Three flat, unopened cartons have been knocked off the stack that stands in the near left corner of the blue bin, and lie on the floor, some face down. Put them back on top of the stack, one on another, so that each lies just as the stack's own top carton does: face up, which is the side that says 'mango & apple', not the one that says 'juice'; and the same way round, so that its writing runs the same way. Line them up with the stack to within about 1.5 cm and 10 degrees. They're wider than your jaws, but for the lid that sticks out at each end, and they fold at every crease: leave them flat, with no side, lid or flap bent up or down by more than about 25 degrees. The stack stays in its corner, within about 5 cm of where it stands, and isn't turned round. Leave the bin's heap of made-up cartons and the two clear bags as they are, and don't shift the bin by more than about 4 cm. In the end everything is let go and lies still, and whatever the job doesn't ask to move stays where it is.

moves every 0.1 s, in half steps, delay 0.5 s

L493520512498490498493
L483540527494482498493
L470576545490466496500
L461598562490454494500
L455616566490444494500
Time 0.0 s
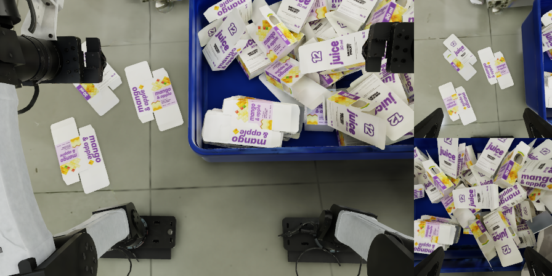C573 R568619320501587548600501497095 L437623322503589546600499496095

L453618566494440496500
L452616556498436500500
L454616548500436502500
L456620538502436506500
L457624530504436506500
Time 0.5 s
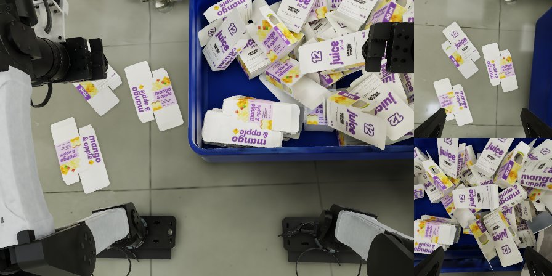C573 R568619320501587548600501497095 L435634325500592539600497507088

L463616522506444508500
L469606519508454508500
L477576519510466508500
L481554519510476506500
L487526519510486506500
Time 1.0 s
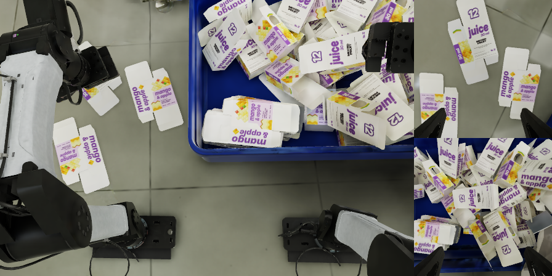C573 R568619320501587548600501497095 L428664331488596525590499544088

L489510515508490506500
L490504508504494504500
L494504502500494504500
L496506498
L496506498
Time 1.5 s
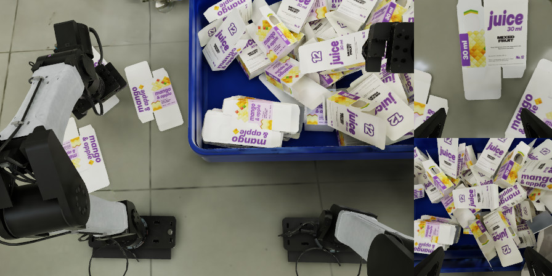C573 R568619320501587548600501497095 L425683331481596521578501563088

L496504498
L498504498
hold
hold
hold
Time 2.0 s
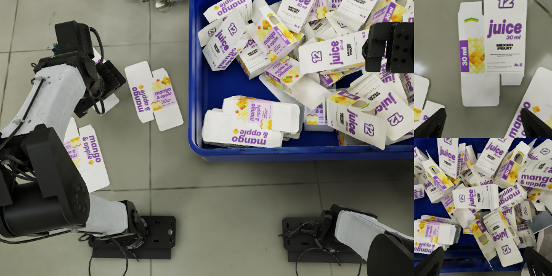C573 R568619320501587548600501497095 L424683333479595524576500564088

hold
L500516498
L498534496
L498548494
L498552494
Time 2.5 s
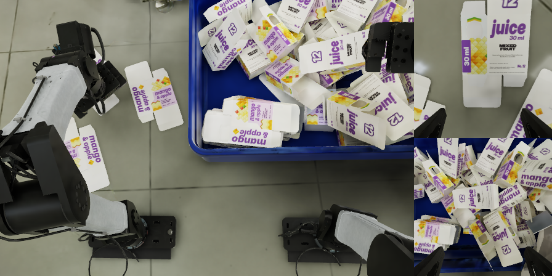C573 R568619320501587548600501497095 L423684333478595523575502566088

L496542502
L496534508506500500500
L497526512506500500500
L498522510
L498512508504500500495
L500512500502500500495
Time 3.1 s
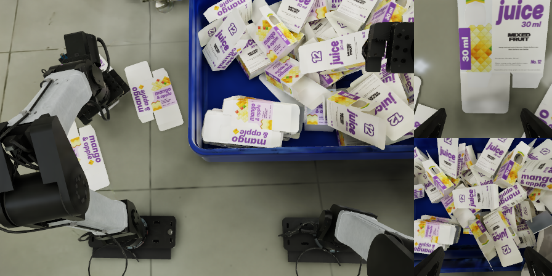C573 R568619320501587548600501497095 L424691331478595520575503566088

L500510494498500498491
L500510492498500498491
L500510490496500498491
L499510488496500498491
L499510488494500498491
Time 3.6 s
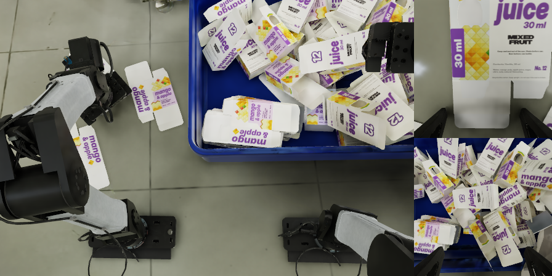C573 R568619320501587548600501497095 L424695333478595524575501566086

L501510488494500498491
L501510488494500498491
L501510488494502498491
L501510486494502498491
L501510486494500498495
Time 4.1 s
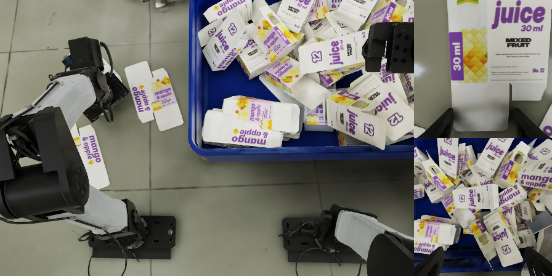C573 R568619320501587548600501497095 L423695334478594525575500566068

L501510486494500498495
L501510486494500498495
L501510486494502498506
L501510486494502498500
L501510486494500498500
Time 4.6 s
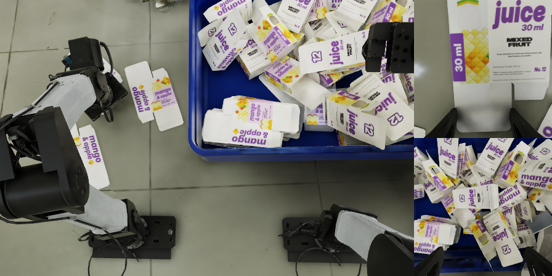C573 R568619320501587548600501497095 L423695334477594526575500566061

L501510486494500498500
L501510486494500498500
L501510486494500498500
L501510486494502498500
R488496509502498506500 L501480488494502498500
R477494519503498512500 L502452490494500498500
R457488534505496524500 L500400494
R442480547506494534500 L500348502
R430470551508492540500 L498310510506502500500
R424466549508492544500 L498300506508502500500
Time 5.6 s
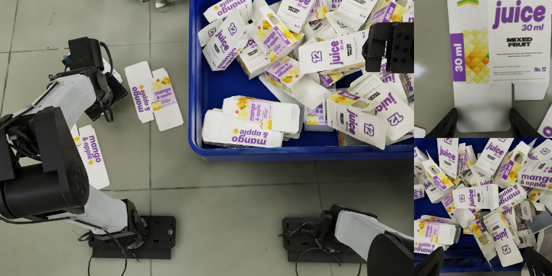C573 R568619320501587548600501497095 L423695334477594526575500566062

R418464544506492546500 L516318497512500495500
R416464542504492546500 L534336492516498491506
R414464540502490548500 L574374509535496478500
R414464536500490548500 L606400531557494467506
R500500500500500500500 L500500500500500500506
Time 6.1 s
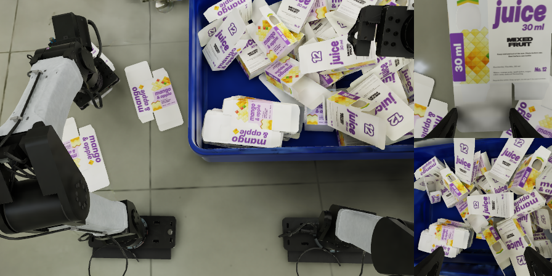C573 R562618326490587549599512499095 L423680334478595522575502566062

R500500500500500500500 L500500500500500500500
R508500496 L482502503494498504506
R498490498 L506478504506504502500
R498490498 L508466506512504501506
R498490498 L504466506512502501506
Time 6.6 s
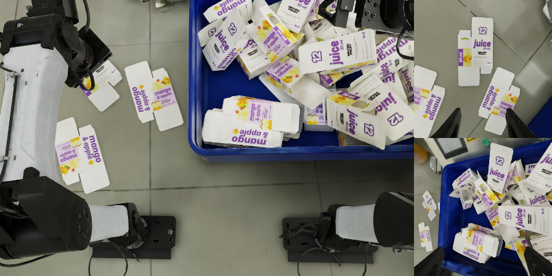C573 R549614334466581548593537504095 L430654338482592535574489566053

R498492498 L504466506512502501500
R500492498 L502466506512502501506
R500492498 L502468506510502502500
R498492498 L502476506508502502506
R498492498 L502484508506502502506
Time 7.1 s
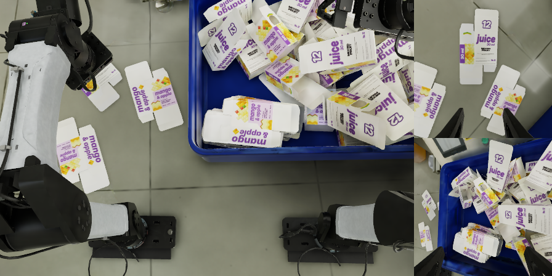C573 R549615334466581547593537503095 L430658337482594530573492568047

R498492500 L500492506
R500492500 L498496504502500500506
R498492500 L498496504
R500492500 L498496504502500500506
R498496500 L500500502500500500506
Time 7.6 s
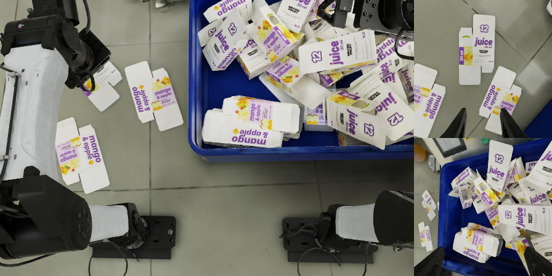C573 R549615334466581547593537503095 L430654337482592534573490567040

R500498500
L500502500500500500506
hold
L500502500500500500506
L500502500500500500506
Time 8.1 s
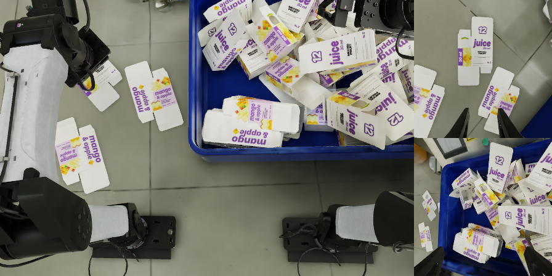C573 R549614334466581548593537504095 L430653338482592535574489567033

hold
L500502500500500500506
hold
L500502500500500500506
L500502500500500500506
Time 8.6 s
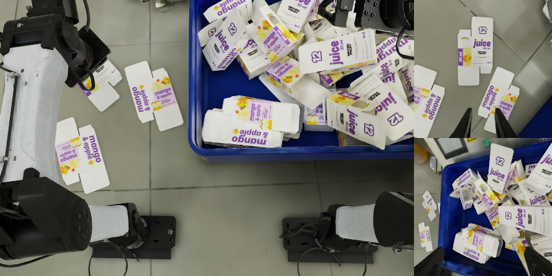C573 R549614334466581548593537504095 L430653338482592535574489567027

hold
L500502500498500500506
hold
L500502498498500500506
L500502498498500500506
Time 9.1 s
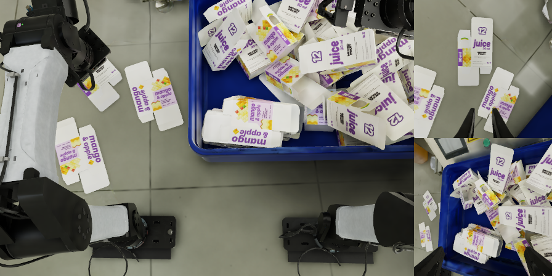C573 R549614334466581548593537504095 L430653338482592535574489567021

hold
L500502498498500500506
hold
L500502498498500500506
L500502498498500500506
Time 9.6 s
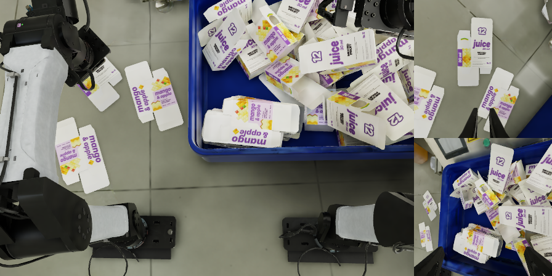C573 R549614334466581548593537504095 L430653338482592535574489567014

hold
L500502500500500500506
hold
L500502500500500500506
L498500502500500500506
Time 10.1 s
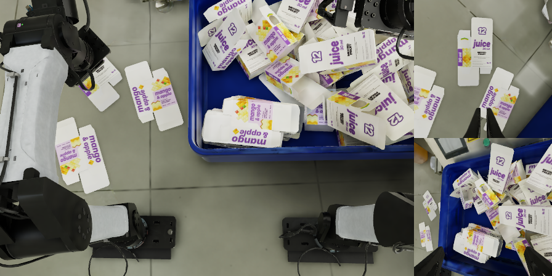C573 R549614334466581548593537504095 L430653338482592535574489567008

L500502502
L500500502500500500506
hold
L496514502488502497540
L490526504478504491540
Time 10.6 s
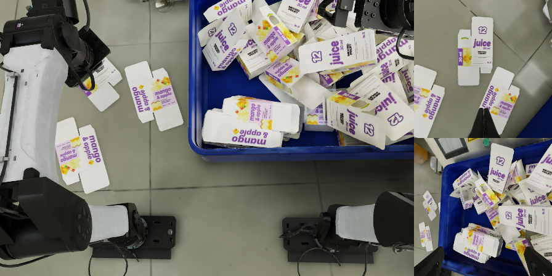C573 R549614334466581548593537504095 L430653338482592535574489567001

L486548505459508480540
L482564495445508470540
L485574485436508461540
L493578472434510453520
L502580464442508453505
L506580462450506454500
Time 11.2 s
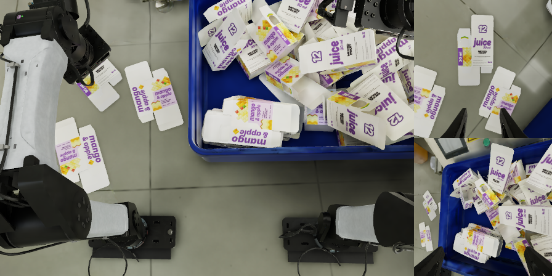C573 R549614334466581548593537504095 L429655339484594530575492566044

L514566463464504466500
L517550473477502475500
L517524479489500482500
L515510481493498486500
L511510481491498488500
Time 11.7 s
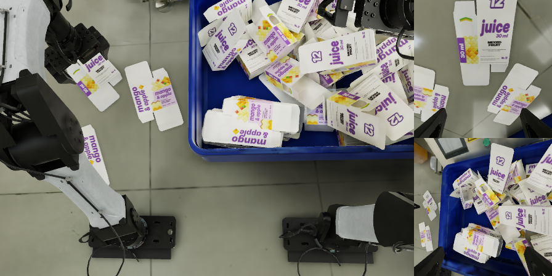C573 R549614334466581548593537504095 L423668342501600499575500566087

L509508482492498490500
L507508482492498492500
L507508482492496492500
L507508482492496492500
L507506486494498494500
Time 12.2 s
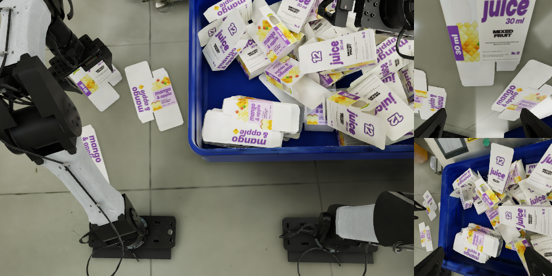C573 R549614334466581548593537504095 L424677339512598486577499564088

L506504490496498496500
L504502496
hold
hold
hold
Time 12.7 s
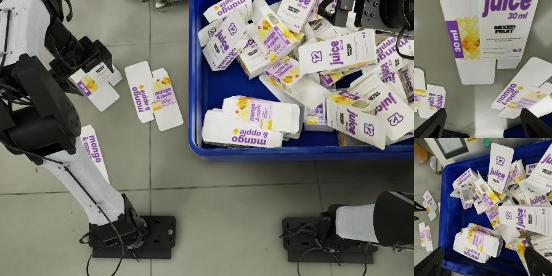C573 R549614334466581548593537504095 L424677338515598484577498564088

L498526496496500500500
L496550490494498500500
L493570486492498500500
L490576490494496502500
L486564505
L487556513506498506500
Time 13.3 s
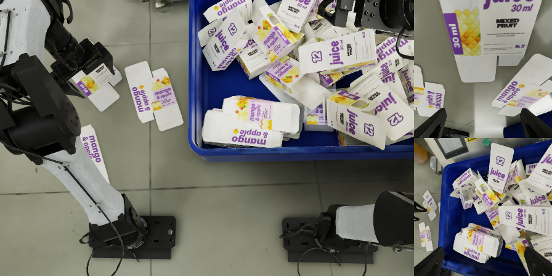C573 R549614334466581548593537504095 L425677336517597483576498565088

L489544519508498506500
L489538517508498506500
L489524517506498506495
L491512514506498504495
L491512512506498506491
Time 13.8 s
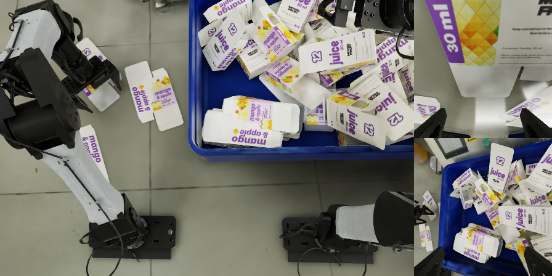C573 R549614334466581548593537504095 L426690331520595475576502565088

L488510511504498506491
L488510511504500506491
L488510511504500506491
L488510511504500506491
L490510510504500506491
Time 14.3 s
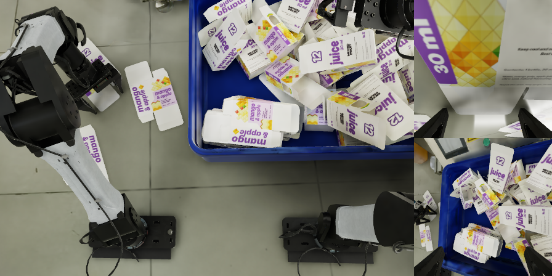C573 R549614334466581548593537504095 L426694332520595476575500566082

L490510510504500506491
L490510508504500506491
L492510506502500506491
L492510506502500504495
L492510506502500504495
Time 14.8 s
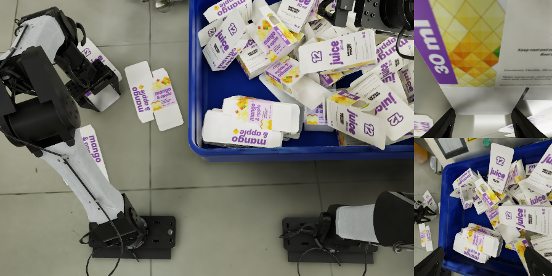C573 R549614334466581548593537504095 L426694332520595477575500566065

L492510506502500506495
L492510506502500506506
L492510506
L492510506
L492510506
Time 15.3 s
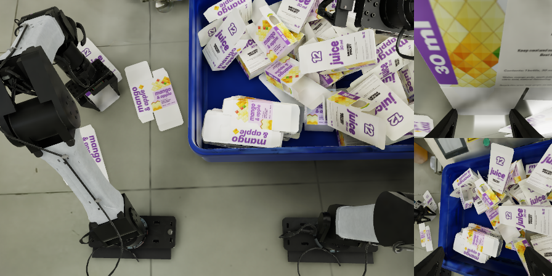C573 R549614334466581548593537504095 L426694332520595477575500566062

L492510506
L492510506
L492510506
L492502506
L492494506
L492484506
L492474506
L490462508504500506500
L490452508504500506500
L494452508
L498458502
L500462498
L502464496
L502464498
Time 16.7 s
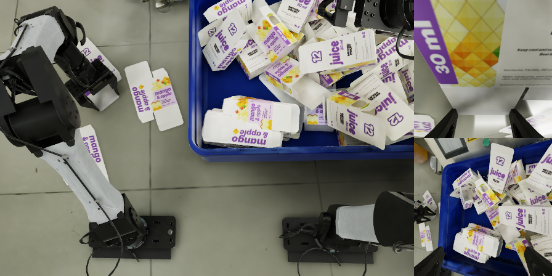C573 R549614334466581548593537504095 L425694333519595477575501566062

L502466498
L500468500
L500472502
L500480502
L500492500
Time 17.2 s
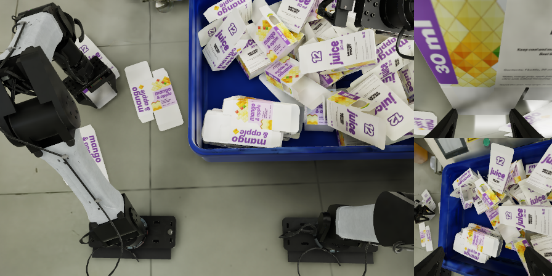C573 R549614334466581548593537504095 L424692334518596477576501565062

hold
L500504500
L500504500
L500504500
L500504500
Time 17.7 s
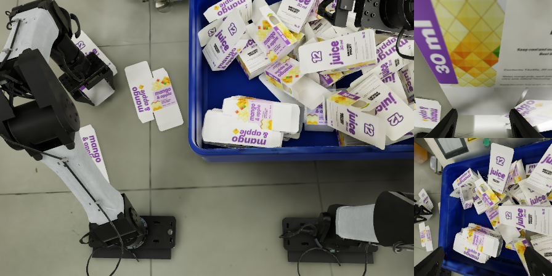C573 R549614334466581548593537504095 L424688334517596479575501566062

L500504500
L500504500
L500504500
L500504500
L500504500
L500504500
L500504500
hold
L500504500
L500504500
R488494495500498506500 L510480492
R478488491503494512500 L521458481
R459476482505488522500 L537416466
R445464472505486528500 L550378452
R434456463508482534500 L547350468508500502500
R428448455508480536500 L539344484512500501500
R426444451506478538500 L533352515526496497500
R426446451504478538500 L537364526534494492500
R426448455500476538500 L572388509545492476500
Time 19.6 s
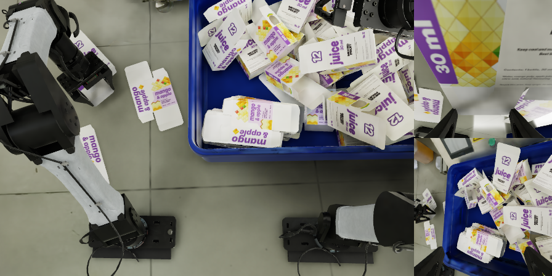C573 R547613334462579548591540506095 L425685332517596479575501566062

R426442459500476538500 L604404497554492464500
R424438461500474538500 L629420478560496451500
R424440465498472538500 L635428482565498443500
R426446467494472536500 L633436482567504439500
R429450471490472537500 L631438484567508437500
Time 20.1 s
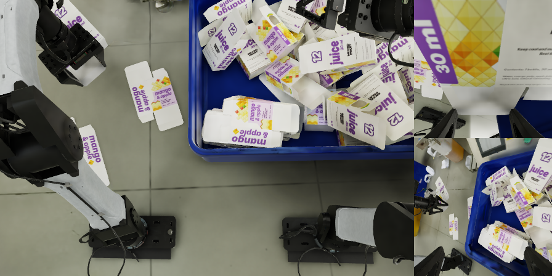C573 R535605329440567544579558519095 L431656334515599495574492567062

R431450469486470537500 L630428486571512437500
R432448467486470535500 L630416488575514437500
R436446463486468535500 L626400488575516437500
R438446459484468535500 L621388484573518437500
R446450458483470533500 L615382475569526437500
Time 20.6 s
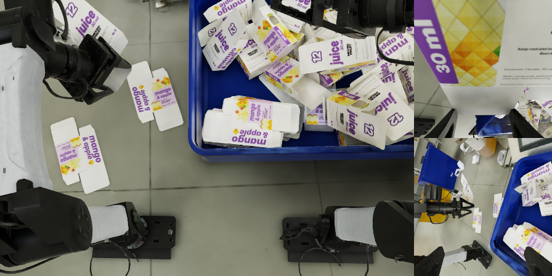C573 R523595324422552534562572532095 L452645324539588526564454561062

R450454460483472531500 L608382461565532437500
R462462466485478525500 L608384453563542443500
R473470473487482521500 L608384447562550449500
R483480481489488515500 L607384437562554453500
R489488486490492510500 L601386427562556455500
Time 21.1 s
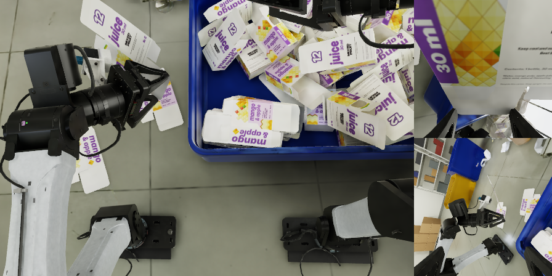C573 R511586320409538516541583538095 L475637315567555550544417534062

R493492488492496506500 L588390408562556455500
R496494490492496504500 L575388392560554453500
R496496492494496504500 L553394387556550453500
R496496492494496504500 L535400384552546454500
R496498494496498504500 L516416407544534462500
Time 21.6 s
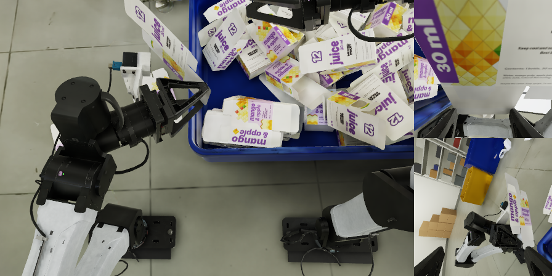C573 R506581317404528505527588538095 L494626306588521543521402503062

R496500496 L505430424537526468500
L498444448529518477500
R500496496 L494458464523512483500
R502492494 L495466474519508487500
R502492494 L495472476518506489500
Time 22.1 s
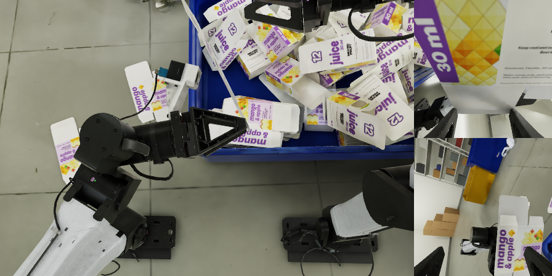C573 R506580316403526503525590536095 L510615287599491511493403479062

R502494494 L495476480516504491500
L495482484514504493500
L497488488510502496500
R500504502 L500492492506502498500
R500504502 L500496496
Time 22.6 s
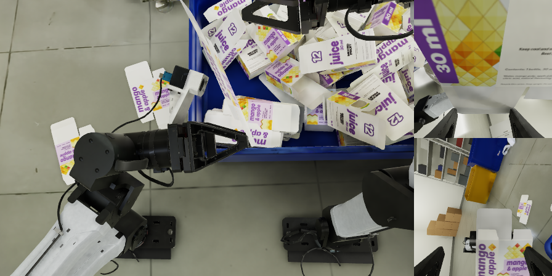C573 R505581316403525502524591534095 L511609281598481501482406471062

hold
hold
hold
L500502504
hold
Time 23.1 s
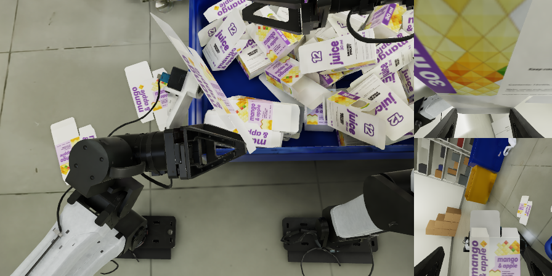C573 R505580315403525502524591535095 L510606278597477498478409466062

hold
R474506495498490496500
R448514492498480492500
R421522490493472488500
R412538498489470482500
R418548504489480482495
R426548503491490484495
R444540503493498488492
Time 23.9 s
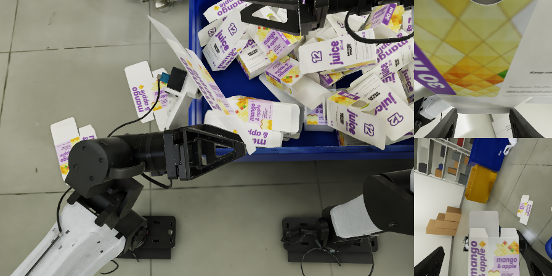C573 R503580314403524499523591536095 L510606278597477498478409465062

R454528508500504492494
R472510511506506496500
R482500509508506498500
R490498508506506500495
R494504508504504498495
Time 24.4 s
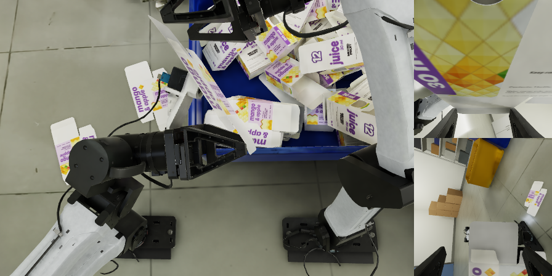C573 R487584310407529480521591535089 L510606278597478498478409466062

R498504508504504498491
R498502508504504498491
R498504506504504498491
R498504506504502498491
R498502504504502498491
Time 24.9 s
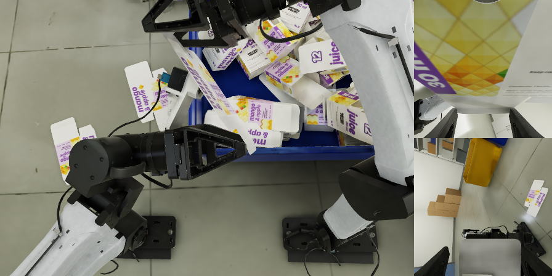C573 R482587310407531480523591535082 L510606278597478498478409466062

R498500502502500500491
R498496500502500500491
R500496500502500500491
R500496500502500500495
R500498500502500500495
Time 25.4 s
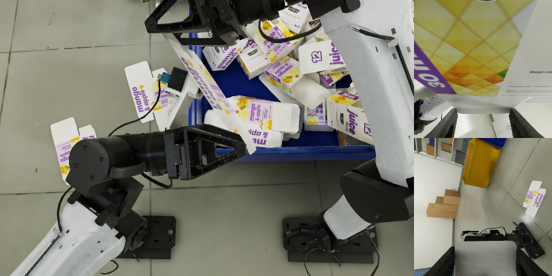C573 R482587311407532482524591535066 L510606278597478498478409465062

R500498500502500500495
R500500500500498500506
hold
hold
R498506502
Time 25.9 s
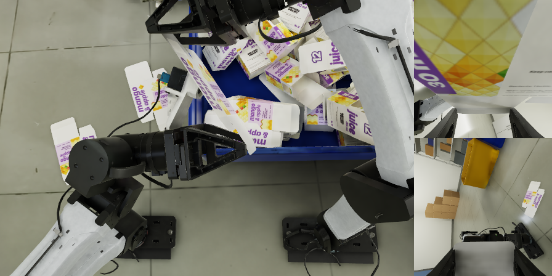C573 R482587311407532482525590535063 L510606278597477498478409465062

R498506502 L502504502
R498506502 L502504500
R498504502
hold
hold
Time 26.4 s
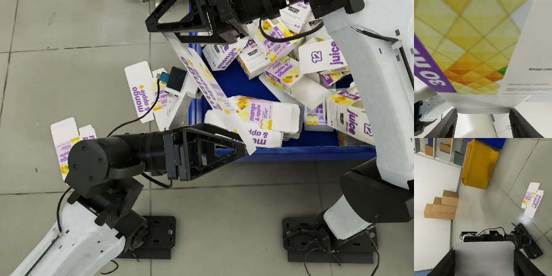C573 R482586311407533483525590536063 L510606278597477497478410464062

hold
hold
L500500502500498500526
L500500502500498500526
L498498500504498498516
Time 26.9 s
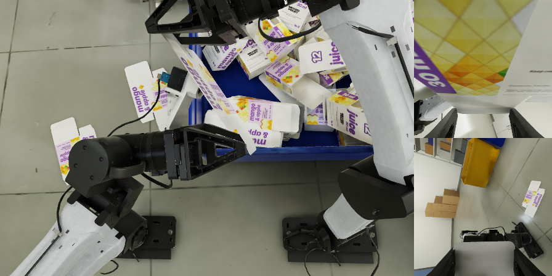C573 R481587311407532481524590535063 L510606278597478498478409465062

L498492498508500496500
L498492496508500496500
L498492496508500496500
L482494499506500496500
L466498504504500494500
L439516513504492498500
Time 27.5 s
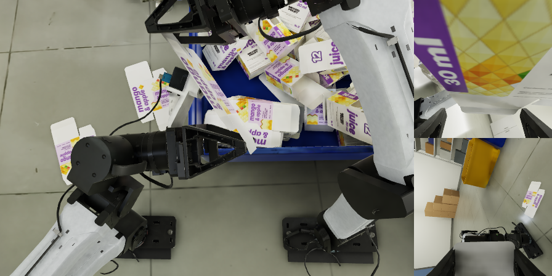C573 R481587311407532481524590536063 L510607279598479499480407469087

L421530518502486504500
R504510498506502498500 L415542534502468510500
R508518496514502497500 L422548546503456512500
R516532491526500493500 L428554555501446516500
R525530485540500490500 L427570571493440516500
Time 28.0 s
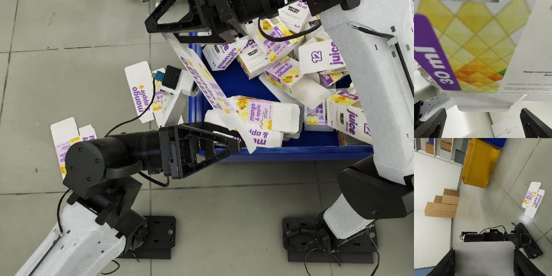C573 R481587311407532481524590537063 L507607281597476501478409466087

R529534483551498488500 L426566593483438519500
R529542485553496486500 L425558608475436517500
R524554493551494482500 L434532623467444516500
R516564499549492478500 L438508631465448518500
R508572504545490474500 L440510641459454522500
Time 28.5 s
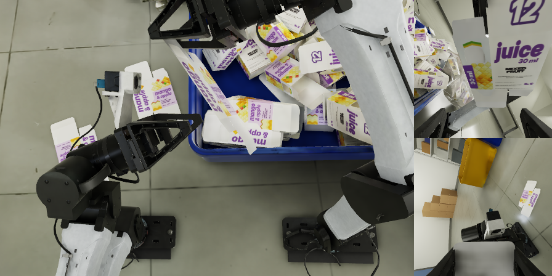C573 R482592312408535482526589538063 L490612291592478531493410457087

R506574504543488472500 L438524641457454528500
R508572504541486470500 L440546631455460534500
R510572504539486468500 L441558621454464540500
R512574503537484468500 L443574609452472546500
R514578503535484466500 L444586601450476550500
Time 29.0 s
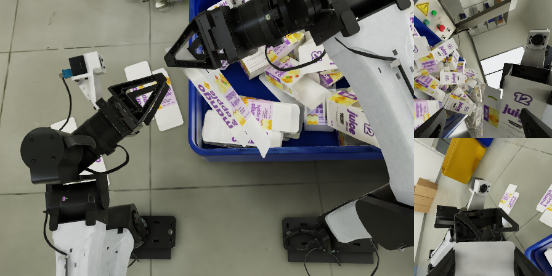C573 R485602310413547489533574559063 L478616312577494564515405473087

R516580503533482466500 L448596582448484554500
R518578503532480464500 L447606572446490556500
R520578501530476465500 L446618554443498561500
R522578501530476465500 L446624542439504561500
R524582501526474463500 L449628524435514561500
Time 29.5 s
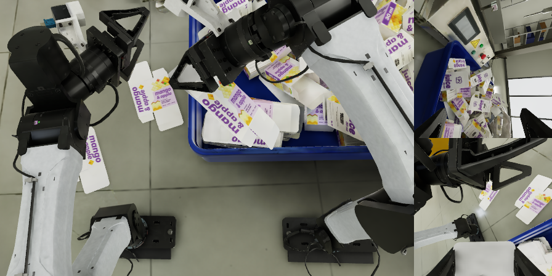C573 R485614310422562492537557574063 L468623338558525577534406505087

R526582499526474461500 L448628510433520559500
R528578499524472461500 L450626490433526557500
R532578497522470461500 L453622476430530555500
R534578498520470463500 L454618464428536551500
R534582496520470463500 L454612458428540549500
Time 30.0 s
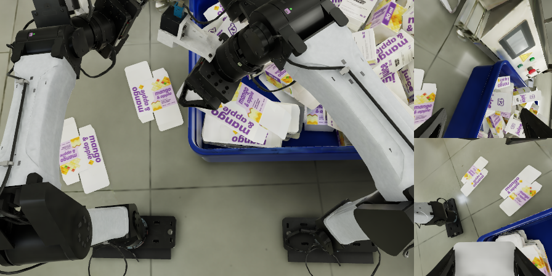C573 R486629309437578495535534587063 L457643358536569563563432538087

R530580497517474469500 L458610450434536541500
R526576497513478473500 L463608444439534533500
R522558501511486481500 L476586447455524522500
R518544501507490486500 L484566459469518513500
R512528501506492490500 L491536470480512507500
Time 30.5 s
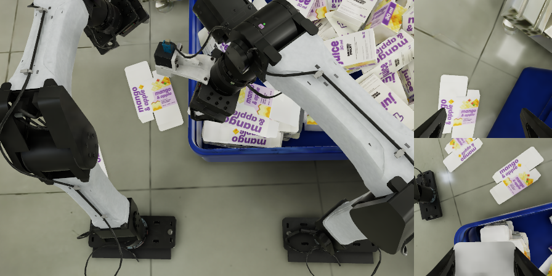C573 R489640309453588496525518595063 L449662362517593533583469545087

R510516500504494492500 L497524472484508505500
R510514496502496494500 L499522474484506503500
R512514493500496492500 L501522472484504501500
R512514491500498492500 L501522472484502499500
R514512491500498492500 L501522472484502499500
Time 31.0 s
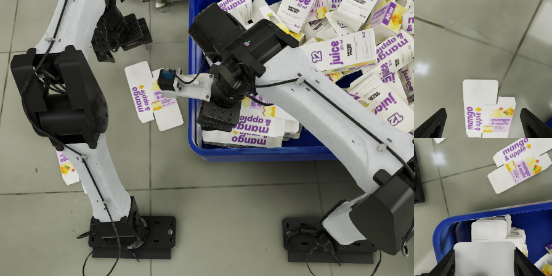C573 R492652308465594498516508598063 L442680358501600504594498534087

R512510491498498494500 L501520476486502499500
R510506494 L501514480488502499500
R506500496 L501506486494500500500
R506500496 L500500494
R504500496
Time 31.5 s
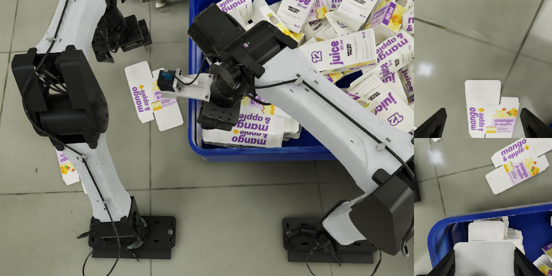C573 R492653309465594499514506599063 L442681358500600503595499532087

R504500498 L500494502
L500494504
L500494502
L500494502
L500494502
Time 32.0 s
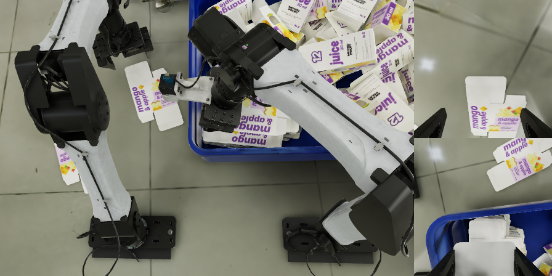C573 R493654308467594499513506599063 L442684354500600497595501531087

L500494502
L500494502
L500494502
L500494502
L500494502
L500494502
L500494502
L500494502
L500494502
R498524500 L502514502
R496550502 L502532500
R494566504 L504550498
R489564513504502504500 L502556502
R483548519506502506500 L502550508
R483538521508502506500 L501548512
R485526519506502506500 L501540512
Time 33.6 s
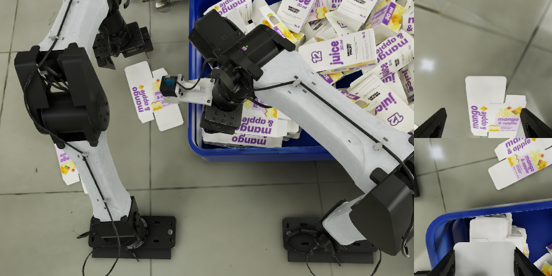C573 R494657307469595497513508599063 L442684354500600497595501531087

R487522517 L500536508
R489514513 L500534506
R491510512 L500536500
R494510508500502500514 L500532500494498498495
R494510506500502500511 L500532498494498498495
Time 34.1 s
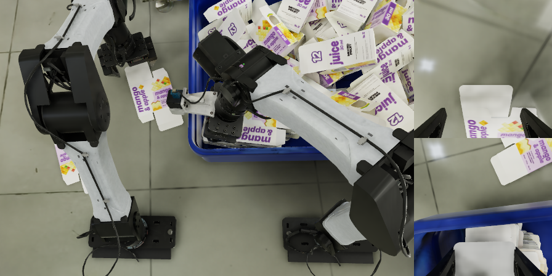C573 R495667306469595497513508599063 L442692353500600498595501531087

R494510504498502498507 L500530498494498498491
R496512506 L500530496494498498491
R496510504 L500530496494498498491
R496506504 L500530496492498498491
R496500504 L500528494492498498491
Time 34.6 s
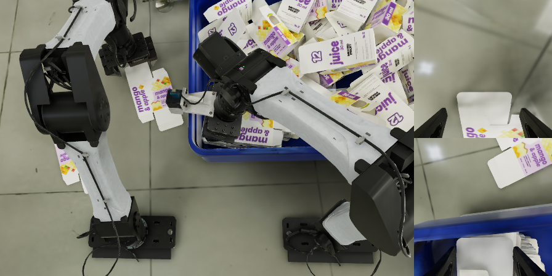C573 R494668307467594499513506599067 L442693354499600500595500531086

R498498504 L500522496494500498491
R498498504 L500510498498500500491
R498498502 L500510498498500500491
R498496502 L500510498498500500491
R498496502 L498510498496500500495
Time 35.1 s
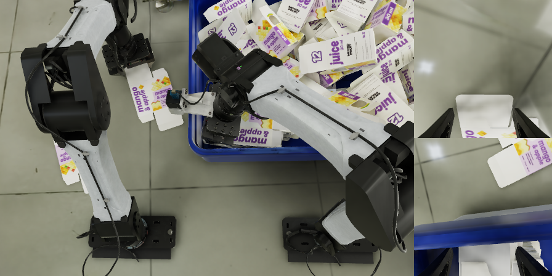C573 R494670308468595498514507599075 L442694354500600499595501532070

R498496502 L500510496496500500495
R498496502 L500510498498500500495
L500510496498500500506
L498510496
L498510494
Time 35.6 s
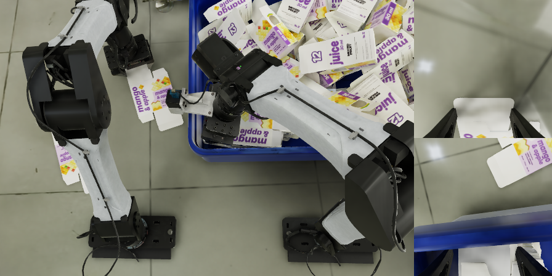C573 R493670308468595498514507599075 L443695354500600499595500532063

L500510494
L500510494
L500510494
L500510494
R502486498 L500502494
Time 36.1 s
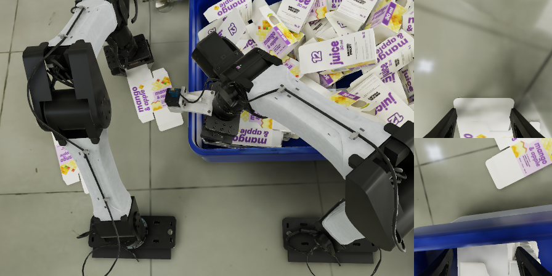C573 R493669308468595498514507599075 L443695354500600498595500532063

R502472498 L500494494
R502452498 L500488496
R502444496 L500482498
R506446494 L500476498
R510462490 L500476498
R511470487 L500472500
R511474487 L500470502
R508472490 L498468502
R508474492 L498468502
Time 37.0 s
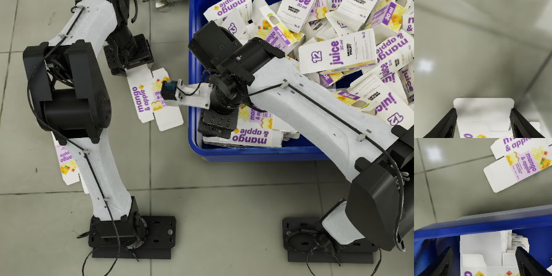C573 R492664310467594499514506599075 L443695354500600498595500532063

R508478492 L498468502
R508478492 L500468504
R506478494 L500466504
R506482494 L500468504
R506488494 L498468504
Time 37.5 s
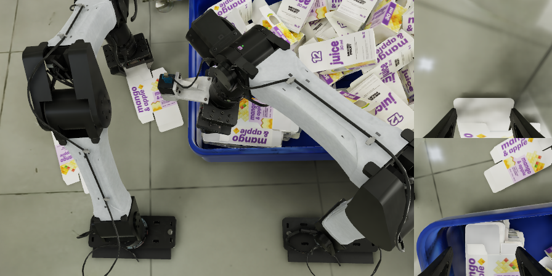C573 R492656309467595499514506599075 L443694354500600496595501532063

R506494494 L498470504
R504496496 L498470506
R504496496 L500470506
R502496498 L500472506
R502496498 L500474504
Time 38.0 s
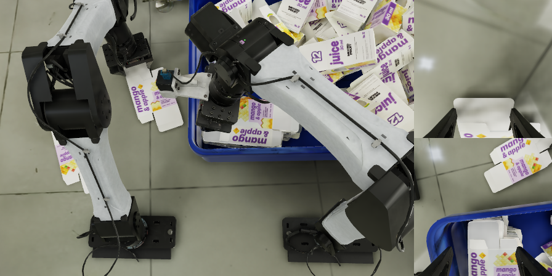C573 R492653309468595499514506599075 L443693353500600495595501532063

R502496498 L498478502
L500480502
L500480504
L500484506
L498490504
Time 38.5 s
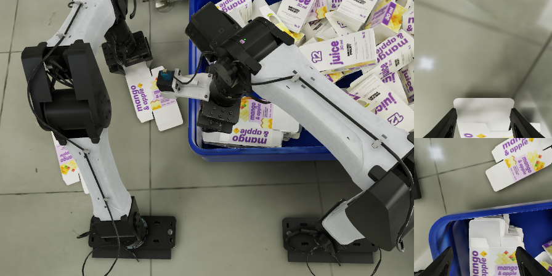C573 R493653309468595498514507599075 L443692354500600496595501532063

hold
L500504500
L500504500
L500504500
L500504500
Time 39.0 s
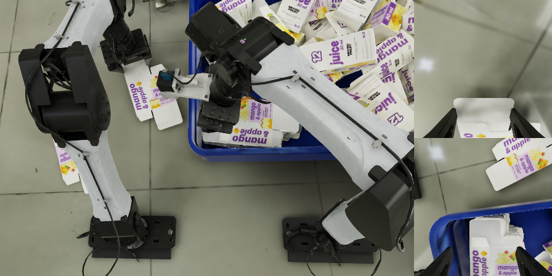C573 R493653309468595498514507599075 L443689354500600497595501532063

L500504500
L500504500
L500504500
L500504500
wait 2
L500504500
hold
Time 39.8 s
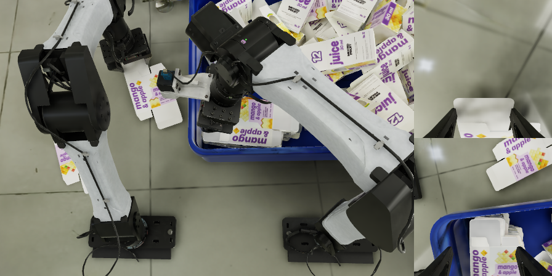C573 R493652308468595498514507599075 L443689354500600498595500532063

hold
R500488502 L496480490
R498474502 L493458482
R498448506502500500500 L488416466
R500432506 L484376455
R510432510504502498500 L480346459
R523444511502504494500 L480338463
R539464520506506490518 L496350466500494502500
R549474532511506487518 L514366461498488502500
R558482541517506485510 L546398456504468500500
R560480545521506487500 L572420459510452498500
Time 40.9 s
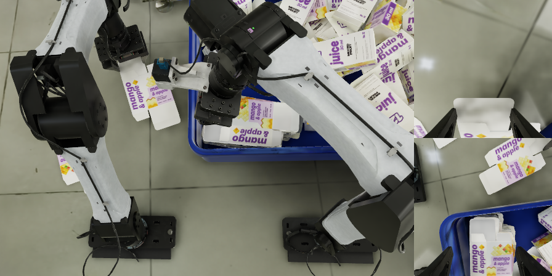C573 R492641310465593503514503599075 L442678351500600498595500532063

R560472547528506489500 L592444458516440491500
R562464547530506491500 L593454466522430489500
R564460545532508491500 L585464470525424483500
R562460547534508488500 L581464480529422481500
R562460547534508488500 L579464482531420475500
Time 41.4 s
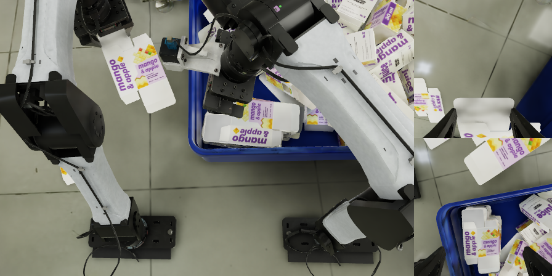C573 R499633314468594511519495598092 L444651350499600507592498539063

R562460547533508486500 L579462482533420470500
R558462545530508489500 L569466481529426467500
R554466542528508489500 L561468483526432465500
R540470534524506491500 L544476492521444469500
R529474529520504491500 L532484497517456475500
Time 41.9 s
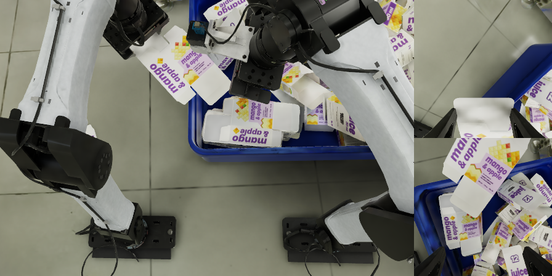C573 R510628320474593526524480595092 L462643342500599517575489565063

R515482523514502495500 L514490505511470483500
R509488522512500497500 L506496508508480492500
R505490520510500500500 L500496508506488496500
R501490518508500500500 L500498506504492498500
R501492516508500500500 L500498504
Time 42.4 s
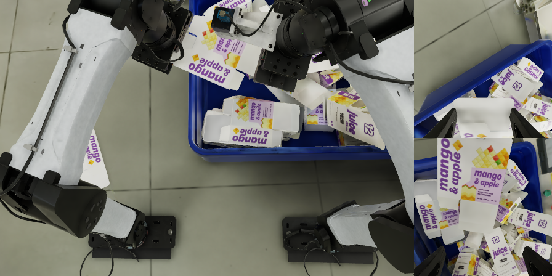C573 R521622325483590541527464589092 L479637337508594534540466585063

R501494516506500500500
R501494514
R500496510
R498498508
R498498504
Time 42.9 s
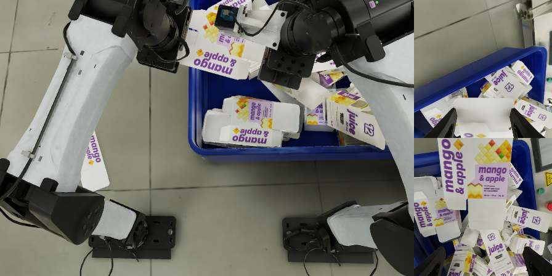C573 R523621326485589543527461588092 L479636337508593537529462588063

hold
hold
R500504502
R500506502
R500506502
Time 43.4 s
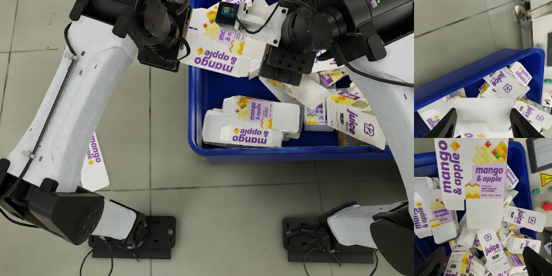C573 R523620327485587546527459587092 L480636338508592538528461588063

R498506500
R498504500
hold
hold
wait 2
R497528512502498506500
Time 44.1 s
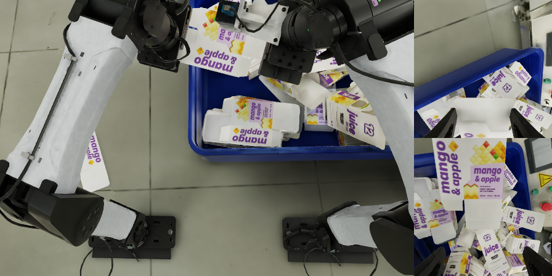C573 R523619328485587546527459587092 L480636338508592539528461588063

R491556524505494512500
R485574533505492516496
R480566539509492518500
R474534539513492517494
R473518533515494513500
R481502521512494509491
R486500511508496508491
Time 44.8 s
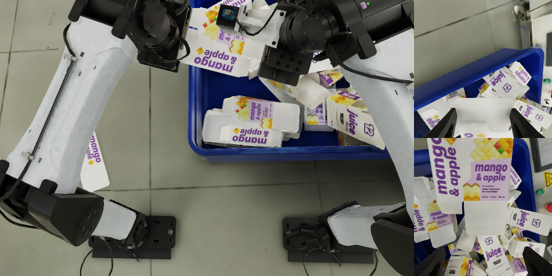C573 R523624329484588545527460588092 L480636338508592539528461588063

R492500500504496506491
R494500496502496504491
R496502494500496504491
R496502492500498504491
R498502494500498502491
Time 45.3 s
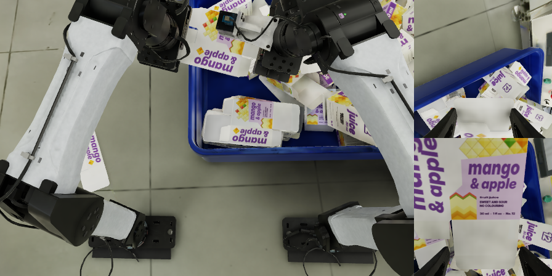C573 R521635335479586547527459587080 L480636338508592539528461588063

R500498494500500502491
R500494496500500502491
R500494496500500502495
R500496498500500500495
R500498498500500500495
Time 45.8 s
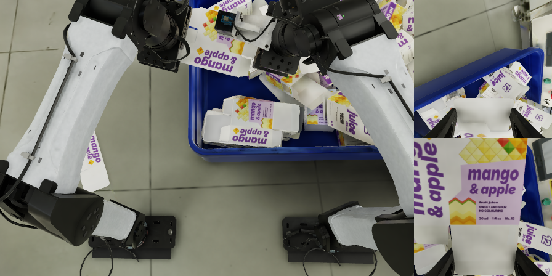C573 R520636336477585547527459587064 L480636338508592539528461588063

R500498498500500500506
hold
hold
L500500500500500500525
L500500500500500500525
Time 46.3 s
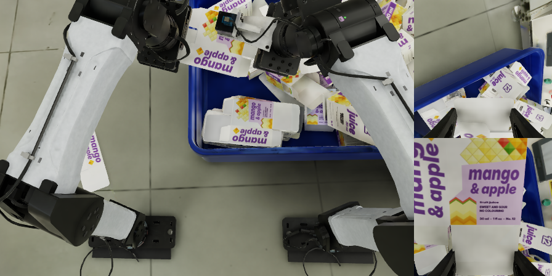C573 R520635335476585547527459587062 L479636338508592538528461588063

L500500500500500500515
hold
hold
hold
L492478492500502502500
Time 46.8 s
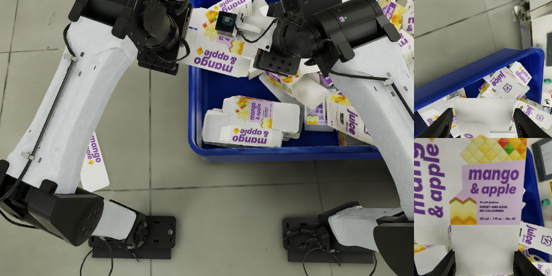C573 R520635335476585547527459587062 L479636338508592538528461588072

L485456485500504502500
L446466494499514512500
L410488508495526522500
R508508496496498496500 L377532518489532531500
R514516489490498494500 L373554520487540533500
R523528477482494493500 L381570515485546531500
R531538469476494491500 L385570515487550527500
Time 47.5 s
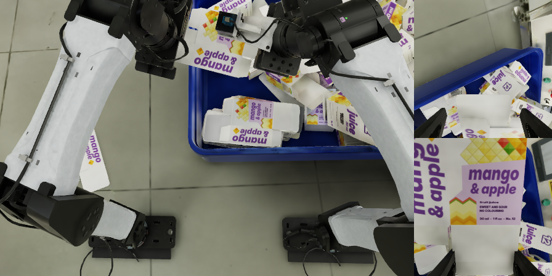C573 R520635335476585547527459587062 L479633337508592539529461587087

R532544459470490491500 L384566513489550525500
R532548453464488492500 L382566509489552523500
R530548447460486492500 L384566499489552521500
R529550443458486492500 L384568493489552519500
R527544439458486496500 L387572483489554515500
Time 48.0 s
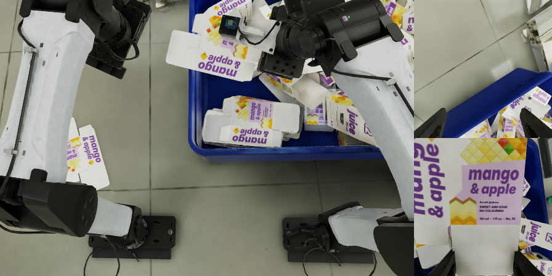C573 R523636333478587544526462589062 L454640338498595531546473585087

R527536437458486498500 L389574475489554513500
R525536435458488500500 L390574465488554511500
R521540433458488502500 L394574459488554511500
R513546439462488504500 L400576450488556509500
R509554444464490504500 L405578444490556506500
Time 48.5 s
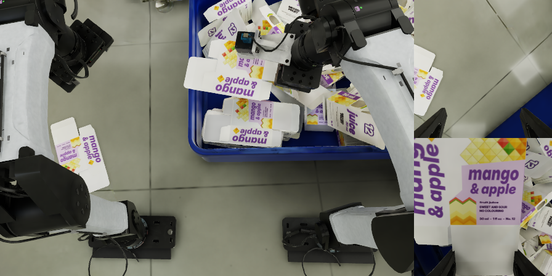C573 R530643326481595526520478596062 L429653335493597523567488573087

R504550456470492503500 L424584449492550504500
R502542466478494503500 L440588459496544504500
R499530478484496503500 L465576482500534502500
R497522482486496503500 L478562497502526502500
R495514488490498502500 L484534511506518502500
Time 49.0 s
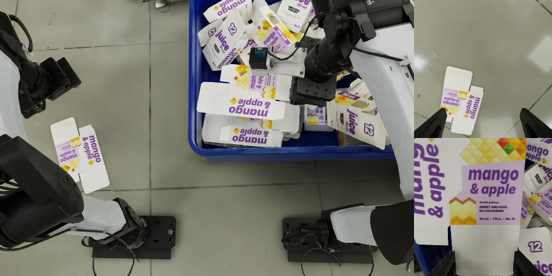C573 R535647318481598508516495599062 L407667323493599515583498556087

R496512490490498502500 L489518513506510500500
R496512490490498502500 L490510510504506498500
R496512490490498502500 L494510508
R498512490490498502500 L496510506
R500510490492498502500 L496510504
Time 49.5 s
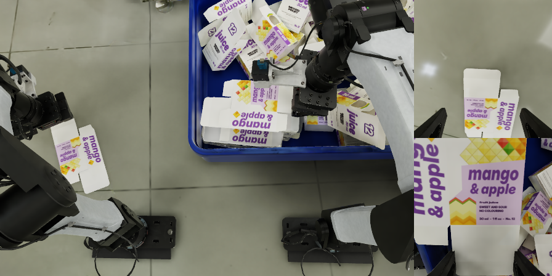C573 R536652314480598500513503599062 L398680314494599511592501539087

R500506490494500500500 L496506504
R502502492 L496502504
R500500496 L498498504
L498498504
L498496502
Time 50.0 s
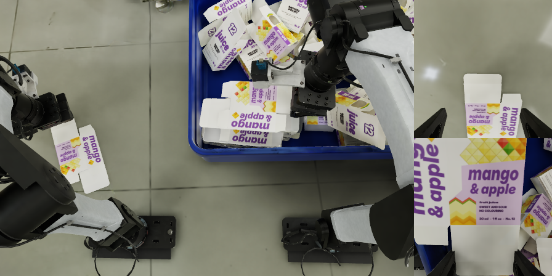C573 R536653314479598498513505599062 L398682315494599512594501535087

L498496502
hold
hold
hold
hold
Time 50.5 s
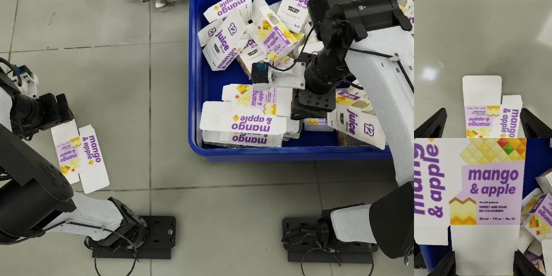C573 R536653313479598496512507599062 L397683315496599513594500535087

hold
R502526502500500502500 L498520498
R502552502 L498538496
R500570502500500504500 L498556494500498500500
R499568512504500506500 L502568490
R497550520510500506500 L500562492
R495538524510498506500 L498552498
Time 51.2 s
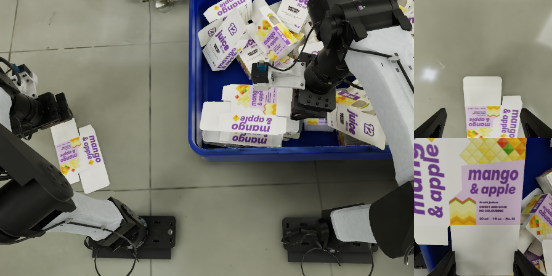C573 R536654313479598495512507599062 L397682315495599513594500535087

R495524522510498504500 L498538500
R495516520510498504500 L500530500
R497508514508498504500 L502524498
R496504510506498504500 L504522494
R496500510506498502514 L508520492498500500495
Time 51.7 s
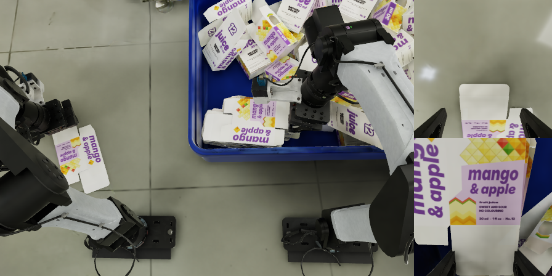C573 R537666310479597491514512598062 L397691314496599512593499536087

R498500508504496502513 L508518490498500498495
R498500506504496502508 L508516490498500498491
R498500506 L508514490498500498491
R498500506 L510514490496500498491
R500500504 L510514490496500498491
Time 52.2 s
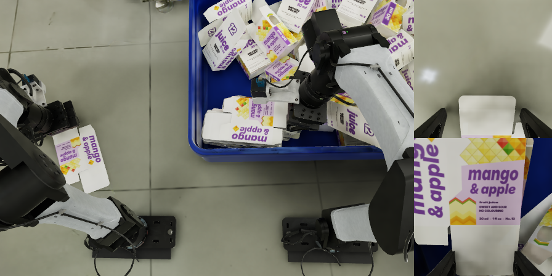C573 R536669312478597493514510599064 L396694316494599514593500536086

L508512490496500498491
L507512488496500498491
L509512488496500498491
L509512488494500498491
L509512488494500498491
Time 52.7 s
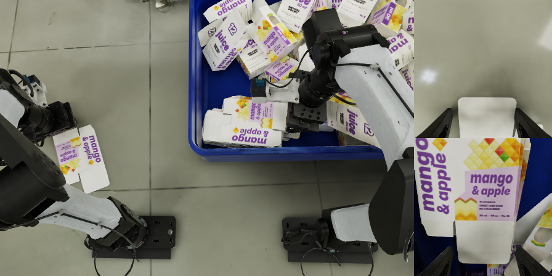C573 R536669312477597494512509599074 L396695316494599515593500536071

L509512488494500498495
L509512488494500498495
L509512488494500496495
L509512488494500496506
L509512488494500498500
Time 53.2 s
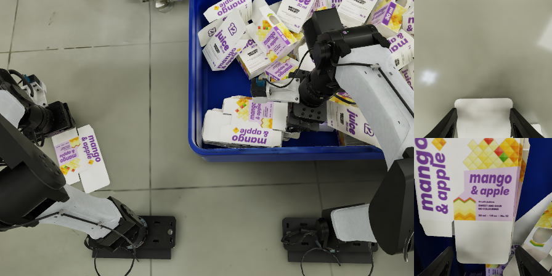C573 R536669313477597495512508599074 L396695316494599516593500536062

L509512488494500498500
L509512488494500498500
L509512488494500498500
L509512488494500498500
L509512488
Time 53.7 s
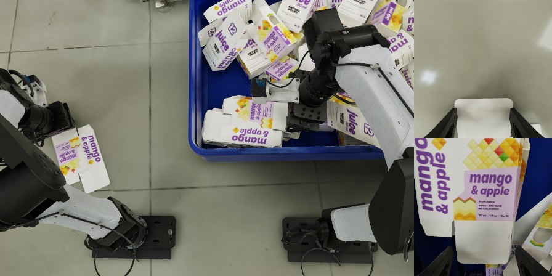C573 R536669313477597495512508599074 L396695316494599516593500536062

R500486500 L509504488
R500472500 L509496488
R500450500 L509488488496500496500
R498434504 L510482490
R498432502 L508478490
R500448496 L506476492
R502456490 L504472494
R500460492 L500468498
R500460496 L498466500
R500464498 L494462504
R500468496 L492462506504498506500
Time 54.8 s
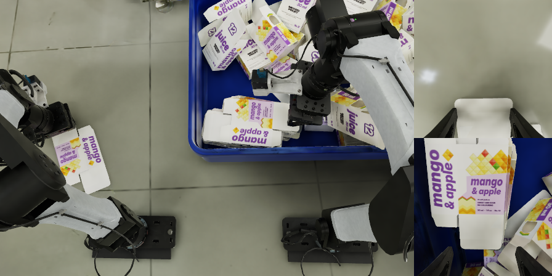C573 R536661314477597496512507599074 L396695315495599514593500536062

R500470498 L490460510504498506500
R500470498 L490460510504498506500
R500472500 L490462510504500506500
R500480500 L492466508504500506500
R500486500 L492468506504500506500
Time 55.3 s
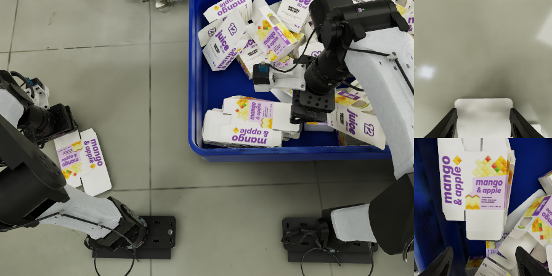C573 R536656313477597495512508599074 L398694313498599511593498536062

R500488500 L492468508506500508500
R498488502 L490468508506500508500
R498488502 L490470508506498508500
R498492504 L492476508504498506500
R500496502 L494486506
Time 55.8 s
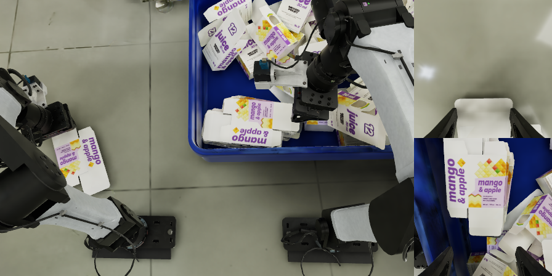C573 R536653313477597494512509599074 L397693314498599511593498536062

L498494502
hold
hold
hold
hold
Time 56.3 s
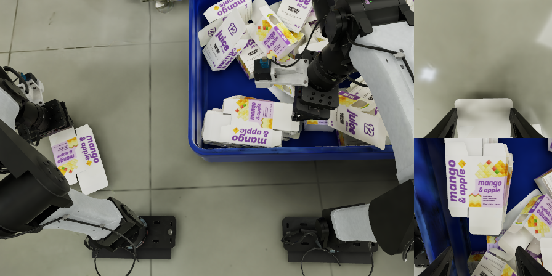C573 R536651313477597495512508599074 L397689314495599513593499536062

hold
R498486504500502500521 L500474504
R500472506502502500521 L500448506
R502448508502506500512 L502406510
R508434506502510500500 L508378508
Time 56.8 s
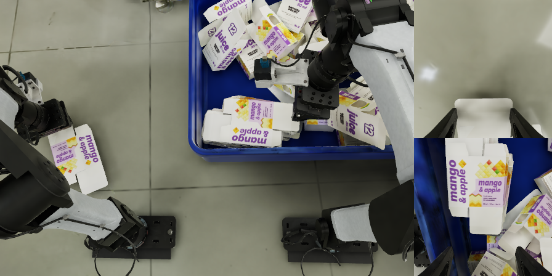C573 R536651313477597495512508599074 L397689314495599513593500536062

R520436505502522500500 L528368507496504496500
R532448505500532500500 L544372500492506494500
R542466502498540502500 L575410515488522491500
R544474506500544502500 L595440528485536489500
R542480506502546502500 L610476543485548489500
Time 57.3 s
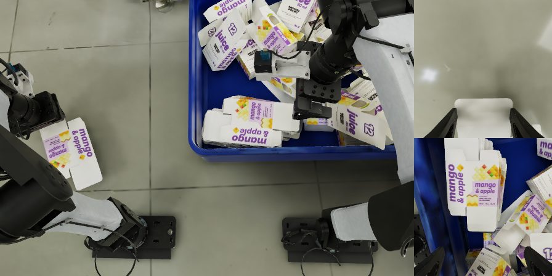C573 R536645315476597498512505599094 L395679317493599516593501537062

R540478508504546502500 L613496555486554491500
R543472512508548504500 L613514557486558491500
R547466512512548503500 L615518559486562491500
R547464512514548503500 L619514555488562493500
R545464512516548503500 L622512551490562492500
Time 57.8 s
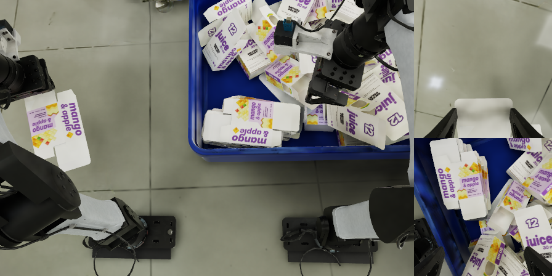C573 R543636318476597506533503594094 L404654325492598519597503525062

R542464510516548503500 L628514540492562492500
R544464510516548503500 L630514534490562494500
R547462512518548503500 L631516526490560494500
R549460514520548501500 L633516522490560494500
R549460512520548501500 L633520510490560494500
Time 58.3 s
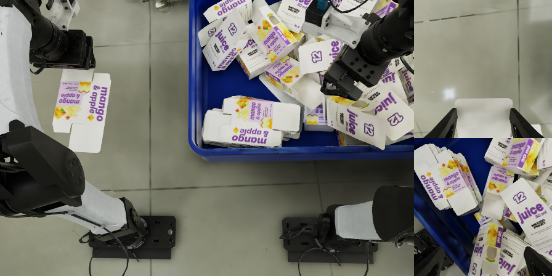C573 R552633320478597513559503580094 L426651337501599516599501488062

R549460512520548501500 L632520502490560494500
R552460510520548501500 L634520492490558496500
R552458508522548501500 L635520486490558496500
R554458506522548501500 L635522478490558496500
R552456504522548501500 L633524472488558497500
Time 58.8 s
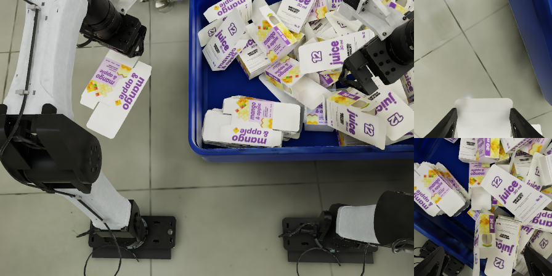C573 R561629320481595523581502559094 L452649345507599514587500451062

R554454504524548501500 L628526462488558497500
R552454504524546501500 L628526456488558499500
R550456502524544499500 L626526446488558499500
R544456502522540499500 L623526440488556499500
R534462504520532497500 L617528431488556501500
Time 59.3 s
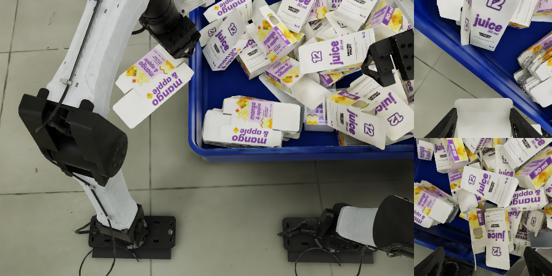C573 R570625320487594533595501533094 L479648344512599509563500422062

R528466505518524497500 L615530427488556501500
R520474507516516495500 L610532419488556501500
R514476507516510493500 L608534415488554501500
R510476510514506493500 L596542420488546503500
R508478510514504491500 L589548430488540503500
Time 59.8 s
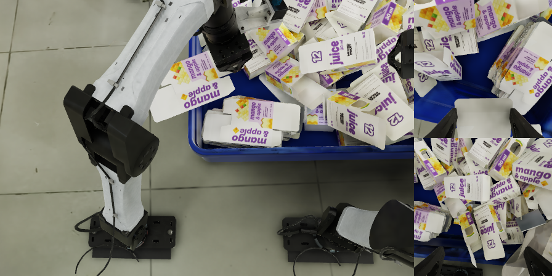C573 R579620318495591541600503506094 L505648335516599504531499405062

R508480510514504491500 L568552449488528503500
R508480508514502493500 L550552466488520503500
R508484506510502494500 L529542485490512502500
R506492504506502496500 L516534493492506502500
R504500506 L512530497492506500500
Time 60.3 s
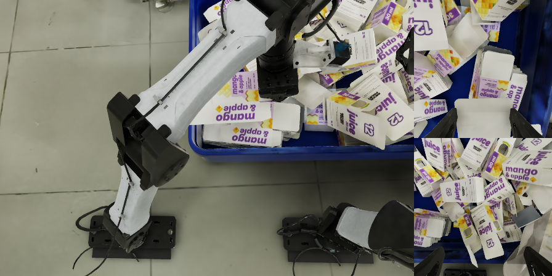C573 R580619318497590543600504498094 L527649320517599498498498400062

R502502504 L512528497492506500500
R502504500 L510528498492506500500
R502506498 L512528495492506502500
R502506498 L510526498494504502500
R500504498 L506520498494502502500
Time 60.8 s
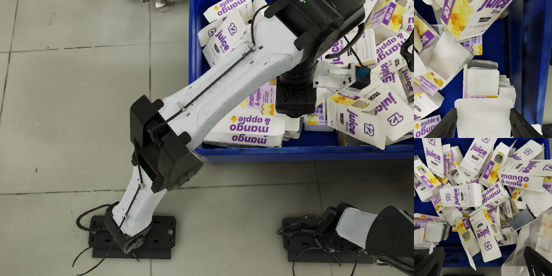C573 R581616319500587549600501497094 L533653314515599494489496401062

L504508500
hold
hold
hold
hold
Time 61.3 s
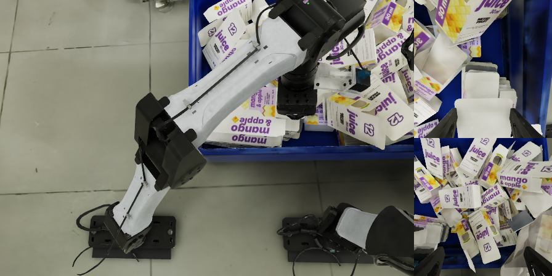C573 R581616319501587549600501497094 L534655314514599492488493401062

L500524502
L504552502500502500500
L504572500
L506562504504502496500
L510536508508502492500
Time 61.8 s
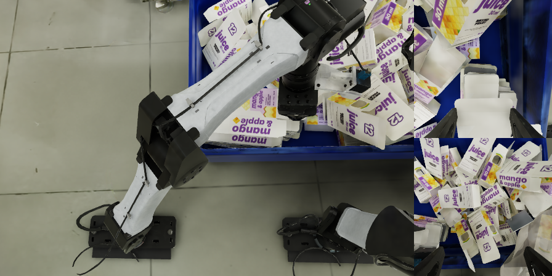C573 R582616319501587549600501497094 L535657314514599490487492401062

L512516509509502488500
L510496508509502488500
L506490506508500490500
L504488504506500492500
L504488502506500494500
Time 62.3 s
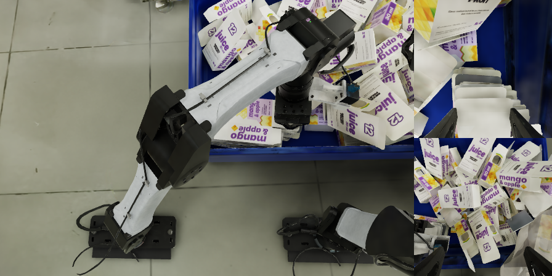C573 R582616319501587549600501497094 L534671313509599486487488402062

L502488502506500494514
L502488502506500494513
L500486502506500494508
L498482500504500496500
L498480498
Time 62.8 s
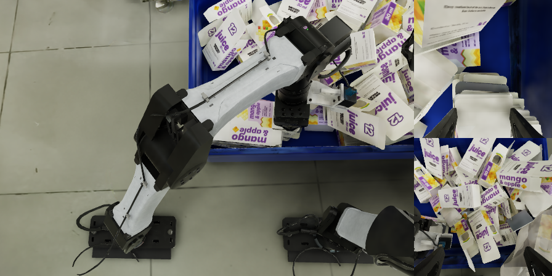C573 R582616319501587549600501497094 L535674314511599488486489401062

L498482500
L500464502
L502448502
L492414508502494500500
L474396511500490500500
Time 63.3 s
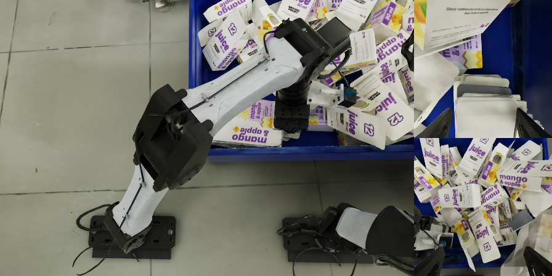C573 R582616319501587549600501497094 L535674314513599489486491401074

L433414517498474502500
L399434527498462502500
L371454532500448498520
L369458534506442492520
L377468530509440488511
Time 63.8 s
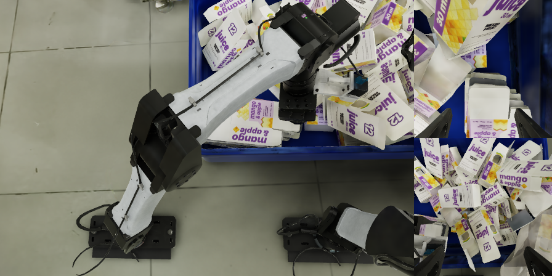C573 R582616319501587549600501497094 L538664316519598494486496401074

L387474531515440485500
L389488531515438485500
L387494529515436485500
L388488539515434485500
L388480547513432487500
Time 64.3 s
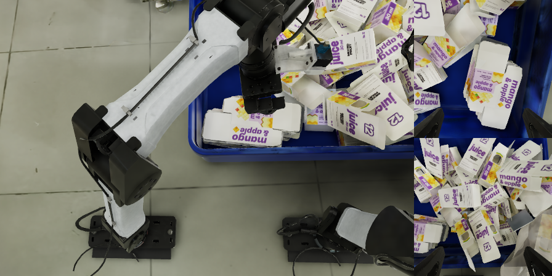C573 R582616319501587549600501497094 L517648319523597500510498400093

L390470555510432490500
L388468553506432494500
L386466545502432496500
L383462533502434496500
L381452519502432494500
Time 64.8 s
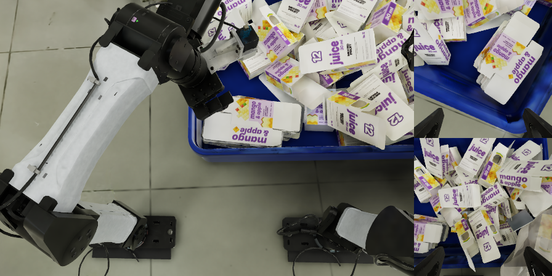C573 R582616319501587549600501497094 L492643319529594518546503411094

L376450510502432494500
L378450498502432494500
L377454490502432496500
L389460481500436496500
L399464477500440496500
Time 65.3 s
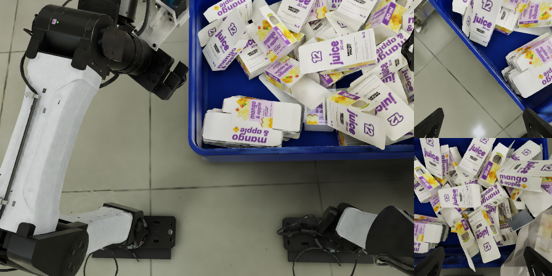C573 R582616319501587549600501497094 L469637327523591533579503438094

L423474479500452496500
L441482485498462498500
L466490494498476498500
L478494501498484500500
L484498505498488500500
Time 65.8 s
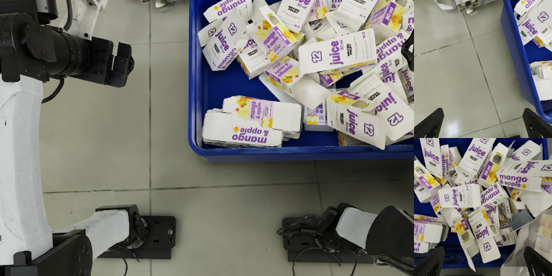C573 R582616319501587549600501497094 L447627325511589544597500475094

L486498507500490502500
L486498509500492502500
L486498509500492502500
L486498509500494502500
L490498508
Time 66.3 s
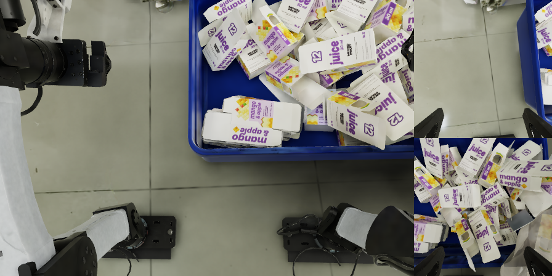C573 R582616319501587549600501497094 L440624321506589545600498491094

L494502508
L496506506
L498504504
hold
hold
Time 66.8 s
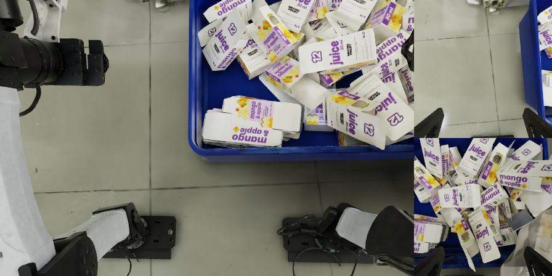C573 R582616319501587549600501497094 L439623321504589546600499494094

hold
hold
hold
hold
hold
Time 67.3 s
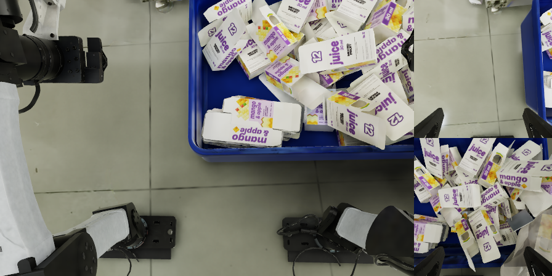C573 R582616319501587549600501497094 L438623322503589545600499495094

hold
hold
hold
hold
hold
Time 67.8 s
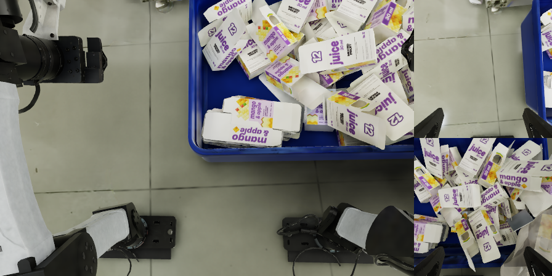C573 R582616319501587549600501497094 L438623322503589545600499495094

hold
hold
hold
hold
hold
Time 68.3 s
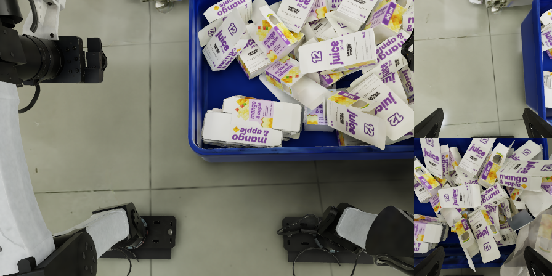C573 R582616319501587549600501497094 L438623322503589545600499495094

done
